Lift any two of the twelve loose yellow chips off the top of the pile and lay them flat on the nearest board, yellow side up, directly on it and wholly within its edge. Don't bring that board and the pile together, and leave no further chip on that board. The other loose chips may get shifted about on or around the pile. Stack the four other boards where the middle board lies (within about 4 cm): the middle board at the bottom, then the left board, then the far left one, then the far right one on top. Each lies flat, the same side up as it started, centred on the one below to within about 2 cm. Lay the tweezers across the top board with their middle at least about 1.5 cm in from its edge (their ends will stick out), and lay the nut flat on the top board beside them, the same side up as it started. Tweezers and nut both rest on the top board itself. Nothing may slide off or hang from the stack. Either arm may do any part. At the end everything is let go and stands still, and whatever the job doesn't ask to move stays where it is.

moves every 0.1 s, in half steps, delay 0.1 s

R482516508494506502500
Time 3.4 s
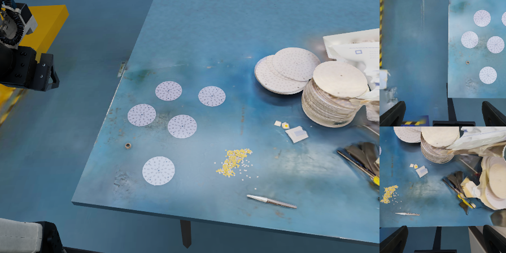C554 R597603332508589546598500483094 L420602358505590544599502485094

R461532517491512505500
R446550526487516506500
R443558532485522507500
R451558535487528504500
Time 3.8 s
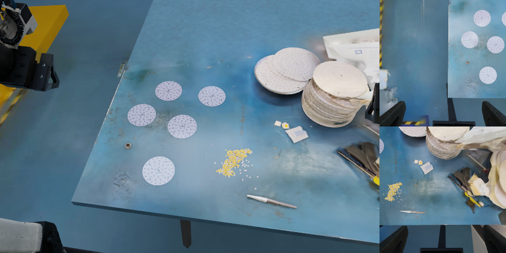C554 R589608334505591541598502482094 L420602358505590544599502485094

R453556537489530504500
R453556537491530503500
R453554535491530503500
R451556535491530503500
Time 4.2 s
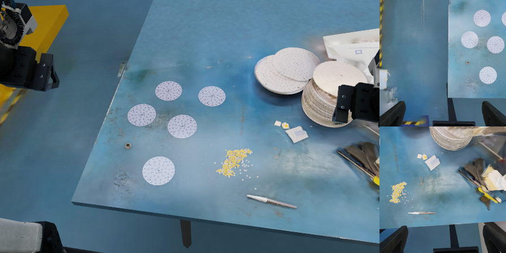C554 R579617339505594532597503474094 L420602358505590544599502485094

R449558536491530503500
R448558534489530504500
R446560533488528502500
R445560531488528502500
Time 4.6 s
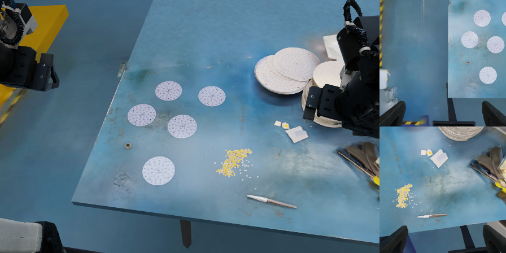C554 R569626344505597525594504465094 L420602358505590544599502485094

R445558531490528501500
R445556531490528501500
R446554533490526501500
R444552535491526503500
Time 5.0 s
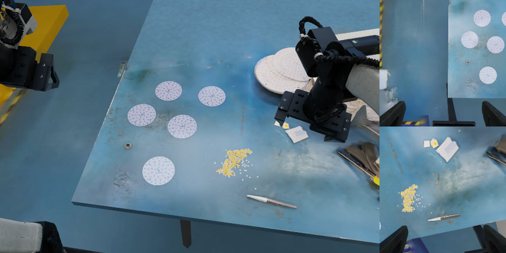C554 R560637348505599516590503456094 L420602358505590544599502485094

R440548537493526504500
R438546535493524504500
R435548532491524505500
R432552531488524508500
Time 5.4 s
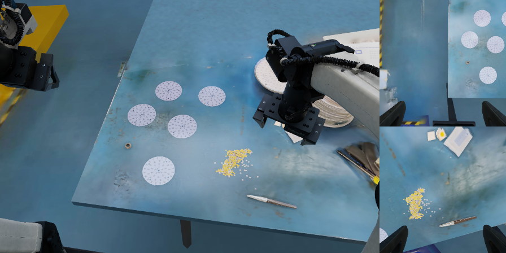C554 R551646353506599510585500448094 L420602358505590544599502485094

R431554527484526509500
R443544519486522509500
R445544512486520509500
R447544507486520509500
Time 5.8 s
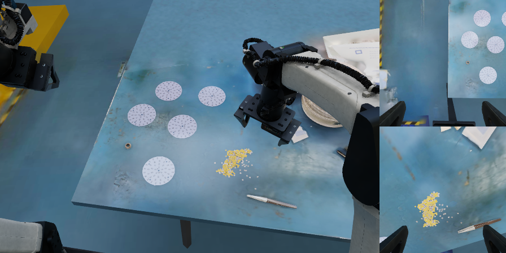C554 R542655358503600504580500440094 L420602358505590544599502485094

R457534504489516506500
R463538497491510505500
R472536492492506503500
R476538491494504502500
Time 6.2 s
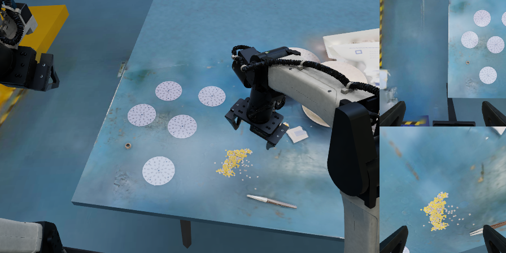C554 R537660360501600502576500435094 L420602358505590544599502485094

R483538487492504501500
R485540482491504499500
R487538481491504499500
R487538479491502499500
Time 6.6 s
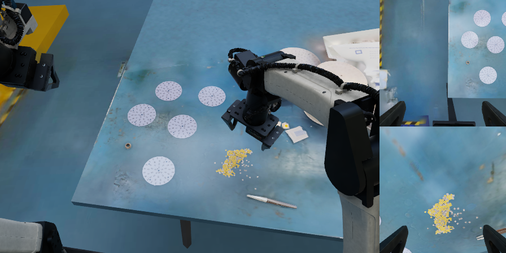C554 R535663361500600503575502434094 L420602358505590544599502485094

R487538479489502499500
R489534480489502499500
R490534482489502497500
R491536480489502497500
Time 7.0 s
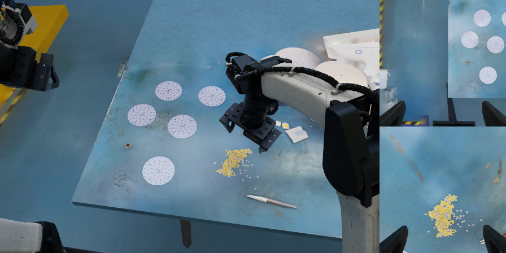C554 R534665361500600504575503434094 L420602358505590544599502485094

R491534478489502497500
R492528477489502497500
R493524479489502497500
R495522478489502497500
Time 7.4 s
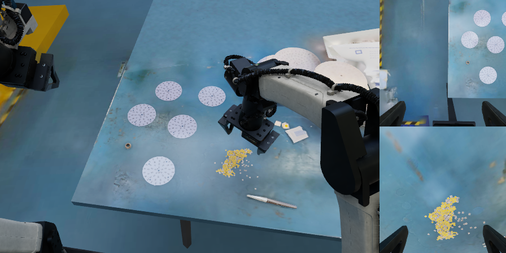C554 R533667361500600503575502434094 L420602358505590544599502485094

R495520478489502497500
R495520478489500499500
R495520478489500499500
R495520478489500497500
R497518478489500497500
R497518478489500497500
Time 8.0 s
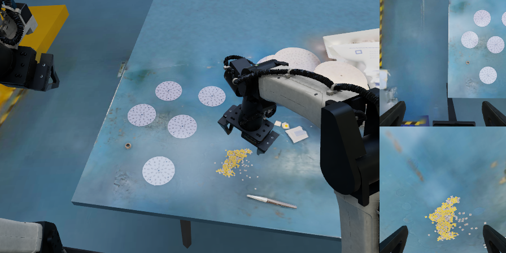C554 R533668361500600503575503434094 L420602358505590544599502485094

R497518478489500497500
R497518478489500497500
R497518478489500497500
R497516480491500497500
R500512481491502499500
R501506485493502498500
R504504488495502497500
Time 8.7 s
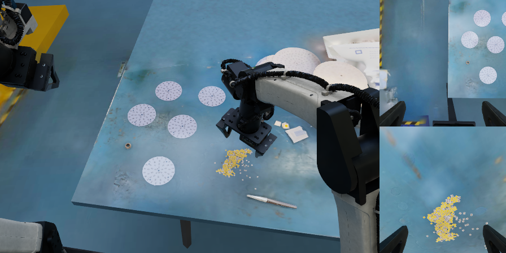C554 R532669360500600501576501434094 L420602358505590544599502485094

R504502488
R504502488
R504502488
R503502489
R503502491
R503500491
R503502491
R503502491
R503500491
R498510488496500499460
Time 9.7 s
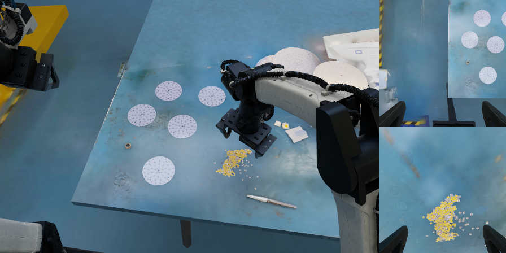C554 R532670360500600501575501434094 L420602358505590544599502485094

R492516488496500499460
R488522489496500499460
R490516495497502499462
R493516498500502500472
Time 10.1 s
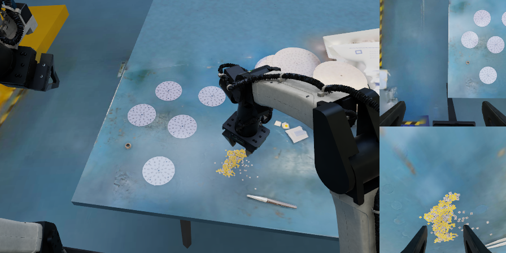C554 R531671358501600499576499434036 L420602358505590544599502485094

R494516502501502502490
R492518503
R493512504
R493514504
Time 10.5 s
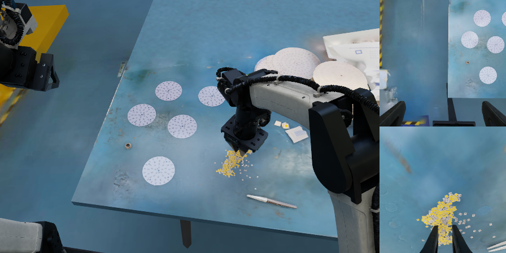C554 R531674357501600498575498434018 L420602358505590544599502485094

R491514505
R493512504
R495510504
R497506503
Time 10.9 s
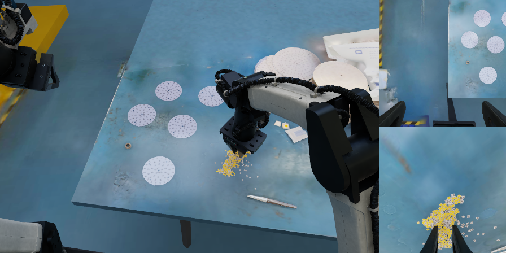C554 R530675357501600498575498434017 L420602358505590544599502485094

R497502503
R497502503
R497502503
R497502503
R497502503
R497502503
R497502503
R497502503
R497502503
hold
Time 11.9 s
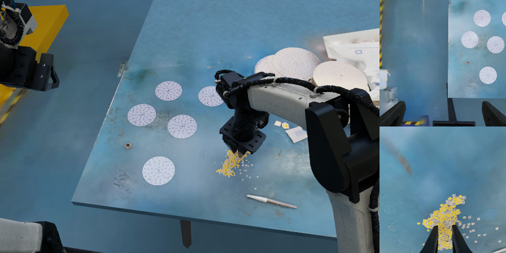C554 R530675357500600499575499434017 L420602358505590544599502485094

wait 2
R498506501
R497512499
R495514497
R495512497
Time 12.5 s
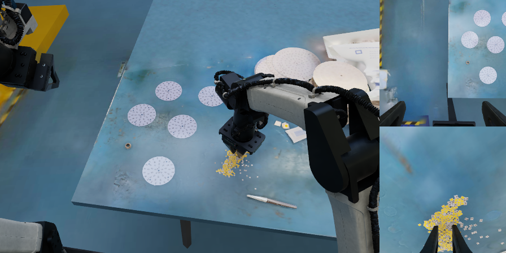C554 R529677357500600499575499434017 L420602358505590544599502485094

R496508501
R499504503
hold
hold
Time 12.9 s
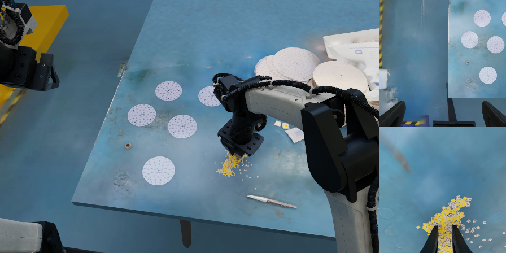C554 R529678357500600499575499434017 L420602358505590544599502485094

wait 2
R500500500502500499495
R500498500502500499495
R500498500499500498495
R500498500499500498495
R500498500500500500495
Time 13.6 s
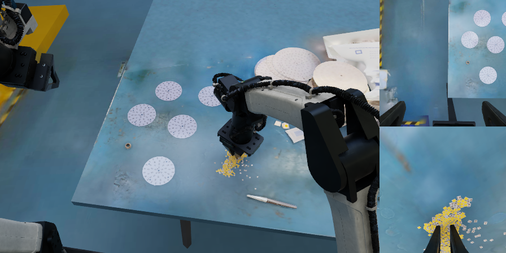C554 R529678357500600499575499434011 L420602358505590544599502485094

R499498498500500500495
R501498497500500500495
R501498497
R501498497
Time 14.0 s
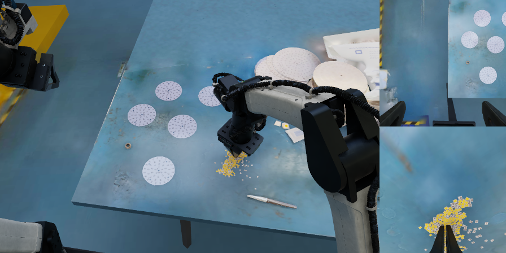C554 R528678358500600499575500434003 L420602358505590544599502485094

R501498497
R503498497499500498508
R503498497
R501498497
R501498497
R501498497
R501498497
R501498497
R501498497
R501498497
R501498497
R501498497
R501498497
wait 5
R503468495
R504438492
R485420494500496500500
R466406505508494504500
R439412508513490508500
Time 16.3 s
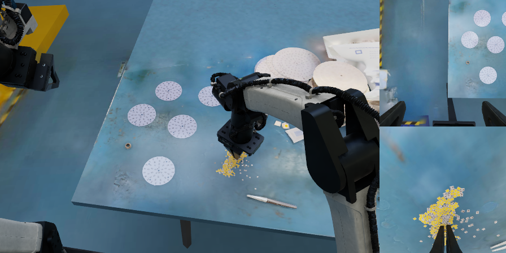C554 R528674355502600495576495435003 L420602358505590544599502485094

R425426502514486510500
R420434499514484510500
R415442503515484512500
R413452506515484512500
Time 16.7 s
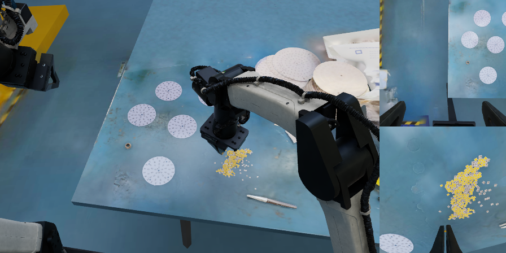C554 R516666354500600500582500442003 L420602358505590544599502485094

R413466504513484513500
R413480504510484511500
R410492502509484510500
R408494503509484510500
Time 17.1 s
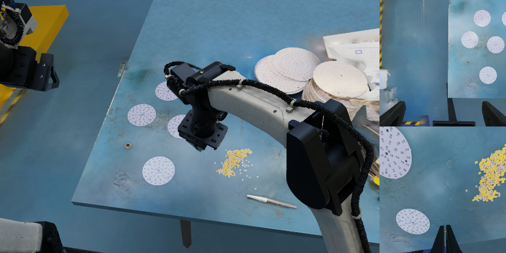C554 R501661353495600506587507452003 L420602358505590544599502485094

R406494504510482511500
R407494506513480513500
R427494507510484511500
R431504508510484511500
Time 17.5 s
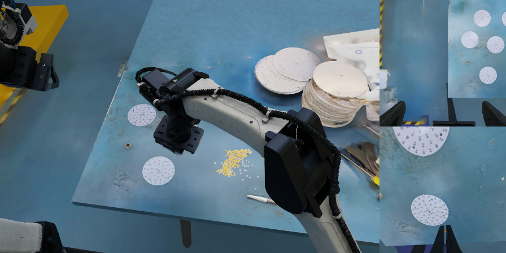C554 R487661351491599508591512461003 L420602358505590544599502485094

R430510511510484511500
R446508514509486510500
R454520513509490510500
R467526515509492510500
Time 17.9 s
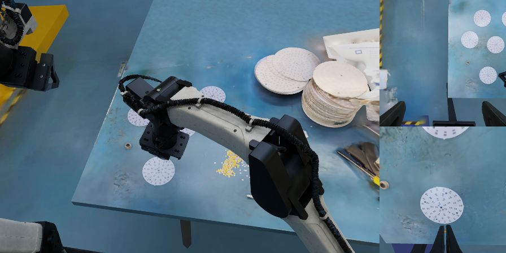C554 R479664348490599509593513466003 L420602358505590544599502485094

R470530518509494510500
R475528519507496508500
R475526519507496508500
R475526519507496508500
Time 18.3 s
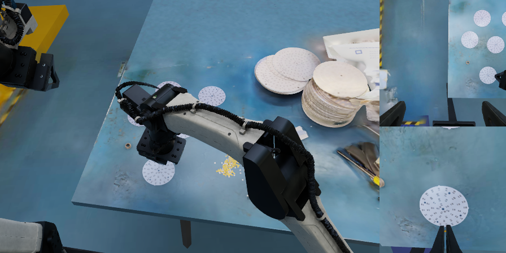C554 R478668348489599509594513468003 L420602358505590544599502485094

R476524516507498508500
R478526516507498508500
R480522515507498508500
R480522515507498508500
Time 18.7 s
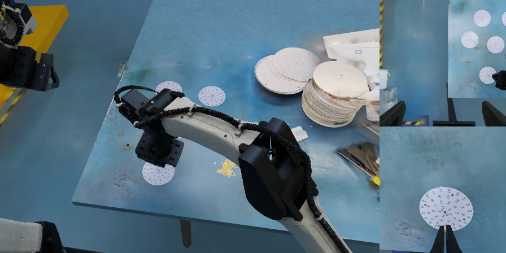C554 R476671347489599509594514469003 L420602358505590544599502485094

R478522518507498508500
R478522518507498508500
R480518517506500506500
R485514518506500506500
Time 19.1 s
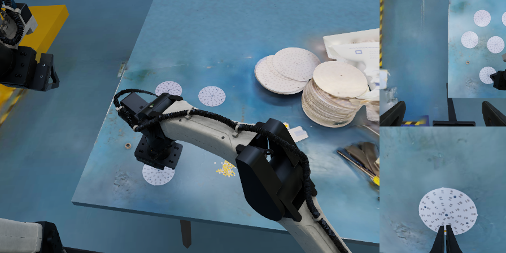C554 R475673347488599509594514469003 L420602358505590544599502485094

R485510518506500506500
R485506520507500508500
R485506520506500506500
R487506519506500506500
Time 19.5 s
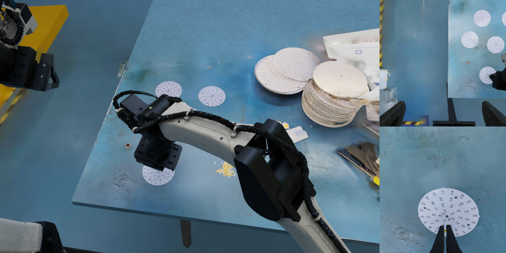C554 R475674347488599509594514469003 L420602358505590544599502485094

R487504519506500506500
R487504519506500506500
R487504519506500506500
R487504519506500506500
R487504519506500506500
R489504516506500506500
R492502513504500505500
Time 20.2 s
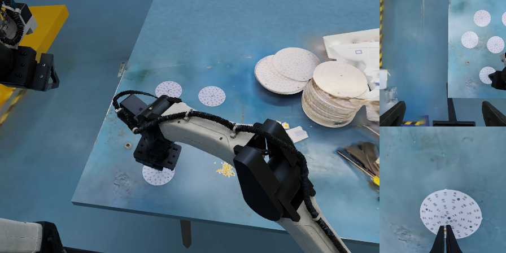C554 R474674348487599510594516470003 L420602358505590544599502485094

R497502509
R500502506
R500502506
R502502506
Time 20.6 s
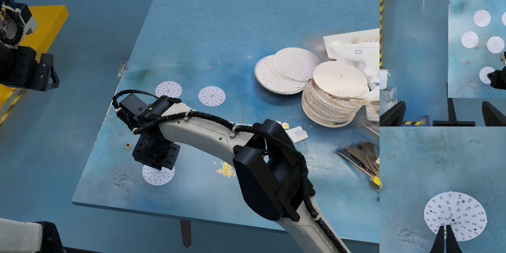C554 R473674348486598511594517470003 L420602358505590544599502485094

R502502506
R500500506
R500500506
R502500506
R500500506
R500498506
R500498506
R500498506
R499504504
R497510505
R497516503
R499516503
R498516501
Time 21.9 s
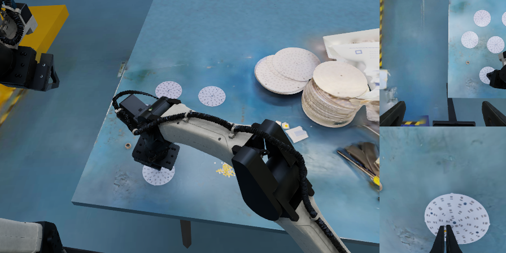C554 R473675349485598512594518470003 L420602358505590544599502485094

R496514501
R498510501
R497508499
R497506499
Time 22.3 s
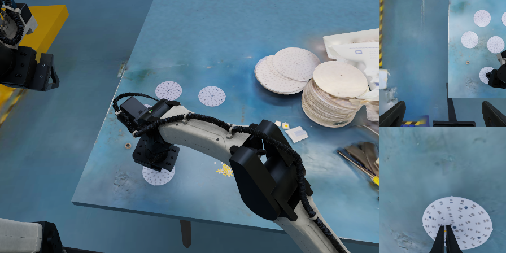C554 R473677349486598512594517470003 L420602358505590544599502485094

R497504499
hold
hold
hold
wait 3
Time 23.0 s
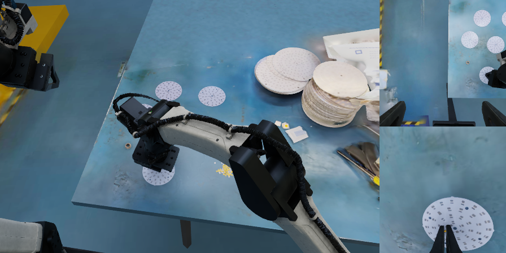C554 R473677349485598512594518470003 L420602358505590544599502485094

R500500500500500500514
R501500502500500500507
hold
R504500501
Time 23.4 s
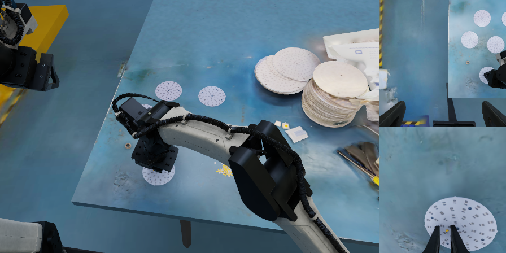C554 R472678349485598512594518470012 L420602358505590544599502485094

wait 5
R506470498
R509440495
R522422495499504498500
R531408498500506500500
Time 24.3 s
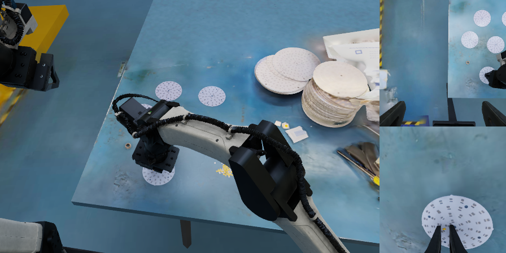C554 R473677348486598511594516470011 L420602358505590544599502485094

R554402503500514500506
R571394506500518500506
R579396510501522502500
R592410510498524501500
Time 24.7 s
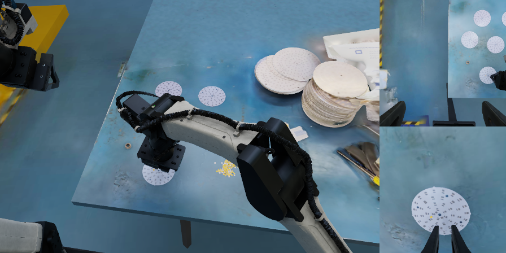C554 R479672346490599508593512466016 L420602358505590544599502485094

R597426506497524499500
R590438499495522497500
R590440499495522497500
R591440501497524499500
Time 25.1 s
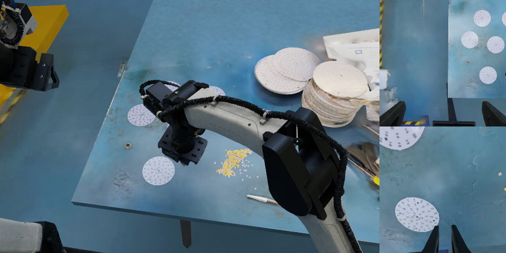C554 R493667347495600505589507455016 L420602358505590544599502485094

R588442498497522499500
R590446499497524499500
R592450499495526497500
R571454498497522499500
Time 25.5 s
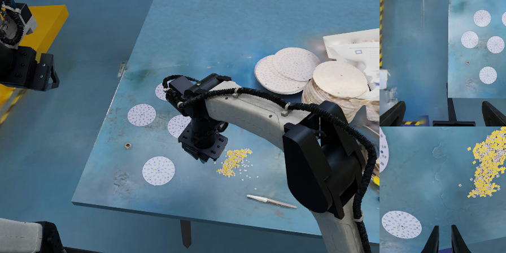C554 R505666348498600501584502445016 L420602358505590544599502485094

R567462499497520499500
R563470498497518499500
R549468496500514500500
R537478503503510501500
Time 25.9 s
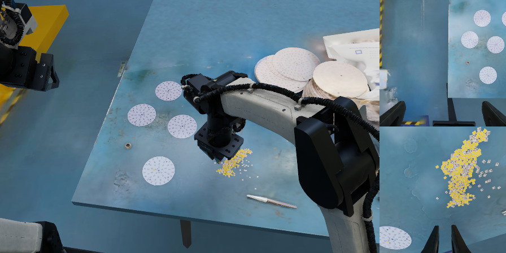C554 R515667348502600497578497438016 L420602358505590544599502485094

R523484507506506504500
R516488510508504506500
R511482515510504505500
R510480518511502507500
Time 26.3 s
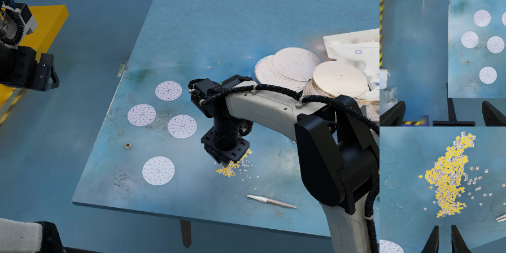C554 R519671347503600494577494436016 L420602358505590544599502485094

R508480518511502507500
R512486517508502506500
R512484517508500506500
R509482516508500504500
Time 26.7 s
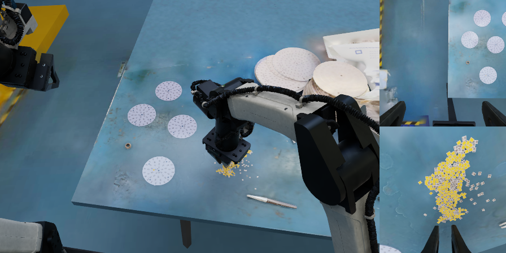C554 R519673348502600496576495435016 L420602358505590544599502485094

R508486512506500504500
R510490511506498504500
R510492511505498503500
R509490510
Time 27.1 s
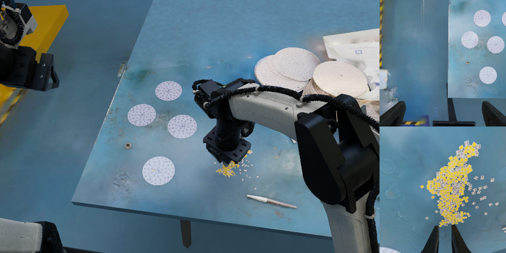C554 R520673349502600497576497435016 L420602358505590544599502485094

R508484510
R509484508
R509484508
R509486508
R509484508
R509484508
R509484508
R509484508
R509484508
R509484508
R509484508
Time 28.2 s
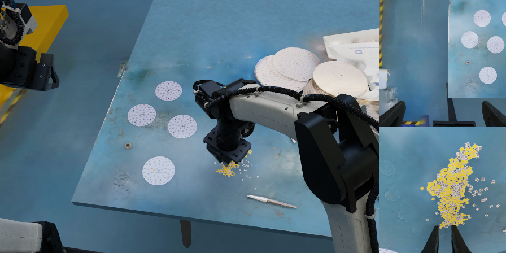C554 R520674349501600497576497435016 L420602358505590544599502485094

R508486506
R506486504
R501486502
R500486500
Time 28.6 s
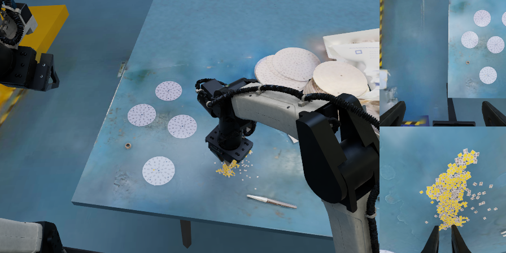C554 R521674350501600497576497435016 L420602358505590544599502485094

R501486502
R500486500
R500486500
R501486502
R501486502
R500486500
R501486502
R501486502
R499486503
R504490505
R507496508
R508500510
R508504510
R505508509
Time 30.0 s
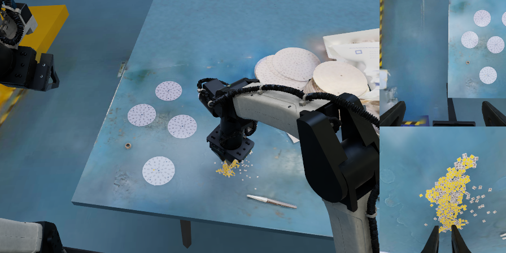C554 R522674351501600497576498435016 L420602358505590544599502485094

R504508505
R503508503
R503510503
R503508503
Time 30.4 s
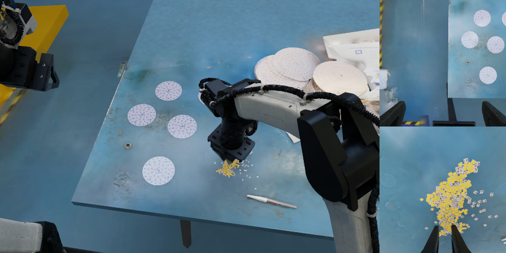C554 R522675352500600498576499435016 L420602358505590544599502485094

R503508501
R502508499
R502506499
R502506499
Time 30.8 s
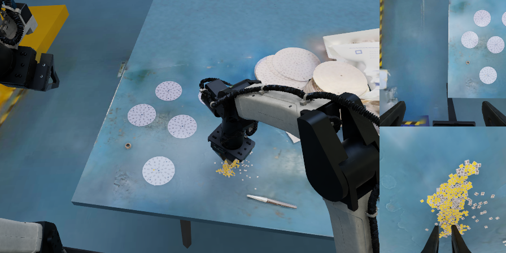C554 R522675352500600499576499435016 L420602358505590544599502485094

R502506499
R502506499
R502506499
R502506499
R502506499
R502504499
R502504499
R502504499
R502504499
R502504499
R502504499
R502504499
R502504499
R502504499
R502504499
R502504499
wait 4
R502504499
R502508499
R502508499
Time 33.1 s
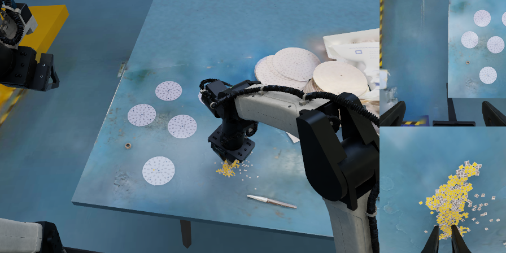C554 R522676352500600498576499435016 L420602358505590544599502485094

R503508501
R501506504
R501506504
R501504504
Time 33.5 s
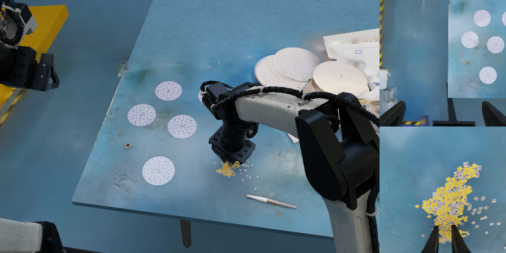C554 R523678352500600498576498435016 L420602358505590544599502485094

hold
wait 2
R501500502500500500495
R501498502500500500495
R500498500500502500495
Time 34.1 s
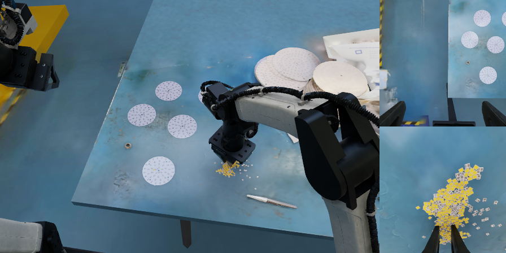C554 R523678352500600499576499435013 L420602358505590544599502485094

R502498499500502500495
R502498499500502500495
R501498497500502500495
hold
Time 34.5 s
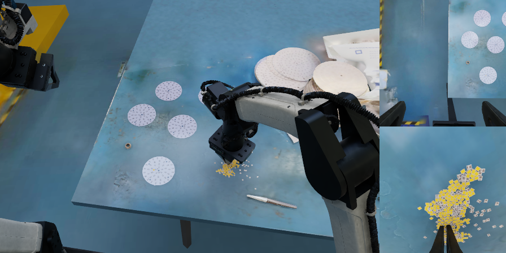C554 R523678352500600499576500435003 L420602358505590544599502485094

R501498497
R501498497
R501498497
R501498497500500500508
R501498497
R503468495
R504438492
R487418492500498500500
R470400491501494502500
R436398498508488506500
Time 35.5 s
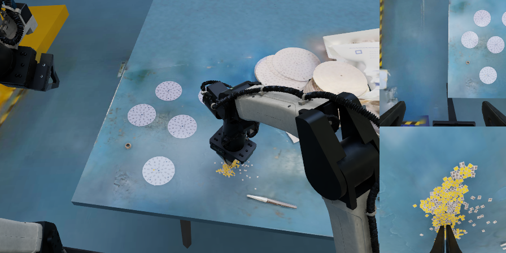C554 R523676352501600497576497435003 L420602358505590544599502485094

R417410492509484508500
R403424480508480506500
R426442480504484505500
R429460483503486503500
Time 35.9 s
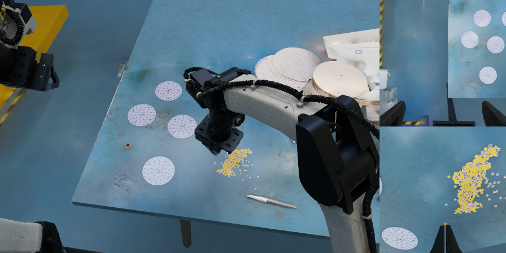C554 R512665353497600503582504442003 L420602358505590544599502485094

R429478482501486502500
R414482482501484502500
R426484480501486502500
R424484479501484504500
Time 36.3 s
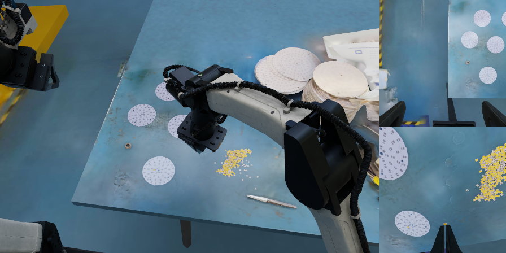C554 R501663352495600505586507449003 L420602358505590544599502485094

R422486482504482505500
R424488487504482505500
R418498481504480505500
R419506478504478505500
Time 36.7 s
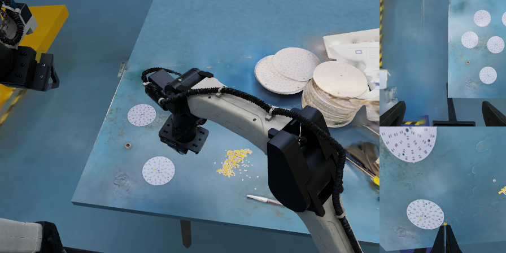C554 R490663351492599507589510456003 L420602358505590544599502485094

R441504480503482503500
R454516482501488502500
R464520487501492504500
R463524491504494505500
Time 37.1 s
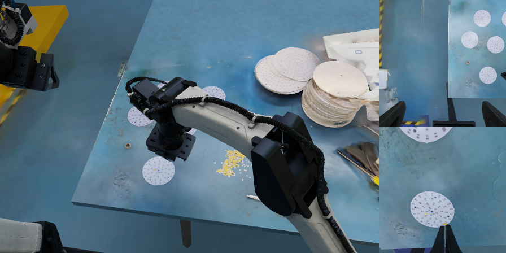C554 R484666349493600506592509461003 L420602358505590544599502485094

R466518492504494505500
R467520490504496505500
R471520489
R473522488
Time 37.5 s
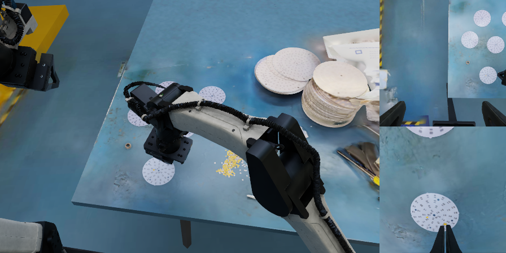C554 R482670348491599507592511463003 L420602358505590544599502485094

R472520490
R472514490
R473516490
R475516487
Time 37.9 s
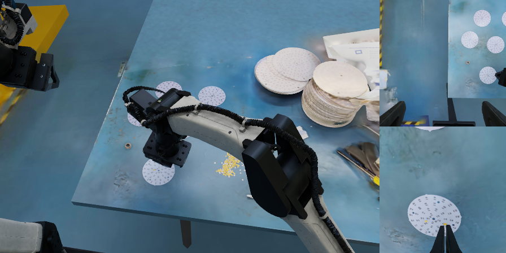C554 R481672348491599507592511463003 L420602358505590544599502485094

R475518487
R477514489
R478508490
R480502492
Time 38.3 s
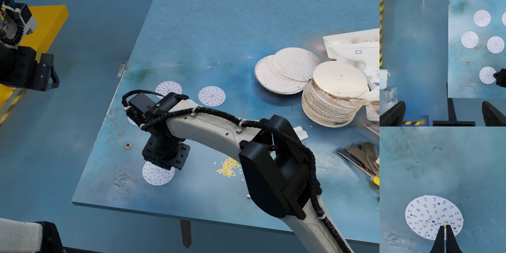C554 R480675347491599507593511464003 L420602358505590544599502485094

R480502492
R480502492
R480502492
R480502492
R482500491
R482500491
R480500492
R480500492
R480500492
R480500492
R480500492
R483498493
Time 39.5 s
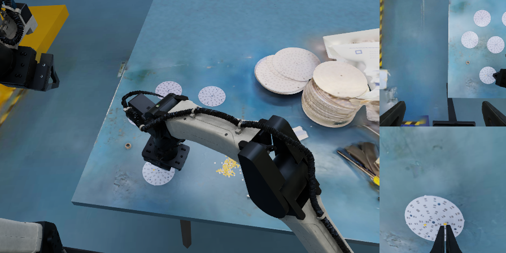C554 R480675347491599507593511464003 L420602358505590544599502485094

R484498497
R486496496
R486496496
R486498496
R486496496
R486496496
R486496496
R486496496
R486496496
R486496496
R484502497
R484508495
R484512497
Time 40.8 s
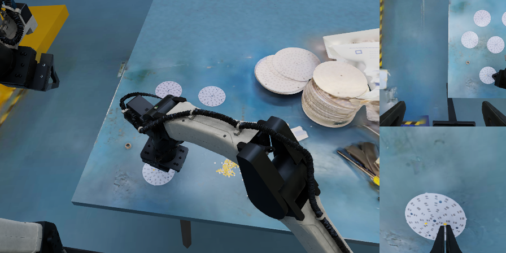C554 R479675346491599507593511464003 L420602358505590544599502485094

R486512496
R488512496
R490510495
R492508496
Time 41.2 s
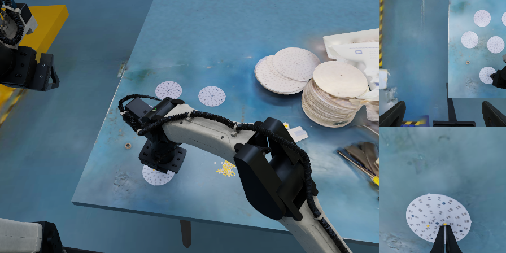C554 R478677346490599508592512464003 L420602358505590544599502485094

R494506496
R496506495
R496504495
R496504495
R496504495
R496504495
R496504495
R496504495
R496504495
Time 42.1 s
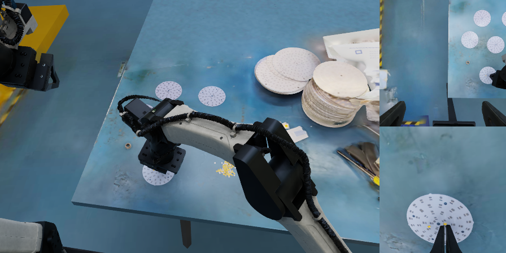C554 R477677346490599508592512464003 L420602358505590544599502485094

R499504496
R500502500
hold
R501500502500500500514
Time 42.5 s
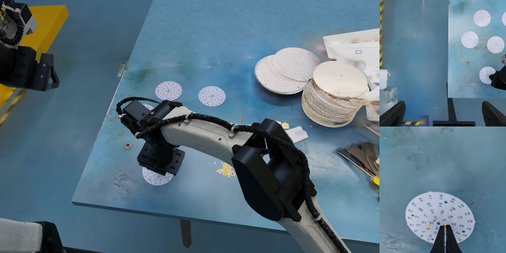C554 R477678346490599508592512464003 L420602358505590544599502485094

R501498502500500500507
hold
R504498501
hold
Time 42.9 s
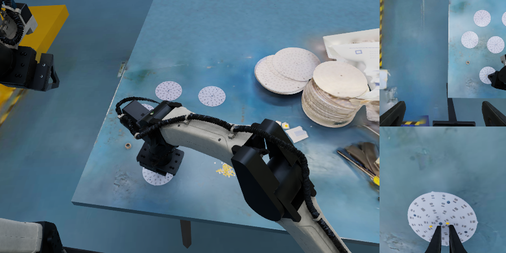C554 R476678346490599509592513464010 L420602358505590544599502485094

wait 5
R506468498 L513520515498502501500
R509440495 L527538529496504501500
R509440495 L524538528
R509440497501496502500 L528546539498502501500
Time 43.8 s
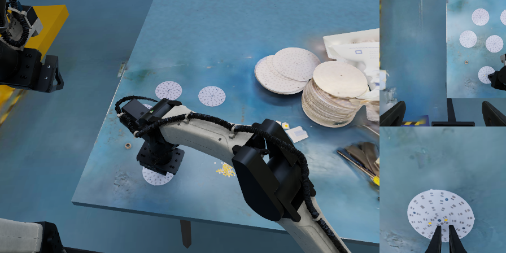C554 R477676345491599508593511464010 L423605359507590543598501483094

R511440496503494503500 L529552549501500502500
R512432498506490504500 L538564557499502503500
R509430501506490506500 L527548550
R518420498509482508500 L526548553501500504500
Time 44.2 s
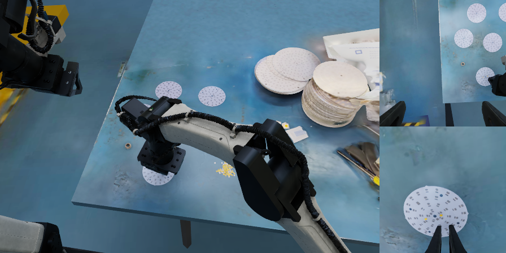C554 R478675344493600506593508465010 L429613364509592539598499479094

R530410494513472508500 L528550554
R539406491516466510500 L538562557501502504500
R526414502516472511500 L528552546
R525422511518470515500 L526550548501500504500
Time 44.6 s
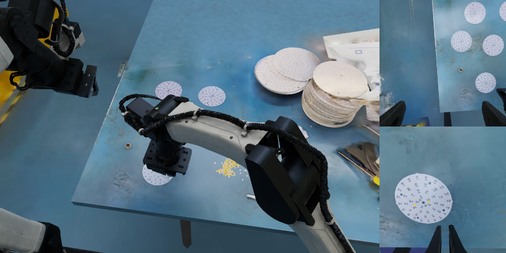C554 R483670340494600505597507475010 L434621370509592538597500477094

R531432511520468515500 L530552551503500503500
R544434504519464513500 L540564556501502502500
R528432510517470513500 L530556545
R521428512520468516520 L528556546499500503500
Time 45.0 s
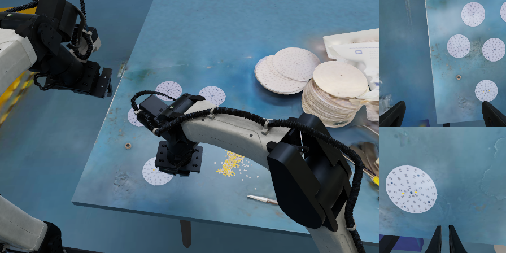C554 R490667339493600506599507488010 L439629376510593536597500475094

R524434509520466516520 L530556547501502504500
R538438500520462515511 L541566554
R527440506518470515500 L531554542499502504500
R523438507519468519500 L530556541499502504500
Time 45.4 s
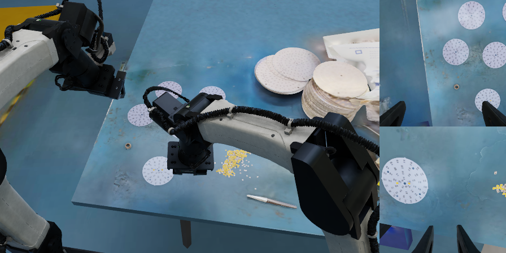C554 R496663337491599508600509502029 L445637382511593535596499472094

R525440504519464519500 L532558544
R537442496518460517500 L540568552501502502500
R522444501516468518500 L533552542
R523444499519464519500 L532548544501502502500
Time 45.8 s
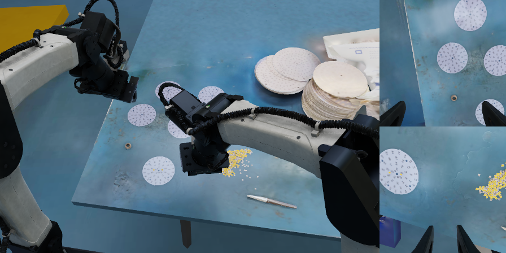C554 R503661336489599511598509516029 L450647387510594531596499470094

R530446494519458519500 L536546551503504501500
R534450489517460520500 L538544551
R542442492520454521500 L539554548503506501500
R545442489522448522500 L538554544
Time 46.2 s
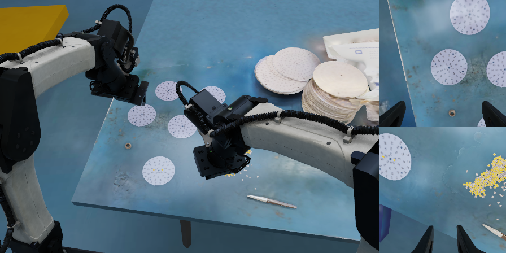C554 R511658334486598512595510531029 L454656392510595529595499468094

R556444484523440520500 L532558540
R557446481523436520500 L528564529
R557448481526434521500 L521560518
R556454479526432521500 L513562508
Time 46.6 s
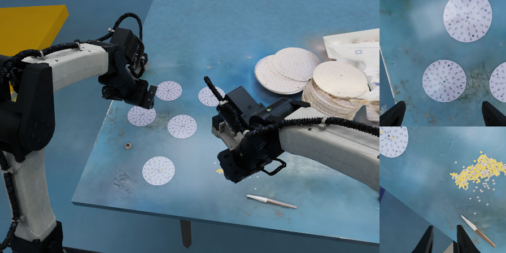C554 R523655332480597513585510551029 L459664396512595530594499466094

R558458477525430519500 L507560502
R557458475525430519500 L507552502
R553464470523430518500 L505538503
R547470465520436516500 L504528501
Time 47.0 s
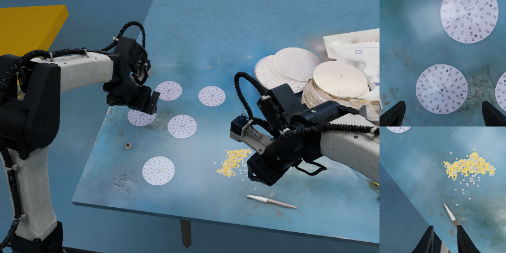C554 R536652330473595515569508572029 L460670397512594531594499467094

R534474463518442515500 L501524497
R524478465518446515500 L499526496
R517478469516450516500 L498526494496500506500
R512478473516456516500 L497526492496500506500
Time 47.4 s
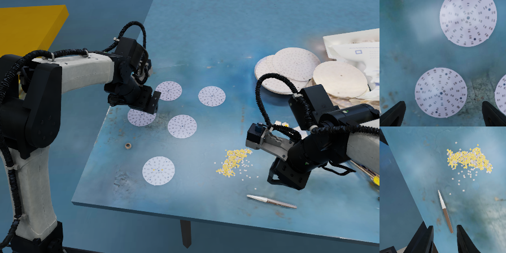C554 R544651327468594513551505586029 L460670398513594532594499467094

R506478475514462516500 L497526492496500506500
R501478477513468515500 L498524494496500506500
R499482477511474515500 L498524494496500506500
R499484479511476515500 L498524494496500506500
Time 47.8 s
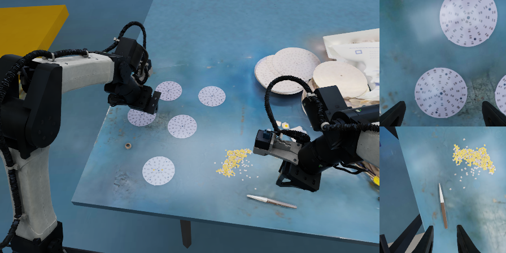C554 R548651326465593511538503592029 L460670398513594532594499467094

R501486478511478515500 L498524494496500506500
R499484479511480515500 L498522494496500506500
R494482481511484515500 L498518494
R488480483509488514500 L499510496
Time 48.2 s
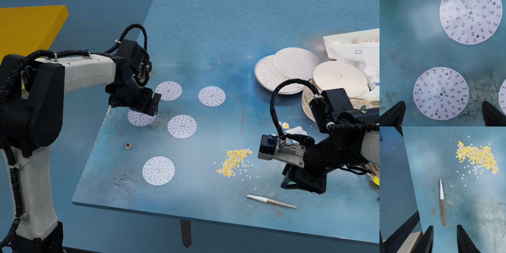C554 R550652325464593509531502595029 L460672397512595530594499466094

R487478485509490514500 L499504498
R487478485507492515500 L499504498
R487478485507494515500 L499504498
R487478485507494515500 L499504498
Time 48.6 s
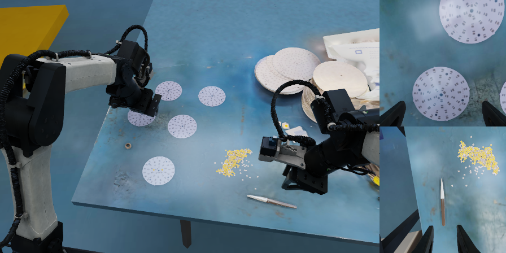C554 R550652325464593509529502596029 L460672397511595530594500466094

R485478488507496515500 L499504498
R487478487507496515500 L499504498
R487478487507496515500 L499504498
R485478488507496515500 L499504498
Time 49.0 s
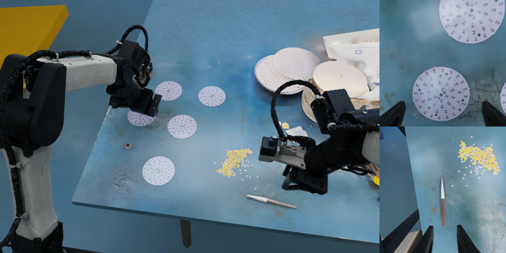C554 R550652325464593509529502596029 L460672397511595530594500466094

R487478487507496515500
R487478487507496515500
R487478487507496515500
R485478488507496515500
R485478488507496515500
R488482489506496513500
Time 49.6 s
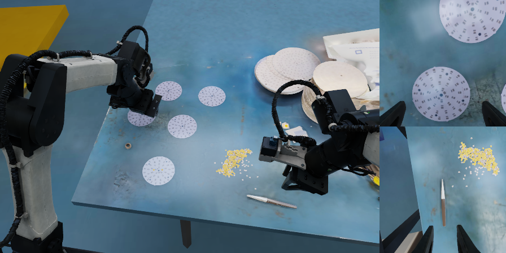C554 R550651325463592510529502596029 L460673397510595530594500466094

R490486489506496511500
R490488489505496509500
R491486490505496509500
R489486493505496509500
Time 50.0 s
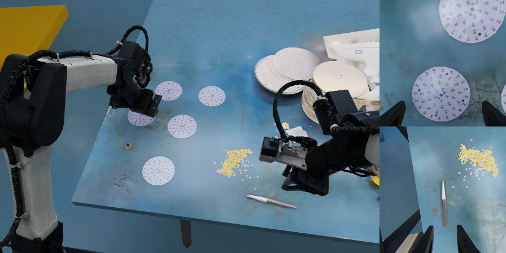C554 R550651324462592510529502596029 L460673397510595530594500466094

R489486493505496509500
R489486493505496509500
R489486493505496509500
R489486493505496509500
R491488492505496509500
R494492494502496506500
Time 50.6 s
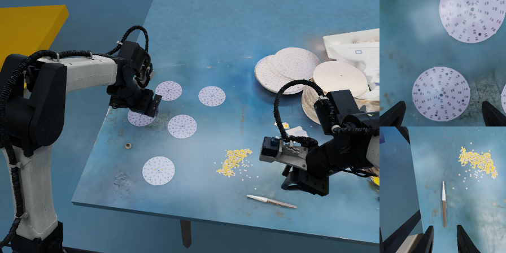C554 R549650324460591511528501596029 L460673397510595530594500467094

R497498497
hold
hold
L498506501
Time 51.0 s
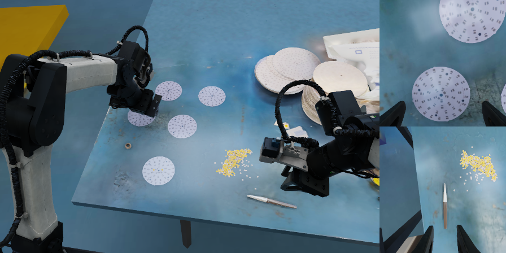C554 R548649323459590511527500596029 L460673397510595530594500467094

L494512502
L493516504
L496512506
L497506509
L497500509
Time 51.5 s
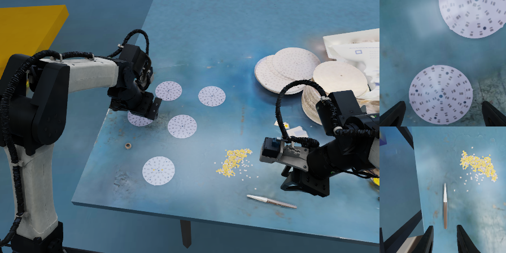C554 R548649323458590511527500596029 L460675396510595528594500467094

L497498509
L496498508
L496498508
L496498508
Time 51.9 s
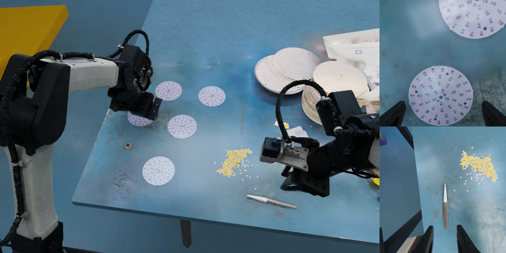C554 R548649323458590511527501596029 L460676396510595529594500467094

L499496509
L499496509
L497496509
L497496509
L497496509
L499496509
L497496509
L497496509
L497496509
L499496509
L499496509
L498496507
L498496507
L498496507
L500496506
L500496506
L500496506
L498496507
L498496507
L500496506
L496498508
L495500510
L494502508
L494504508
L494500508
L494500506
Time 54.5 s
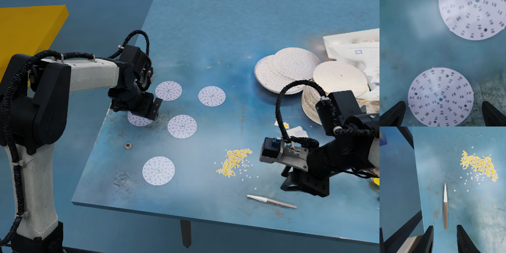C554 R548649323458590511527501596029 L460676397510595529594500467094

L494500506
L494500506
L494500506
L493500504
L493498504
L494498506
L493498504
L493498504
L493498504
L493498504
L493498504
L493498504
L495498504
hold
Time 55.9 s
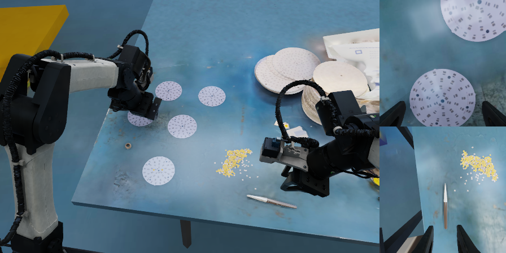C554 R548649323458590511527501596029 L459676397510595530594501467094

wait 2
L503504501
L503508501
L503512501
L502516499
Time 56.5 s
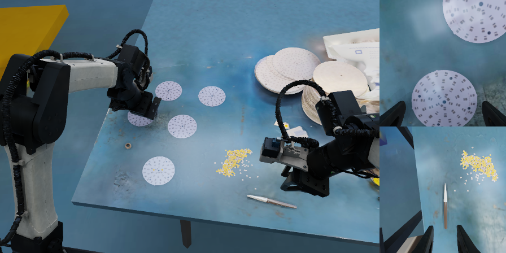C554 R548649323458590511527501596029 L459676398510595530594501466094

L502514499
L502510499
L502506499
L502504499
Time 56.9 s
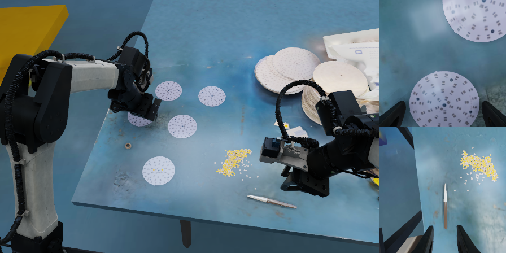C554 R548649323458590511527501596029 L459678398510595530594501466094

L502504499
L502504499
L501504497
L501504497
L501504497
L502504499
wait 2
L502502499500500500486
L502502499500500500486
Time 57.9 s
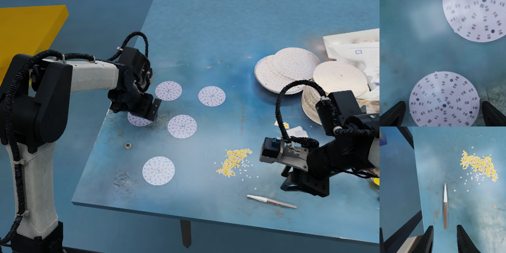C554 R548649323458590511527501596029 L459678398510595530594501466091

L502502499500500500493
L502502499500500500494
L502502499500500500494
L502502499500500500494
L502472499500500500504
L501442497
L515422493500504500500
L531400492502506499500
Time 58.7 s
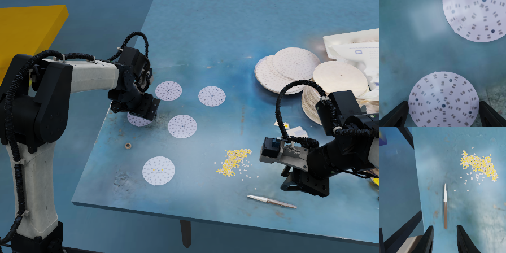C554 R548649323458590511527501596029 L459678397510595529594501466087

L557396487504514499500
L579398478505520496500
L593406469505524496500
L567422474505518496500
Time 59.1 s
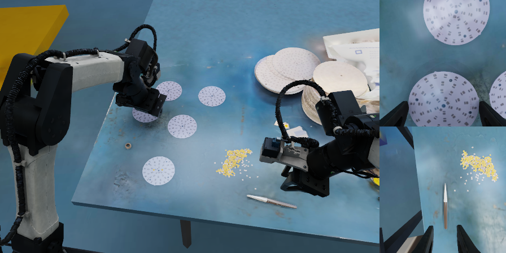C554 R548649323458590511527501596029 L466671396511596527592501461087

L565432474506518498500
L570436475505520496500
L571436479507522496500
L578450476507524496500
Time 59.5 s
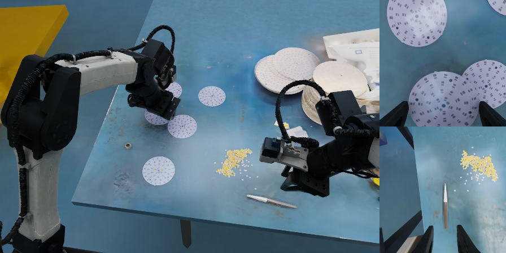C554 R548649323458590511527501596029 L476669392513596526588501452087

L577470472505524496500
L554474480503516497500
L542492488503510497500
L530506496503506497500
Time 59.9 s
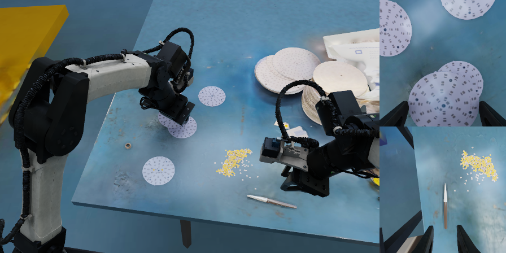C554 R548649323458590511527501596029 L485668388516595526582501443087

L528518497
L524516496
L523518492
L519514494
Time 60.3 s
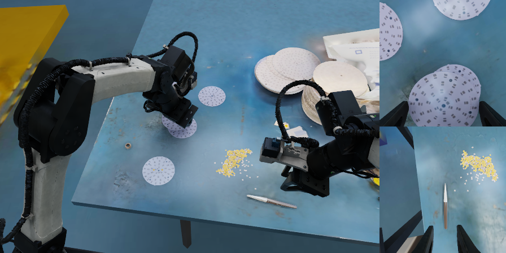C554 R548649323458590511527501596029 L488671388517595526582501442087

L519514494
L518516492
L516512492
L517510494
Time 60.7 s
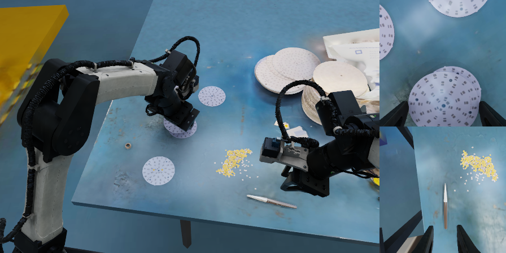C554 R548649323458590511527501596029 L489673387517595526581501441087

L517510494
L517512494
L515508493
L513504494
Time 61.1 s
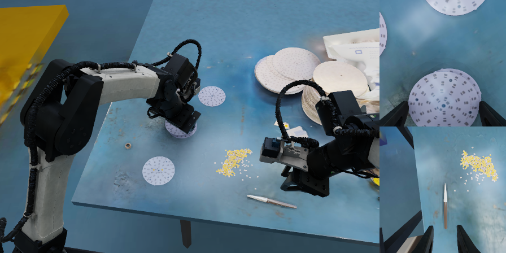C554 R548649323458590511527501596029 L490676387518595526581501441087

L511498494
L511496494
L510498492
L510496492
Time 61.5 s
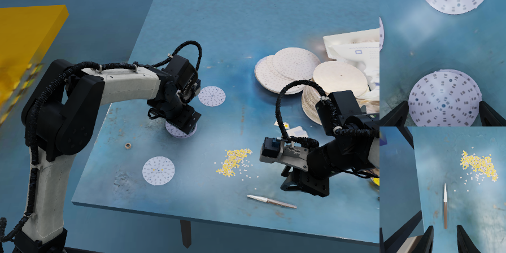C554 R548649323458590511527501596029 L490676387518595526581501441087

L510496492
L511496494
L511496494
L511496494
L511496494
L511496494
L509496495
L508496497
L504496499
L502496499
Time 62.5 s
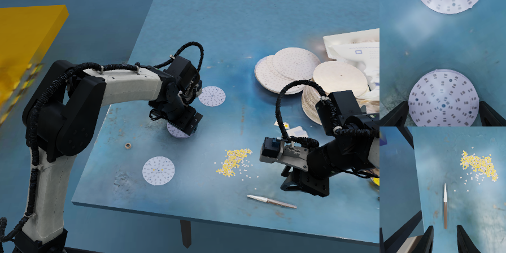C554 R548649323458590511527501596029 L491676386518595526581501441087

L501496502
L501496502
L503496501
L502496499
L501496502
L501496502
L501496502
L501496502
L503496501
L501496502500500500514
L501496502500500500508
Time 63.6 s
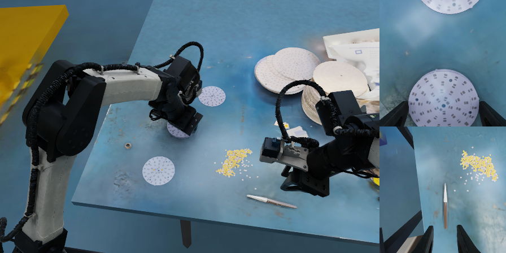C554 R548649323458590511527501596029 L491676386518595526581501441088

L503496501500500500506
L503496501
L501496502
L500496500
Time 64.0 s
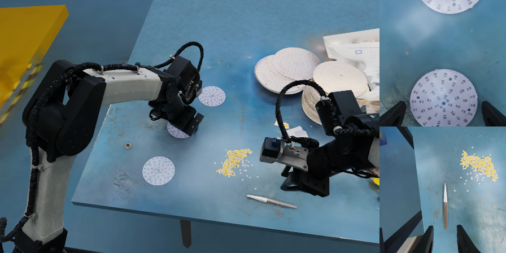C554 R548649323458590511527501596029 L491676386518595526581501441093

L500466500
L499436498
L496418512502498499500
L492404528503496497500
L483406552507492496500
L471418566507488496500
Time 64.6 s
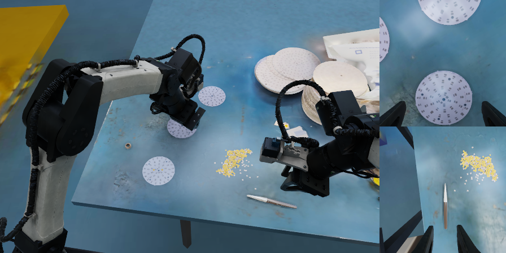C554 R548649323458590511527501596029 L492670388518595526581501442093

L461436572505486496500
L454462576502484499500
L454488576499484503500
L458502569497486503500
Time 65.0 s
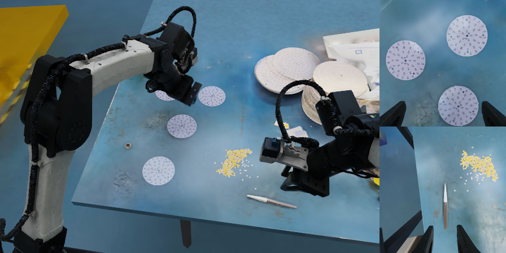C554 R548649323458590511527501596029 L490660401520592534585501448093

L456502570498486501500
L456498576500484500500
L463494561500486500500
L465506554500488500500
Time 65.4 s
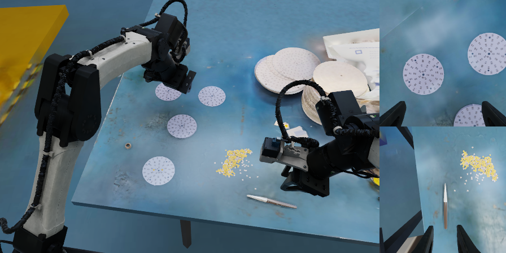C554 R548649323458590511527501596029 L486661413518591537589501454093

L465516547500488500500
L471514535498490501500
L473526526498492501500
L476528516
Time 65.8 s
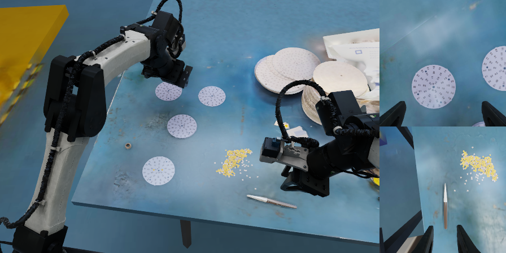C554 R548649323458590511527501596029 L483664420517591538590500457093

L480530515
L482526515
L481534513
L480532515
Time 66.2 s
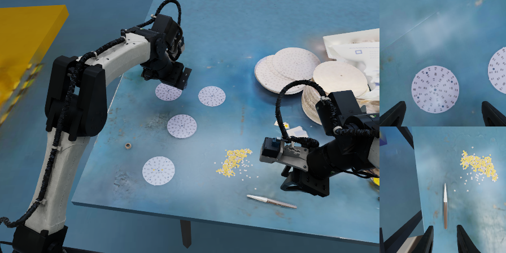C554 R548649323458590511527501596029 L483667420517591538591500458093

L480530515
L480530515
L481524513
L481524513
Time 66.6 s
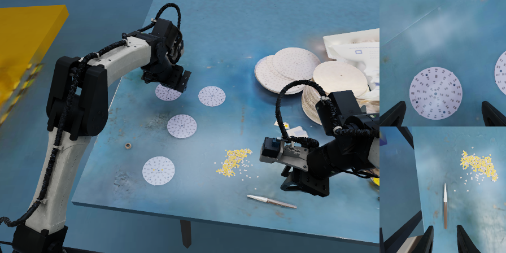C554 R548649323458590511527501596029 L482671421517591538591500458093

L481524513
L480526511
L480522511
L480518511
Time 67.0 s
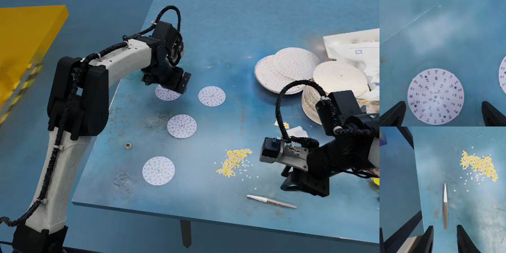C554 R548649323458590511527501596029 L482673421517591538591500458093

L480512511
L480510511
L480508511
L480508509
L480510509
L480510509
L482510508
L482510508
L480510509
L480510509
L482510508
L480510509
L482510508
L482510508
L482510508
L482510508
L482510508
L483510506
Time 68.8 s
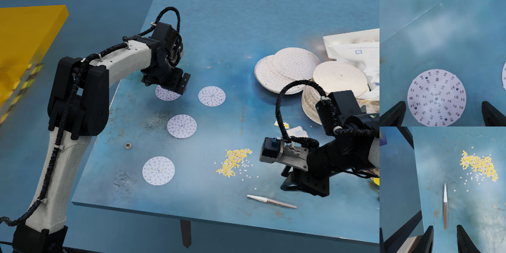C554 R548649323458590511527501596029 L481674422517591538591500459093

L489506504
L496504501
hold
hold
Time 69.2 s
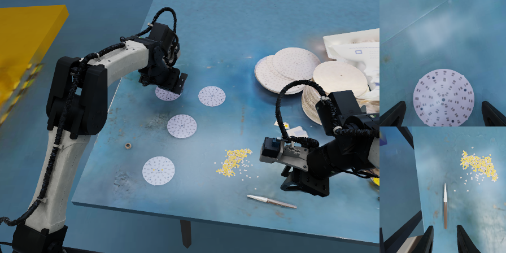C554 R548649323458590511527501596029 L479675423516591538592500460093

hold
L503504501
L503510501
L501514502
L501516502
L502516499
L502516499
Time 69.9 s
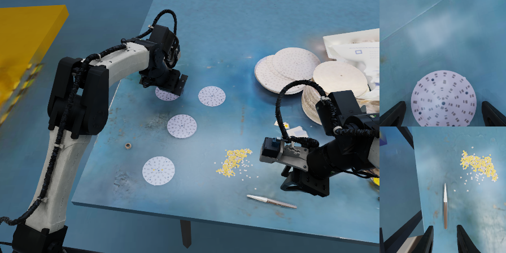C554 R548649323458590511527501596029 L479677423516591538592500460093

L500512500
L500506500
hold
hold
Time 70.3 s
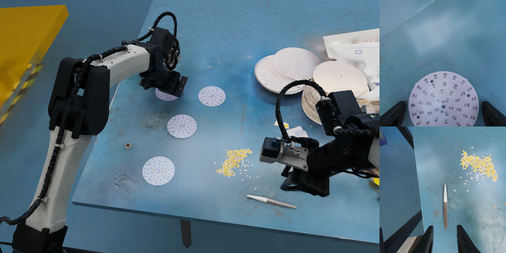C554 R548649323458590511527501596029 L480678423516591538592500460093

hold
hold
L499502496498502501487
L499502496498500501487
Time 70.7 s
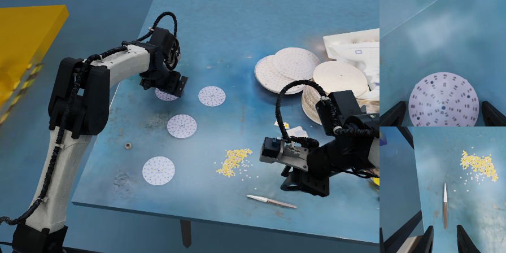C554 R548649323458590511527501596030 L480678423516591539592501460091

L499502496498500501492
L499502496498500501494
L499502496498500501494
L499502496498500501494
L498472494498500501504
L497442491
L499424479498502501500
L504404469500504500500
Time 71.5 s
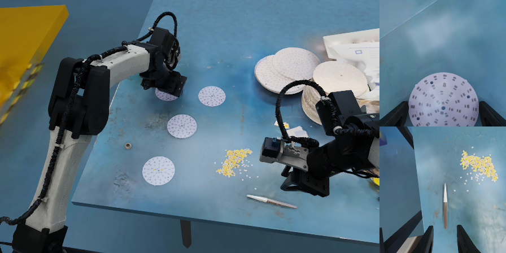C554 R548649323458590511527501596030 L479678423516591538592501460087

L512396448502508499500
L522388427506514498500
L527392428507514496500
L540404424509518495500
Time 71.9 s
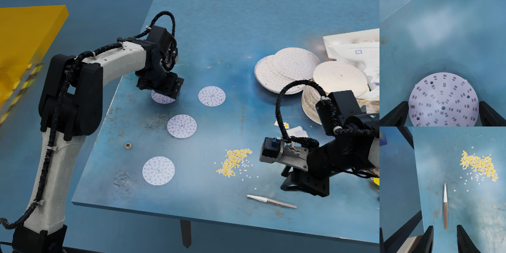C554 R548649323458590511527501596030 L477673415514593534591501459087

L546416424511520494500
L541430427511518494500
L545430432514518491500
L548430434515520489500
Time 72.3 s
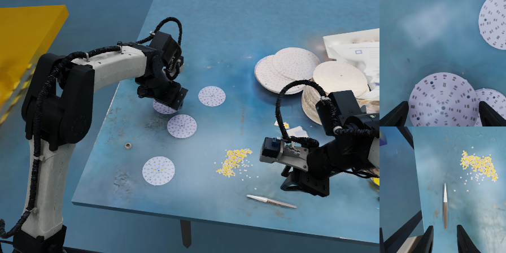C554 R548649323458590511527501596030 L481670401515594530587501452087

L542432455515516489500
L544440462517516488500
L547452465516514486500
L544474468513512489500
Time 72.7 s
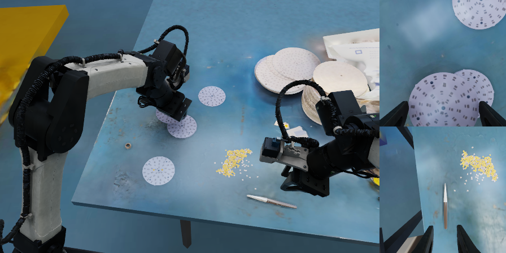C554 R548649323458590511527501596030 L483669392517594530584502446087

L545482483513508489500
L544480498515506487500
L534474506515502487500
L531476504513502489500
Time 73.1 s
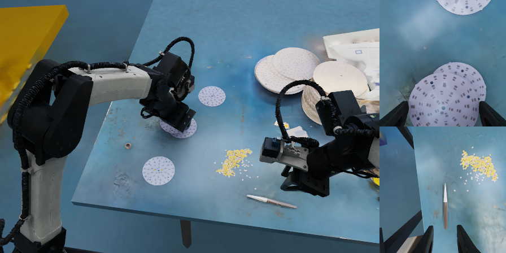C554 R548649323458590511527501596030 L486673387519594530582502442087

L531480504511502490500
L532482502510502491500
L530484501508500491500
L528486501508500491500
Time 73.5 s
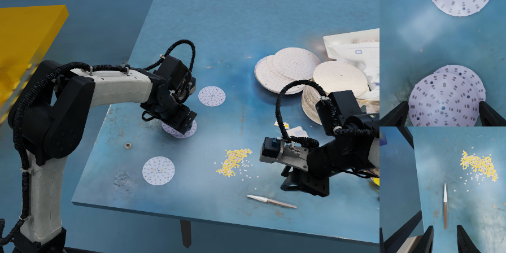C554 R548649323458590511527501596030 L488674387521593532581502442087

L525490500506500494500
L525494498504500494500
L525496498504500494500
L522496497504500494500
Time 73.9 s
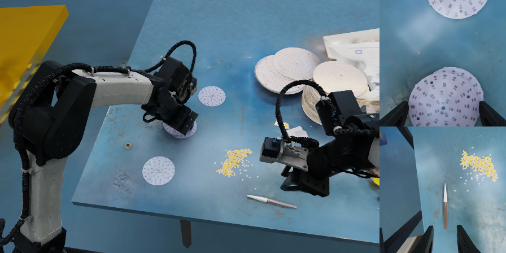C554 R548649323458590511527501596030 L489675387522592533581502442087

L520496497
L518492498
L521490499
L519490500
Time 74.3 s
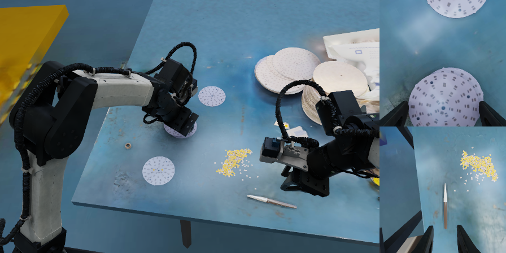C554 R548649323458590511527501596030 L489676387522592533581501442087

L518490498
L518490498
L518490498
L518490498
L518490498
L518490498
L516490499
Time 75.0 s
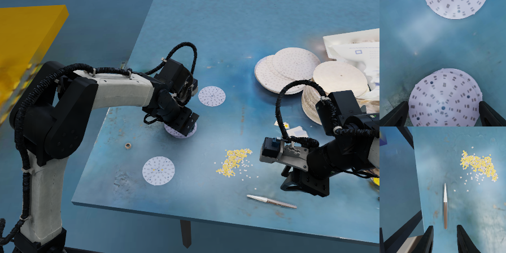C554 R548649323458590511527501596030 L489675387523592533581501442087

L513490500
L511490501
L511490501
L511490501
L511490501
L509492501
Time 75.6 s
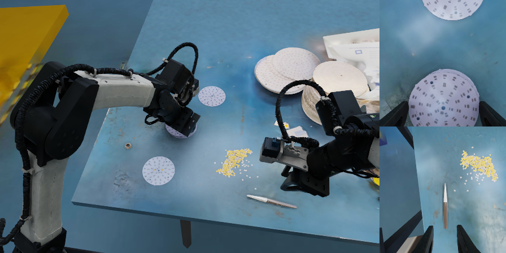C554 R548649323458590511527501596030 L490675386523591534581501442087

L505492503
L503492503
L501492504
L501492504
L501492504
L501492504
L501492504
L501492504502500499514
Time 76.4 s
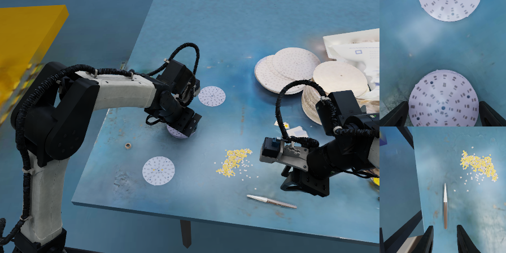C554 R548649323458590511527501596030 L491675386523591534581501442087

L501494504502500499508
L501494504502500499506
L501494504
L501494504
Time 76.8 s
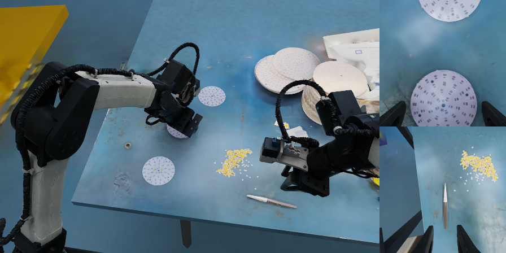C554 R548649323458590511527501596030 L491675386523591534581501442093

L501494504
L501464502
L501434502
L509416514
L516404524503500497500
L528416541506500494500
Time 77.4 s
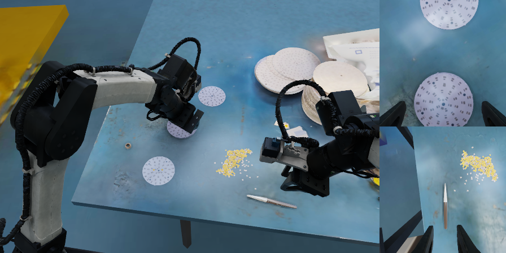C554 R548649323458590511527501596030 L493670388524591535581501442093

L533440548507500496500
L530464547503500497500
L532498551500500500500
L532524551498502501500
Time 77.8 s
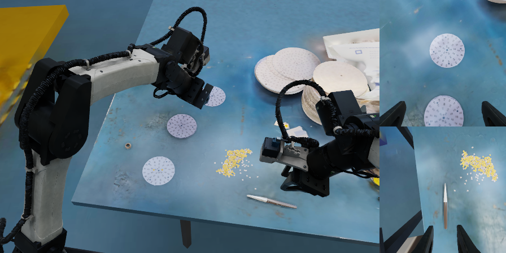C554 R548649323458590511527501596030 L500656399530585543581501442093

L531530549499502503500
L535526554502502499500
L539522561505502496500
L528520546
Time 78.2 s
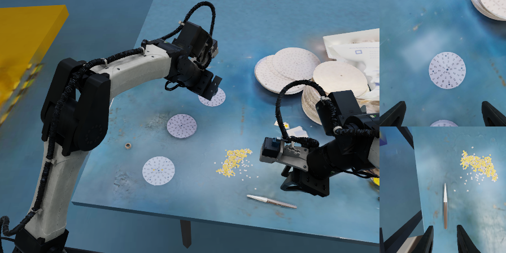C554 R548649323458590511527501596030 L507658409532583546581501442093

L526532540502502499500
L527540537501502497500
L524552528
L513562515
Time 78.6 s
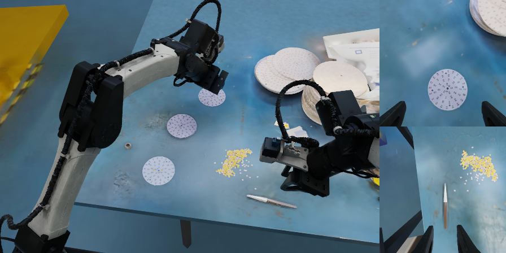C554 R548649323458590511527501596030 L512660415534580549581501442093

L510558505
L509542503
L508546499
L505554496
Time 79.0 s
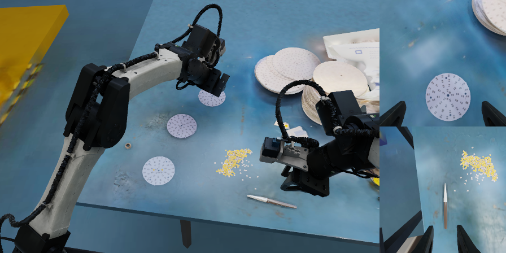C554 R548649323458590511527501596030 L513664417535579550581501442093

L504560494
L504562494
L506554494
L506552492
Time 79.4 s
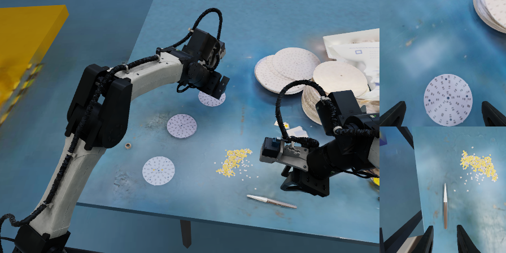C554 R548649323458590511527501596030 L514667417535579550581501442093

L504552492
L504552492
L502548493
L502544493
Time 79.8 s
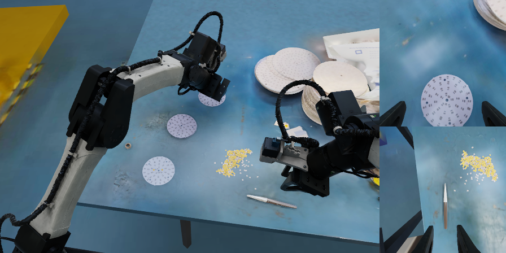C554 R548649323458590511527501596030 L514669417535579550581501441093

L501540491
L499540492
L499540492
L499538492
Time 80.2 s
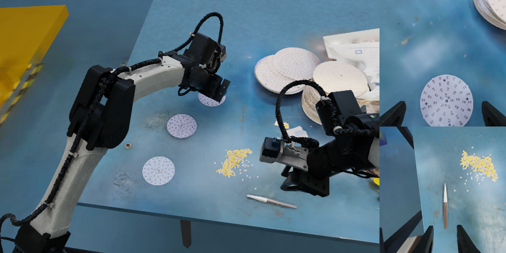C554 R548649323458590511527501596030 L514670417536579550581501441093

L500538494
L500538494
L500538494
L500538494
L500536494
L500536494
L500536494
L500536494
L500538494
L500534494
L500524494
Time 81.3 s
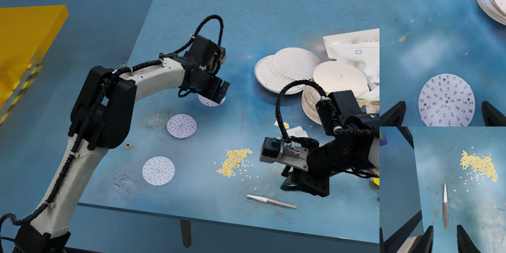C554 R548649323458590511527501596030 L514672417535580549581501441093

L501512496
L501508496
L501508496
L501508496
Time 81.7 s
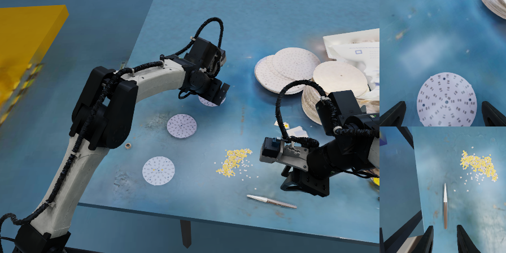C554 R548649323458590511527501596030 L514674417535580549581501441093

L501506497
L501506497
L501506497
L501506497
L505508496
L508512493
L507514496
L505516496
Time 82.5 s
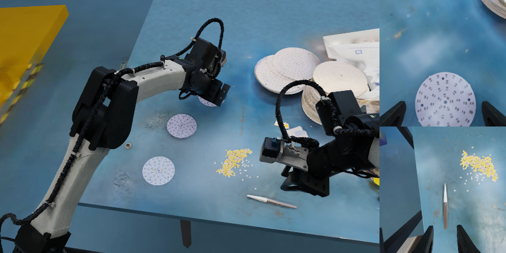C554 R548649323458590511527501596030 L515674416535580548581500441093

L499514498
L497512499
L497508499
L497508499
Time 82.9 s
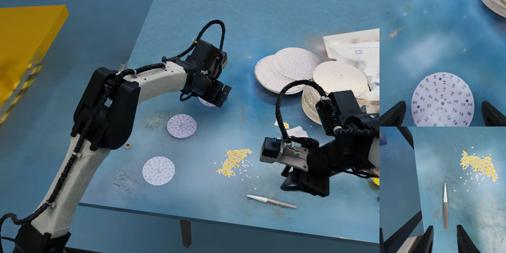C554 R548649323458590511527501596030 L515675416535580548581500441093

L497508499
L497508499
L497508499
L497506499
L498504501
hold
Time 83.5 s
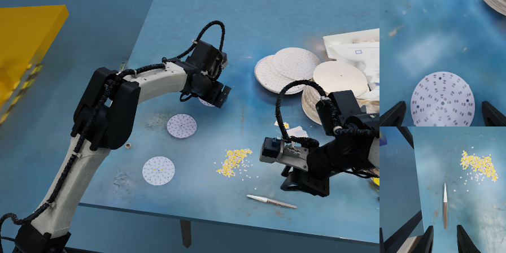C554 R548649323458590511527501596030 L515676416535580548581500441093

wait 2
L501506502
L499510503
L501512502
L501510504
L501506504
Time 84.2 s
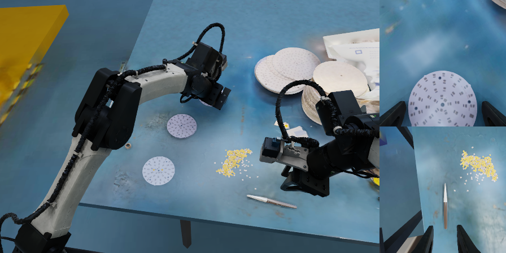C554 R548649323458590511527501596030 L515677416535581548581500441094

hold
hold
hold
hold
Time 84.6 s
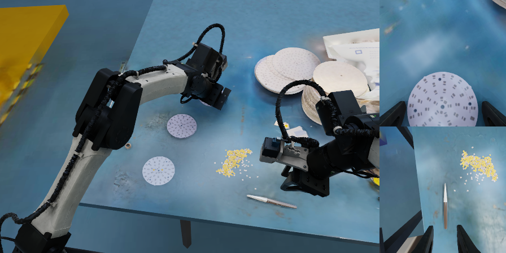C554 R548649323458590511527501596030 L515678416535580548581500441094

L498502501501500502487
L498502501501500502487
L497500499501500502492
L497502499500500500494
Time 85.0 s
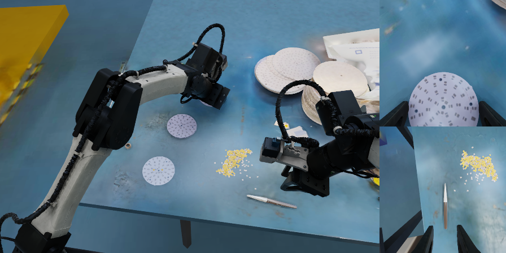C554 R548649323458590511527501596030 L516678416535580548581500441087

L497502499500500500494
L497502499501500502494
L497472499501500502504
L497442497
L489424487
L483406474
L470398453
L462390435
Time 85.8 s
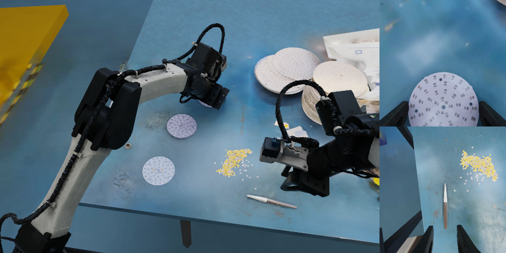C554 R548649323458590511527501596030 L514677414534582546581500441087

L463388434507500496500
L469394439510500492500
L470404442512498492500
L470416447514498491500
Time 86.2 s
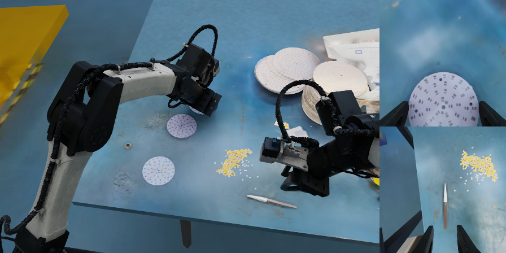C554 R548649323458590511527501596030 L506671401532585543581500441087

L467422446514498491500
L463426447516498491500
L474426466516498491500
L477436476518496490500
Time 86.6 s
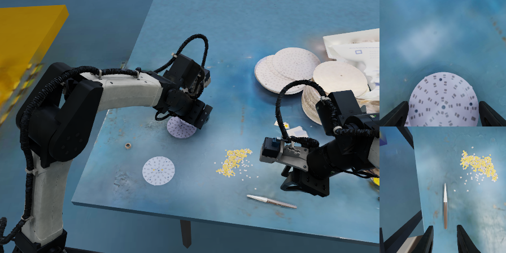C554 R548649323458590511527501596030 L499669389531585541580499441087

L478448478518496490500
L474474485516498492500
L482482502515498493500
L492480520516498491500
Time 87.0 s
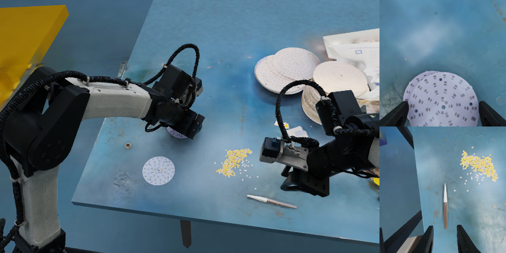C554 R548649323458590511527501596030 L495671383532585542581499441087

L497468524516498491500
L494476521515500493500
L490482520513498496500
L485488520509498497500
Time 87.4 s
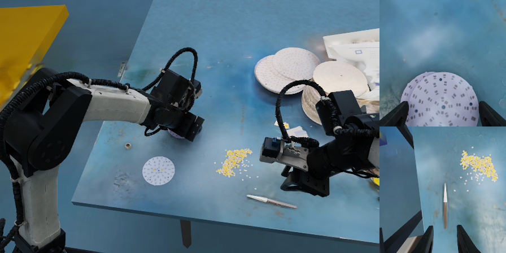C554 R548649323458590511527501596030 L495672383534583545581499441087

L485490520509498497500
L485490520508500497500
L484496516506500500500
L484500516506500500500
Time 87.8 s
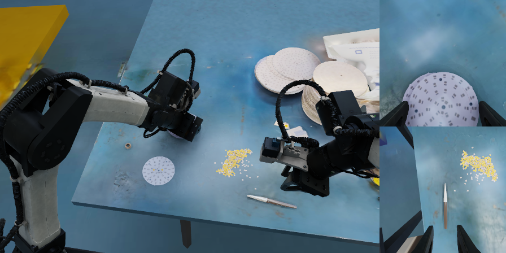C554 R548649323458590511527501596030 L494673384534582547581499442087

L484504514
L483502512
L487494513
L490488514
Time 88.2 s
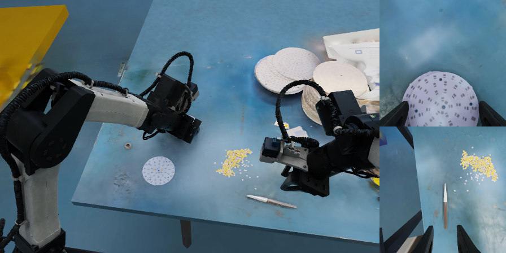C554 R548649323458590511527501596030 L493675384534582547581499442087

L490486514
L490486514
L489488512
L489488512
L489488512
L489488512
L489488512
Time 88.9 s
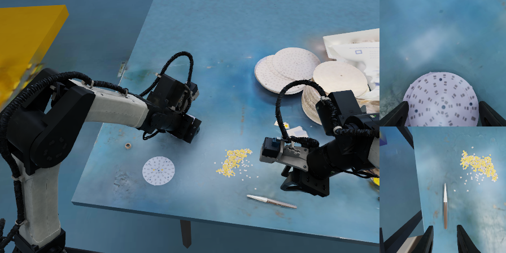C554 R548649323458590511527501596030 L493675385534581547581499442087

L491488511
L496490506
L499490503
L501490502
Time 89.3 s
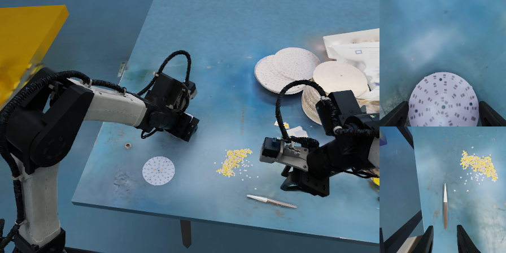C554 R548649323458590511527501596030 L492675386534581548582500442087

L501490502
L501490502
L501490502
L501490502
L501490502
L501490502
L501490502
L501490502
L503490501
L503492501
L503492501
R501526508 L503490501502500499514
R499552517 L502492499502500499508
R499580515500498500500 L503462503502500499506
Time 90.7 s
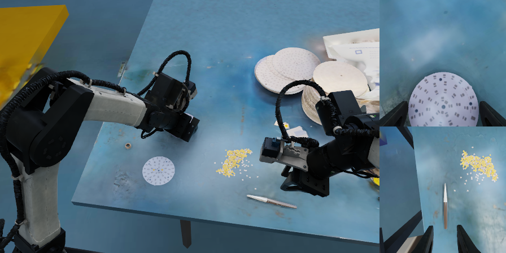C554 R548650324458590511527501596030 L492675386534581548581501442091

R499592515 L504432507
R499560515505498503500 L504432505
R497548518509498501500 L497416505500498500500
R496548514511498503500 L486414496494496502500
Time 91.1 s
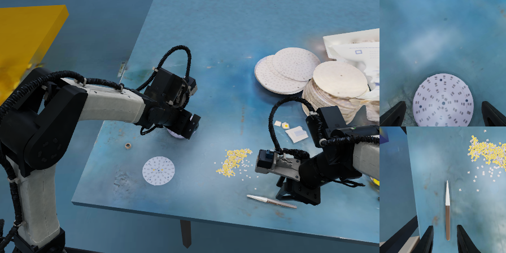C554 R548662324459591507527504596030 L492670387534580549581501442093

R497552503507498502500 L461420483485492507500
R497548499 L442424473480488511500
R496534506 L434434465477488512500
R496526506505498503500 L425446458473486513460
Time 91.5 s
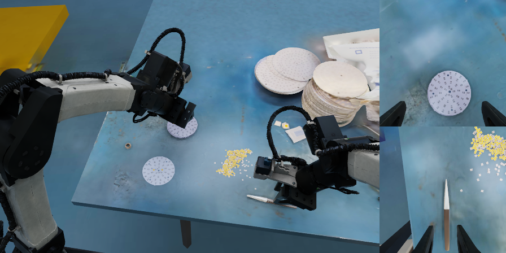C554 R549669324459591509527503596030 L487659386531582547583501444093

R496524501 L418456451469486515460
R496522499 L420462449469486515460
R497518499 L417464445469486515478
R497514497 L418466443470486512488
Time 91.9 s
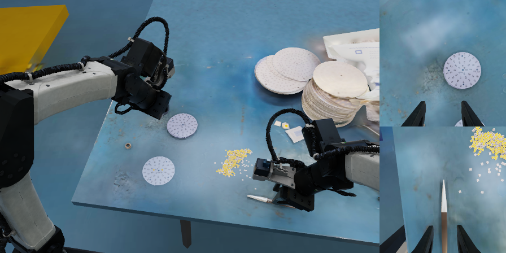C554 R548671324458590510527501596030 L475653382522589540587501450039

R497510497 L420468444470486512500
R496510495 L445474455477490508500
R496510495 L455478458477492508500
R498510494 L461482460477492508500
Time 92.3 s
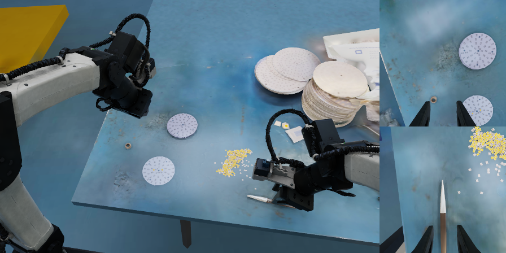C554 R548671325458590511527501596030 L464651378514594532590501457033

R497510492 L460480463479492507500
R497510492 L463480466481492506500
R497510492 L470480468483494506500
R498510494 L477482470487496504500
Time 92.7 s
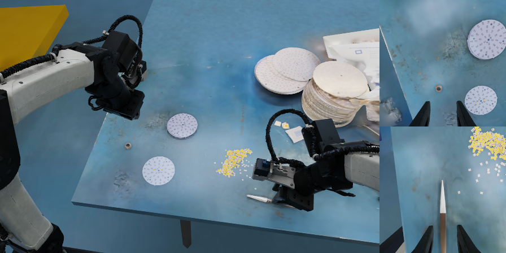C554 R548672325458590511527501596030 L458651375510596525592501461033

R498510494 L481484475489496504500
R496508495 L481486475489496504500
R497506497 L479488475489496504500
R497506497 L479490473489496504500
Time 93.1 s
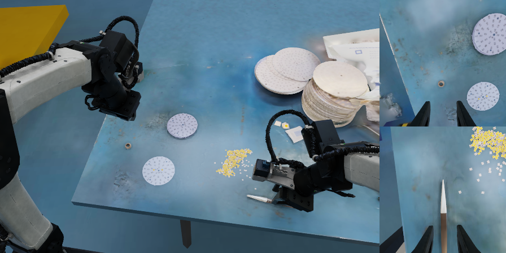C554 R548672324458590511527501596030 L456651374508597523593501462033

R496506495 L482490477491498503500
R496506495 L486488477491498503500
R496506495 L490488476491500503500
R496506495 L492488475492500503500
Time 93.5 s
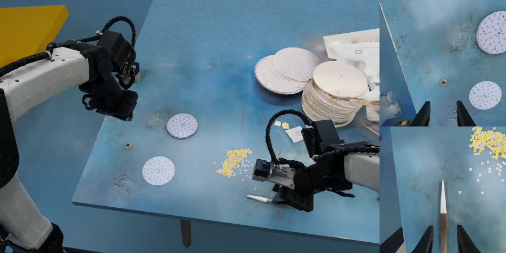C554 R548672325458590511527501596030 L454651373508597522593501464033

R496506495 L494488477492500503500
R497504497 L492488477492500503500
R497502499 L492488477492500503500
L492488477492500503500
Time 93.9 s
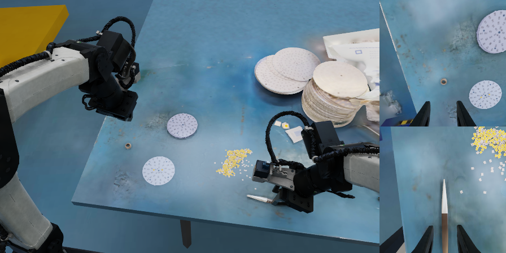C554 R548673324458590510527501596030 L454651373507597521593501464033

L494488477492500503500
L494488477492500503500
L494488481494500502500
L496490482494500502500
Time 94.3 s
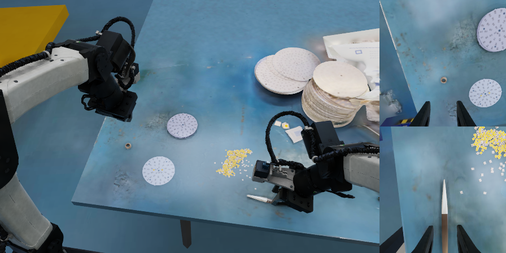C554 R548673324458590510526501596030 L454651373507598521593501464033

L497490484494500502500
L497492484494500502500
L497492484494500502500
L497490484
L497490484
L497492484
L497492484
L497490484
L497490484
L497492484
L497490486
L497492484
L497492484
L497490486
R498508501 L497490486
R498516501 L497490484
R498520501 L497490486
R499514504 L497490486
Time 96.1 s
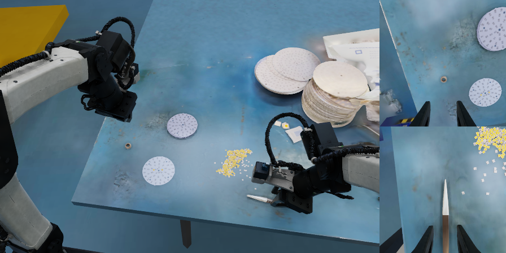C554 R548674324458590509526502597030 L454651372507598520593501464033

R498510507 L497490486
R498512507 L497490486
R499512504 L497490486
R499510504 L498490488
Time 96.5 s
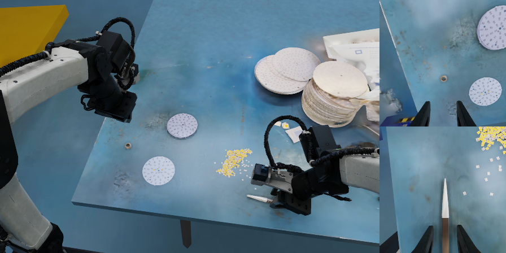C554 R548677324458590510526502597030 L453651372507598519593501464033

R499506504 L500490494
R499504504 L501492497
L502496499
L503496501
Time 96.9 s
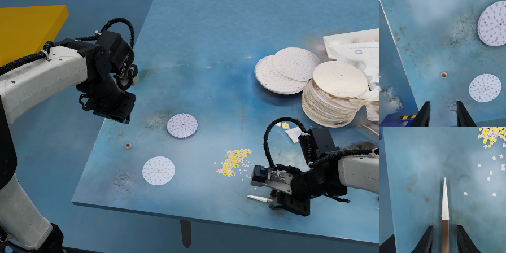C554 R548678324458590510526501597030 L453650370506598518593501464033

L503496501
L503496501
L503496501
L503496501
L503496501
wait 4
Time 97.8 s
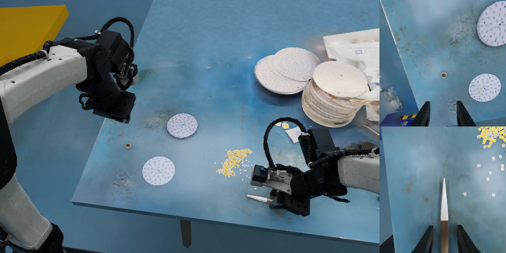C554 R548678324457590510526501597030 L453650370506598518593501464033

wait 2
R500500500499500498495
R500500500499500498495
R500500500499500498490
R500500500499500498490
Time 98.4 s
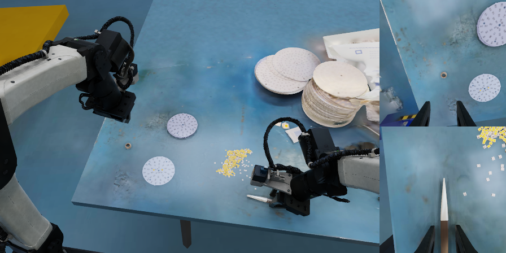C554 R548678324457590510526501597024 L453650371506598518593501464033

R500500500499500498490
R500500500499500498491
R500500500499500498493
R503500501500500500495
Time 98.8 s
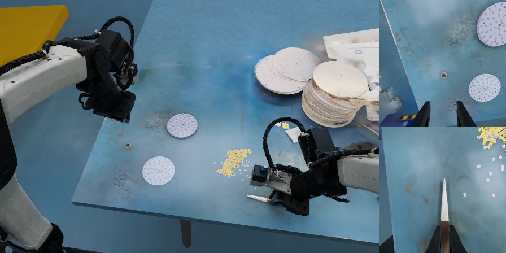C554 R548678324457590510526501597010 L453650371506598518593501464033

R503498501502500499495
R503498501502500499495
R503500501502500499495
R502470506502500499505
R501438510
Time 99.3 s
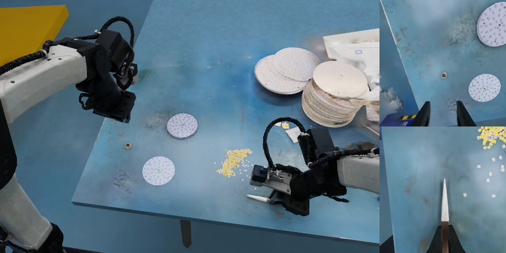C554 R548678324457590510526501597008 L453650371506598518593501464033

R492420521502504499500
R482408533504506499500
R468424544502514499500
R461442549499520498500
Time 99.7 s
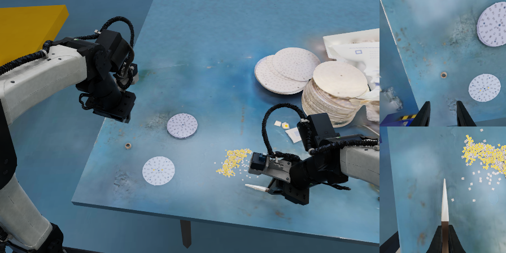C554 R545669329457589512527500596008 L453650371506598518593501464033

R461454553499524496500
R459468562497528497500
R459476568497530497500
R460478570499530496500
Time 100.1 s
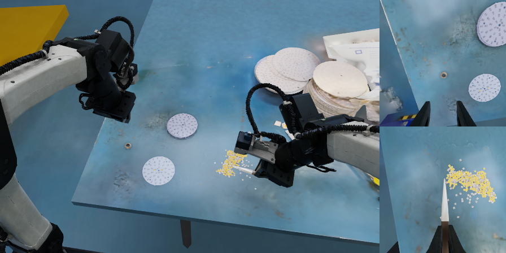C554 R537662337458589515534501594008 L453650371506598518593501464033

R458476575501530496500
R455476580501530497500
R455478580503530497500
R457482580503532497500
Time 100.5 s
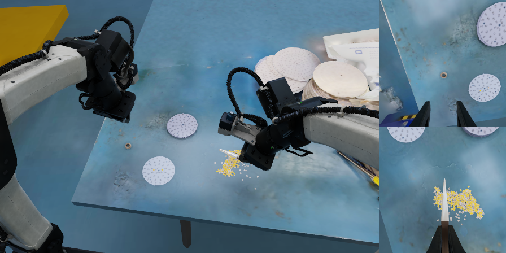C554 R528660347460590517545503589008 L453650371506598518593501464033

R455484580503532497500
R456484582503530497500
R456484582503530497500
R455486580503530497500
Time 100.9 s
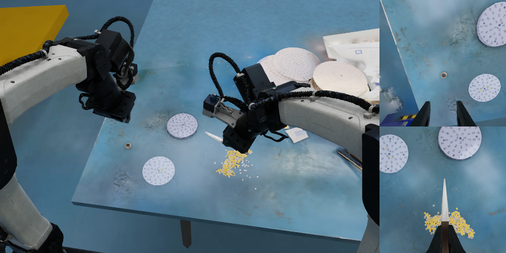C554 R519659358463590522556503583008 L453650371506598518593501464033

R456488578503530497500
R456492578503530497500
R458494577503530495500
R459494575503530495500
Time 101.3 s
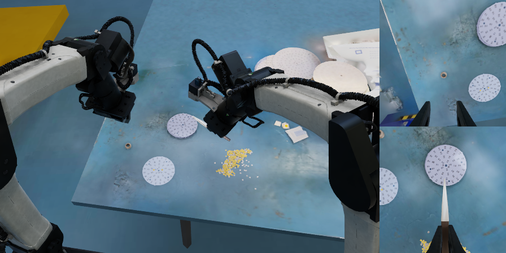C554 R510659370466590526565503576008 L453650371506598518593501464033

R458496575503532495500
R457500573503534495500
R471502560503528495500
R475510552500526494500
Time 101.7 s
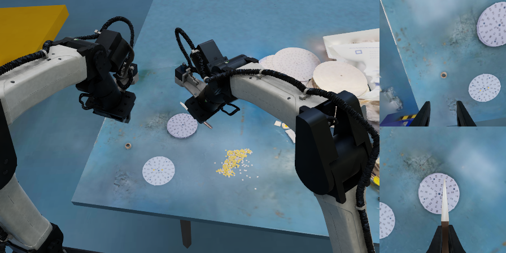C554 R500659381469590531574503567008 L453650371506598518593501464033

R478514549500526494500
R486508540503520495500
R492526520502514493500
R499534504502510493500
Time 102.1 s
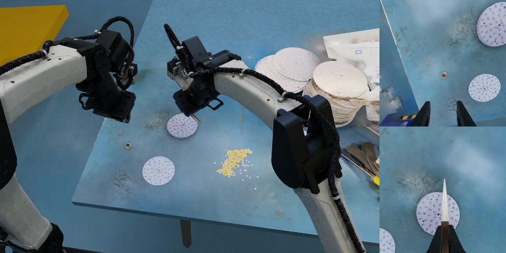C554 R495662387472590532580503560008 L453650371506598518593501464033

R497536509504508494500
R497532511505506496500
R497532516507504496500
R498532520508504497500
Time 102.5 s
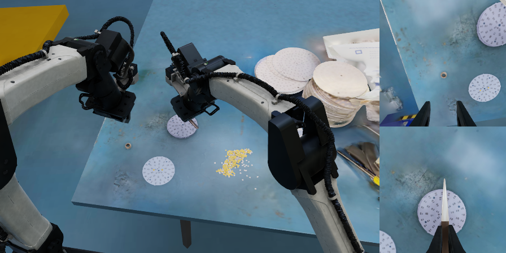C554 R493666385474592531581504558008 L453650371506598518593501464033

R498530520509504497500
R497530518508504497500
R497524518509504497500
R496522518509504497500
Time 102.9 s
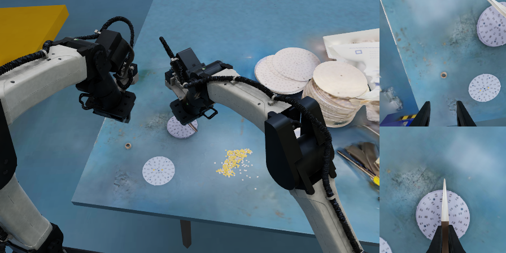C554 R493669385474592531581504558008 L453650371506598518593501464033

R497524518509504497500
R498524520508504497500
R500522519508504497500
R502518518508504497500
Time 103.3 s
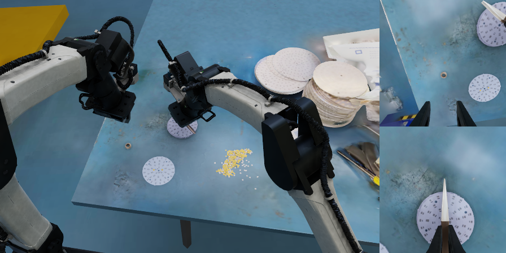C554 R492671385474592531581503558008 L453650371506598518593501464033

R503510520508504497500
R503506520509502497500
R502506518509502497500
R502506518509502497500
R502506518508502497500
R504506518508502497500
R504506518508502497500
R504506518508502497500
R504506518508502497500
R504506518508502497500
R504506518508502497500
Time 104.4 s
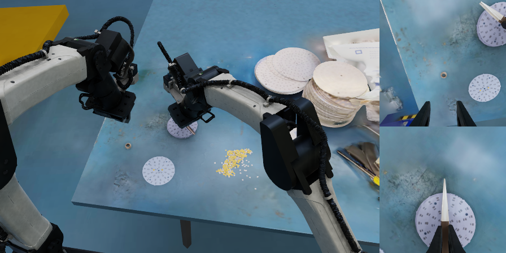C554 R491672385474591532582503558008 L453650371506598518593501464033

R504506513506502498500
R505502509
R504500505
R503502503
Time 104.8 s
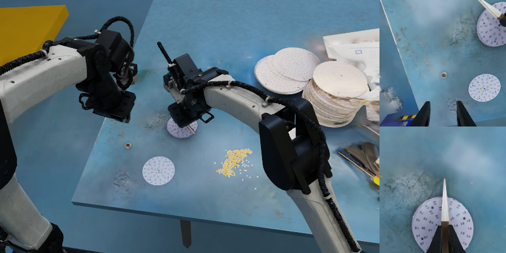C554 R491673387475591534582501557008 L453650371506598518593501464033

R503502503
R503500503
R503500503
R505500503
R503500503
R503500503
R503500503
R503500503
R507506502
R510510499
R510510499
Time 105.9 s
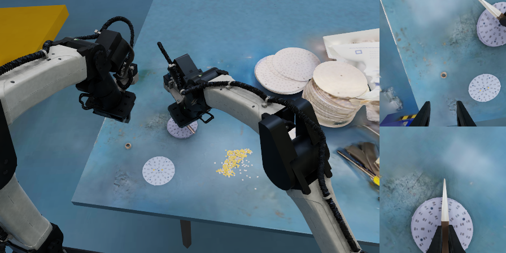C554 R492673387475591534582501557008 L453650371506598518593501464033

R509502501
R508494504
R508494504
R508492504
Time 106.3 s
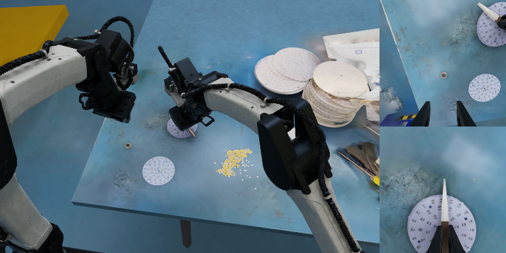C554 R492676386476591533582501557008 L453650371506598518593501464033

R508492504
R508492504
R508492504
R508492504
R507492502
R507492502
R508492504502500499514 L496528495
R508492504502500499514 L493558492
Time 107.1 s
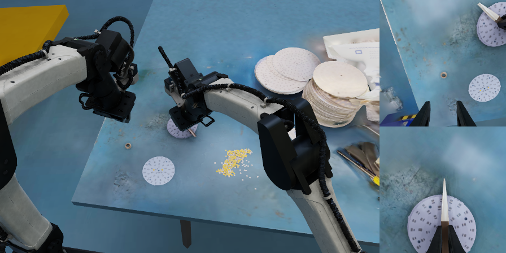C554 R492676386475591533582501557010 L453650371506598518593501464033

R511462501502500499510 L493584485
R514432497 L494598489
R513434496 L501568502
R521414493 L503562509506502498500
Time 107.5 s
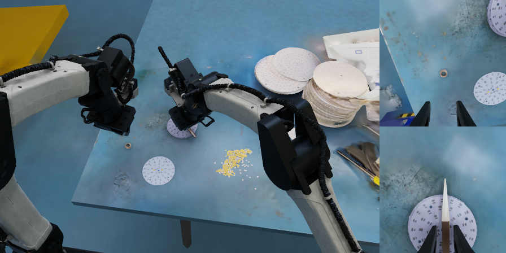C554 R492676385476591533582501557021 L451660366505599515593501464033

R525390492504504501500 L506564513
R542372482505506503500 L504570505
R555356475508510504500 L502570499
R562360471510510505500 L502564499
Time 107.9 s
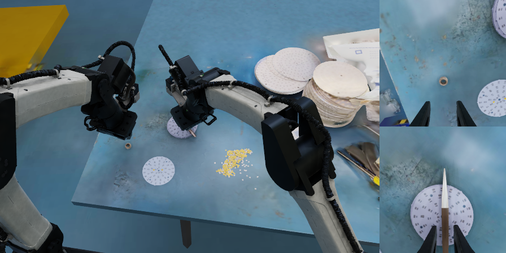C554 R495671382478593531582501557021 L452665368507598519593501464033

R574380469508514504500 L499558498
R584402466505516503500 L499554498
R582420467503516501500 L498550494
R581420465503516501500 L497546492
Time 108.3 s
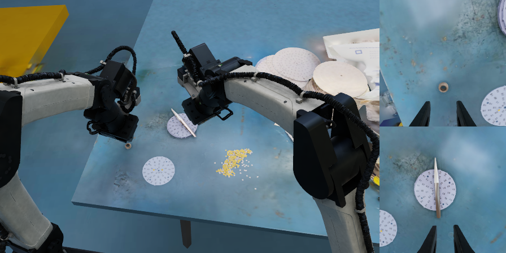C554 R503658377479592533585500553021 L452668369507598520593501464033

R582416462505516503500 L497542491494500502500
R580416461505514503500 L497540491494500502500
R583418458505516503500 L496540489492500503500
R585422457506516504500 L496540489492500503500
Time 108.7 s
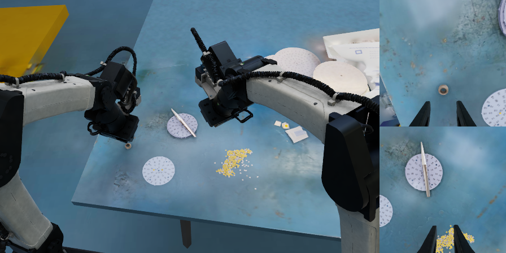C554 R514652371481592534587500548021 L452669369507597521593501464033

R584432455503514503500 L496540489492500503500
R585434453503514503500 L496540489492500503500
R584436453503514503500 L496540489492500503500
R580442450503512501500 L496540489492500503500
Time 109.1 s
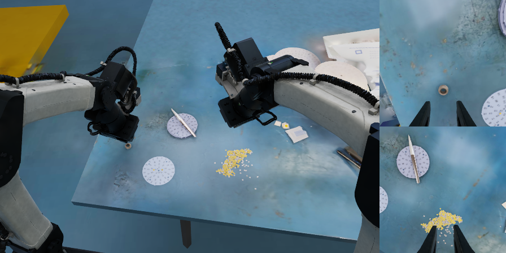C554 R525647366483592536590500543021 L452669369507597521593501464033

R559450462503508501500 L496540489492500503500
R549458465503508501500 L494532489492500503500
R547464465501508502500 L498518494
R551468462501508502500 L500504500
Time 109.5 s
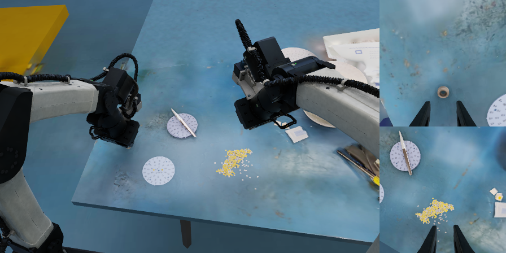C554 R533643362485592537592500538021 L452673367506598518593501464033

R548462467503508501500
R539462470503506501500
R531466473
R531472473503504501500
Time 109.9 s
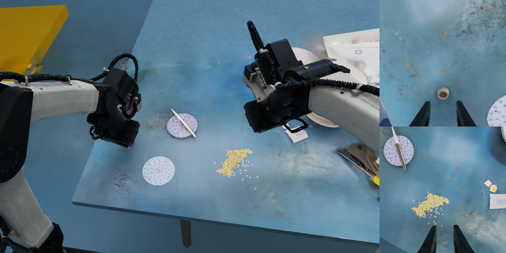C554 R537642359486592537594500535021 L452673368506598518593501464033

R533476472
R532474475
R530472477503504503500
R525470481505504503500
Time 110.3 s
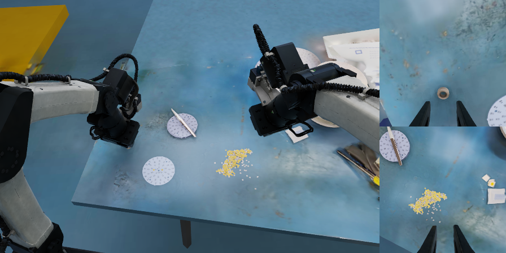C554 R540643357487592536594500533021 L452673368506598518593501464033

R518470484
R514470485
R513470487
R513470487
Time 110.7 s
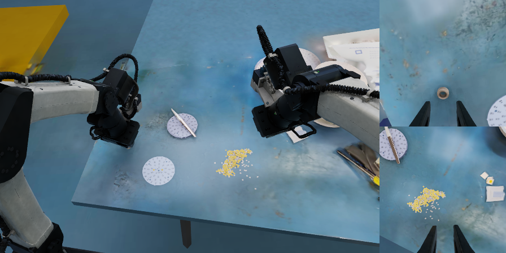C554 R542643356488592536595500533021 L452673368506598518593501464033

R511468490505500503500
R511468490505500503500
R511470490
R510476491
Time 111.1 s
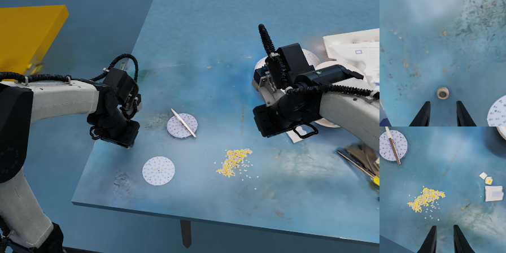C554 R542642356487592537595500532021 L452673368506598518593501464033

R510478491
R510478491
R510478491
R510478491
R506480492
R500486494
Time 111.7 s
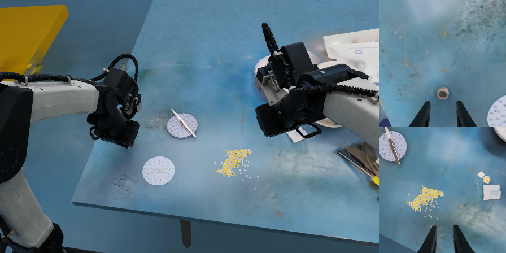C554 R543640355488592538595500531021 L452673368506598518593501464033

R499494496
hold
hold
hold
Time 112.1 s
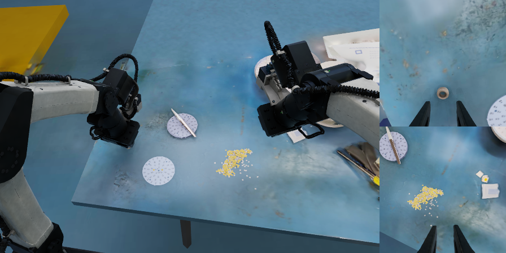C554 R543640354488592538595500532021 L452674368506598518593501464033

L501508502
L501514504
L500518506
L500518506
L502516506
L501510504
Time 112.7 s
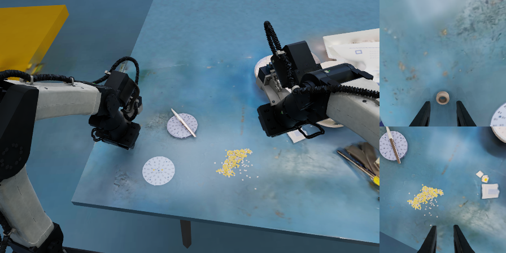C554 R543640354488592538595499532021 L452676368506598517593501464033

L501508504
L501506504
L501508504
L501508502
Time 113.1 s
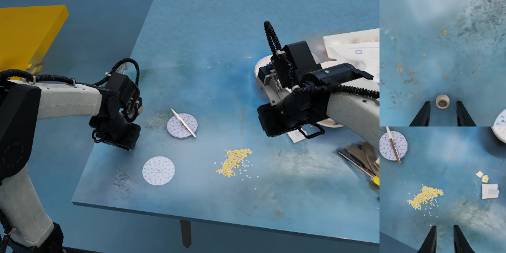C554 R543639354488592538595499532021 L452677368506598517593501464033

L501506502
hold
hold
hold
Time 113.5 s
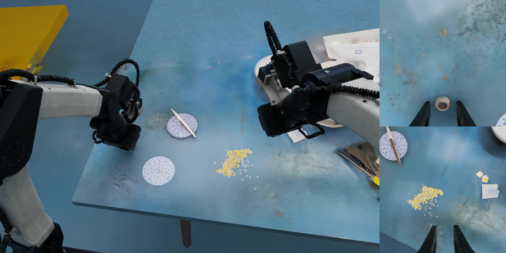C554 R543639354488592538595499532021 L452678368506598517593501464033

hold
hold
L501500502500500500495
L501500502500500500495
L501500502500500500490
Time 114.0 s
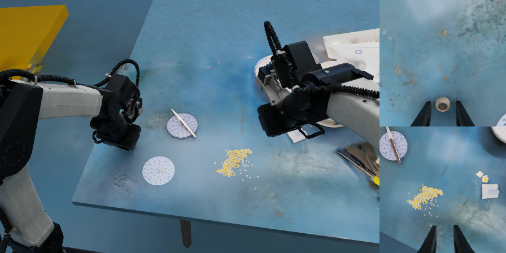C554 R543639354488592538595499532021 L452678368506598518593501464029

L500500500500500500490
L500500500500500500490
L500500500500500500490
L500500500500500500492
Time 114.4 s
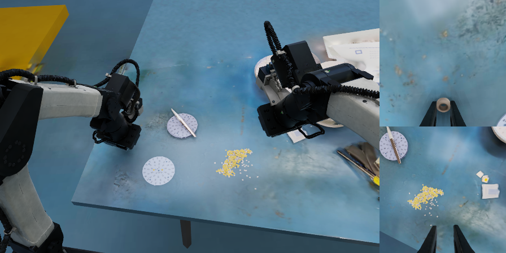C554 R543639354487592538595500532021 L452678368506598518593501464017

L502500499500500500492
L500500500500500500495
L500500500500500500495
L500470500500500500505
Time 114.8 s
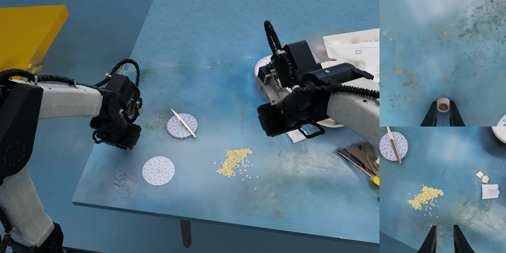C554 R543639354487592538595500532021 L452678368506598518593501464016

L501440502
L511420507500502500500
L520402515502506499500
L540400527504510499500
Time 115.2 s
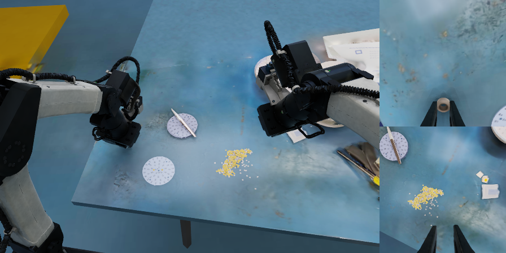C554 R543639354487592538595500532021 L452675369506598516593501464016

L557410525502514499500
L559426520500516500500
L563452519496518501500
L563474517491518505500
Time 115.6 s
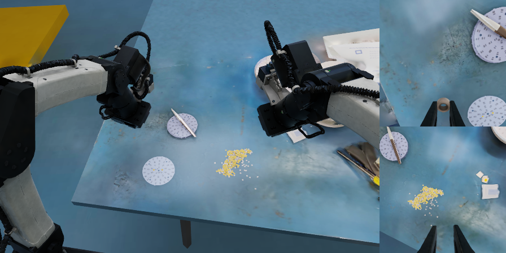C554 R543639354487591538595500532021 L462662376509597522591501458016

L561482518491518505500
L566482522495520504500
L569482524497522503500
L552484517497518503500
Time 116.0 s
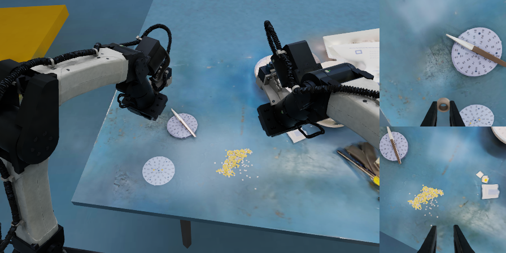C554 R543639354487591538595500532021 L472661381510598519587500451016

L550496511497516503500
L547506508495516504500
L541522503497512503500
L532532496497510503500
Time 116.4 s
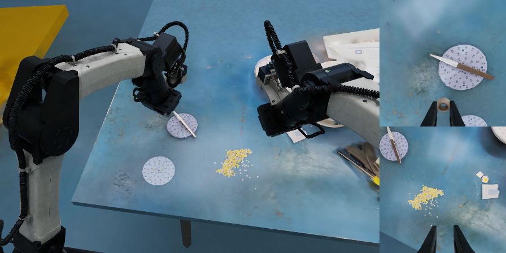C554 R543639354487591538595500532021 L481663385511598517583501445016

L520530491499506503500
L513520496
L511522496
L512524498
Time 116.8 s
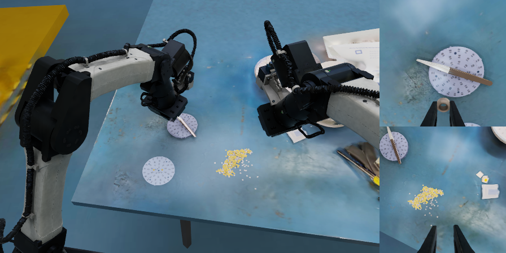C554 R543639354487591538595500532021 L484667384510598515582501443016

L511524496
L511524496
L510518499
L510516499
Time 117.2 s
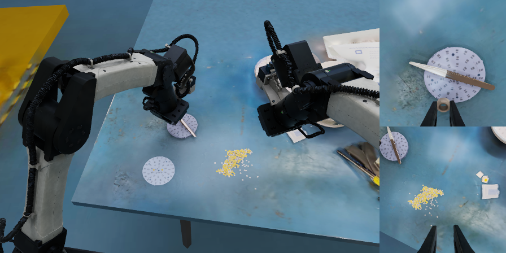C554 R543639354487591538595500532021 L485670383510598515581501442016

L510518499
L509518497
L508514497
L506510498
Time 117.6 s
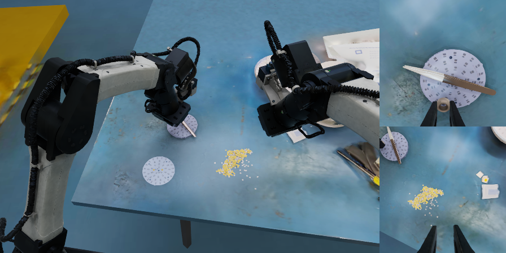C554 R543639354487591538595500532021 L486672383511598515581500442016

L504506499
L502504499
L501504497
L501504497
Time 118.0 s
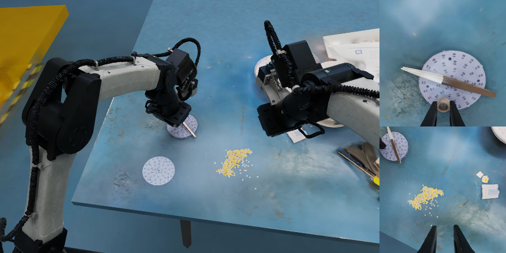C554 R543639354487591538595500532021 L486673383511598516581500442016

L501504497
L501504497
L501504497
L501504497
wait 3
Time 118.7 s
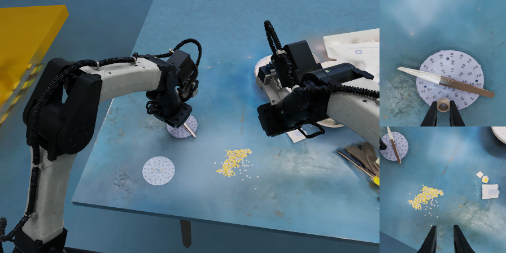C554 R543639354487591538595500532021 L486673382511598515581500442016

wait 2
L498506501
L499510498
L499512498
L500510500
L501506502
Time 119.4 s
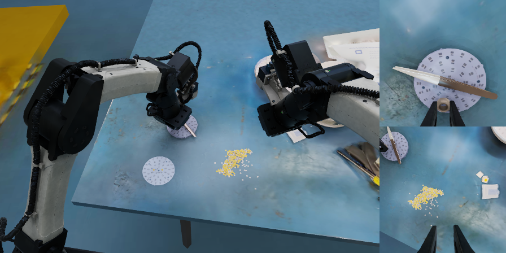C554 R543639354487591538595500532021 L486675382510598515581500442016

hold
hold
hold
hold
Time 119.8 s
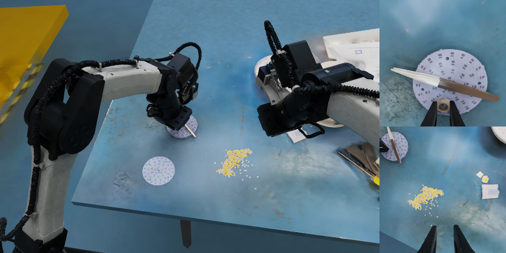C554 R543639354487591538595500532021 L486675382511598515581500442016

hold
L500500500500500500514
L500498500500500500512
L500498500500500500507
hold
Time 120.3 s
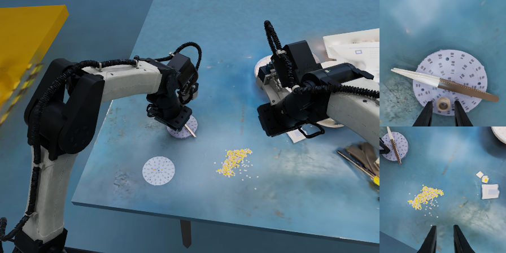C554 R543639354487591538595500532021 L486675382511598515581500442027

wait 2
L499470498
L496440495
L494420494
L496400493505500496500
L488374483512500492500
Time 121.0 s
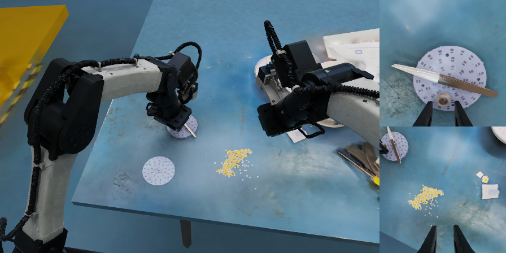C554 R543639354487591538595500532021 L486674381509599513581500442027

L478354472517500488500
L469346458519500487500
L458360444517500488500
L458388442513502489500
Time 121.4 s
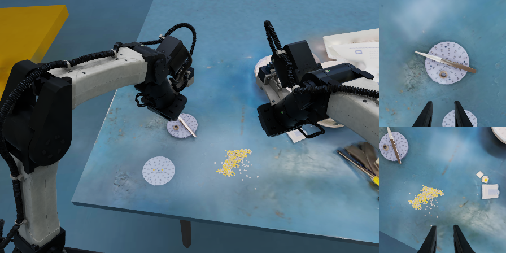C554 R543639354487591538595500532021 L484656378515596522581500442027

L458408442512502492500
L465424453510502492500
L470434461508500493500
L479462475507500496500
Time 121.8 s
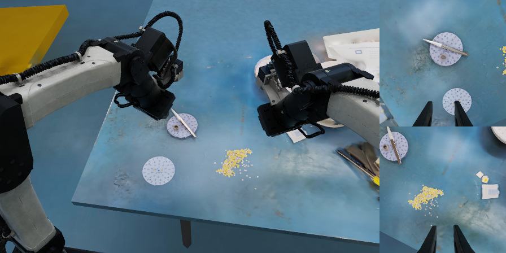C554 R543639354487591538595500532021 L479645371519594527581500442027

L485484482
L487498487
L494494496505502496500
L499488504508502493500
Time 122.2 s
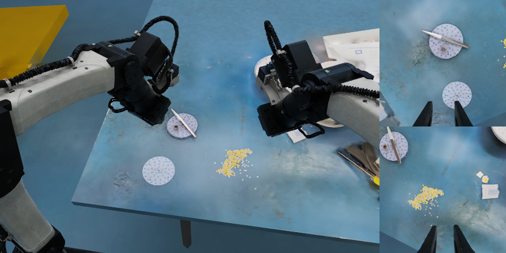C554 R543639354487591538595500532021 L476646367517595525581500442027

L503484508510502492500
L503486509510500492500
L503486509510500492500
L503482509510500492500
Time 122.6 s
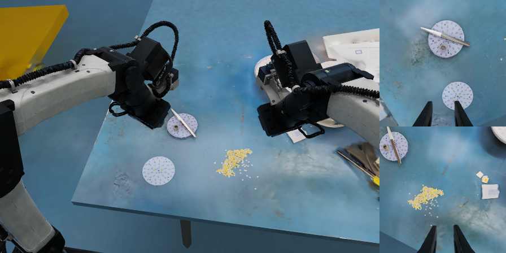C554 R543639354487591538595500532021 L476649367517595525581500442027

L503478508510502492500
L503474508510502492500
L503472508508500493500
L503470508508500493500
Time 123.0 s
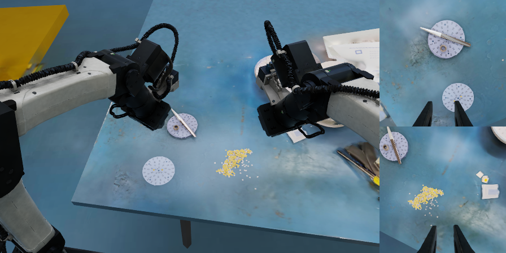C554 R543639354487591538595500532021 L476650367517595525581500442027

L503470508508500493500
L503470508508502493500
L503470508508502493500
L503470508508500493500
L503472508508502493500
L503470508508502493500
L503470508508502493500
L504472507509502495500
L504470507509502495500
L503472508509502495500
L503472508508500493500
L503470508508500493500
L503470508508502493500
L503472508508500493500
L503472508508502493500
L502472506509502495500
L502472506509502495500
L502472506509502495500
L502472506508500493500
L502472506508500493500
L502474506508502493500
L501480504505502496500
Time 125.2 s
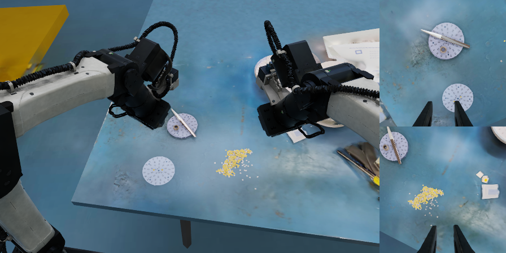C554 R543639354487591538595500532021 L476648367519595527581500442027

L501484504505502496500
L501484504505502496500
L501484504
L501484504
L501484504
L501484504
L501484502
L501488502
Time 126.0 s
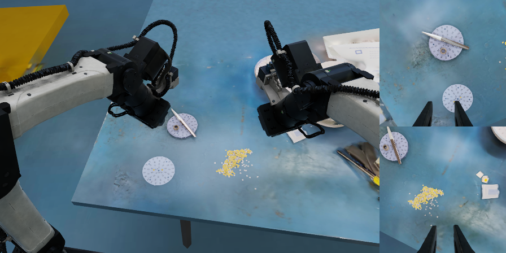C554 R543639354487591538595500532021 L476647368519594528581501442027

L501496502
hold
hold
hold
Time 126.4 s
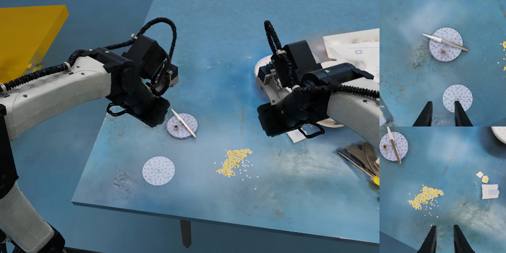C554 R543639354487591538595500532021 L477646368520594529581501441027

hold
hold
hold
hold
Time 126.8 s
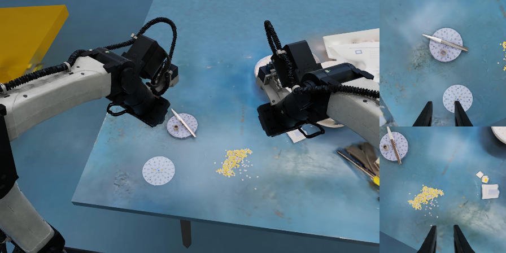C554 R543639354487591538595500532021 L477646368520593529581501441027

hold
hold
hold
hold
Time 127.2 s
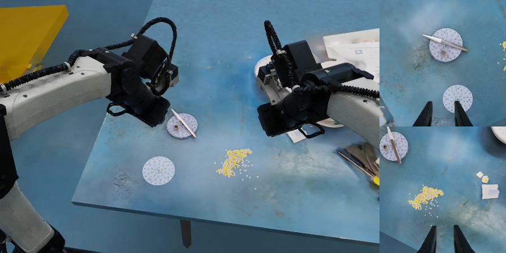C554 R543639354487591538595500532021 L477646368520593529581501441027

hold
hold
hold
hold
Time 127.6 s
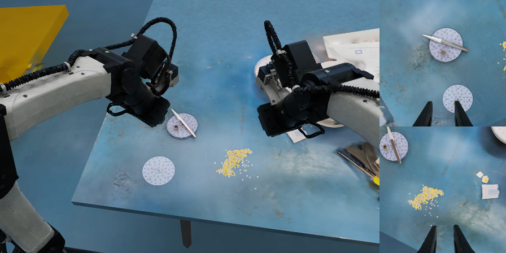C554 R543639354487591538595500532021 L477646368520593529581501441027

done
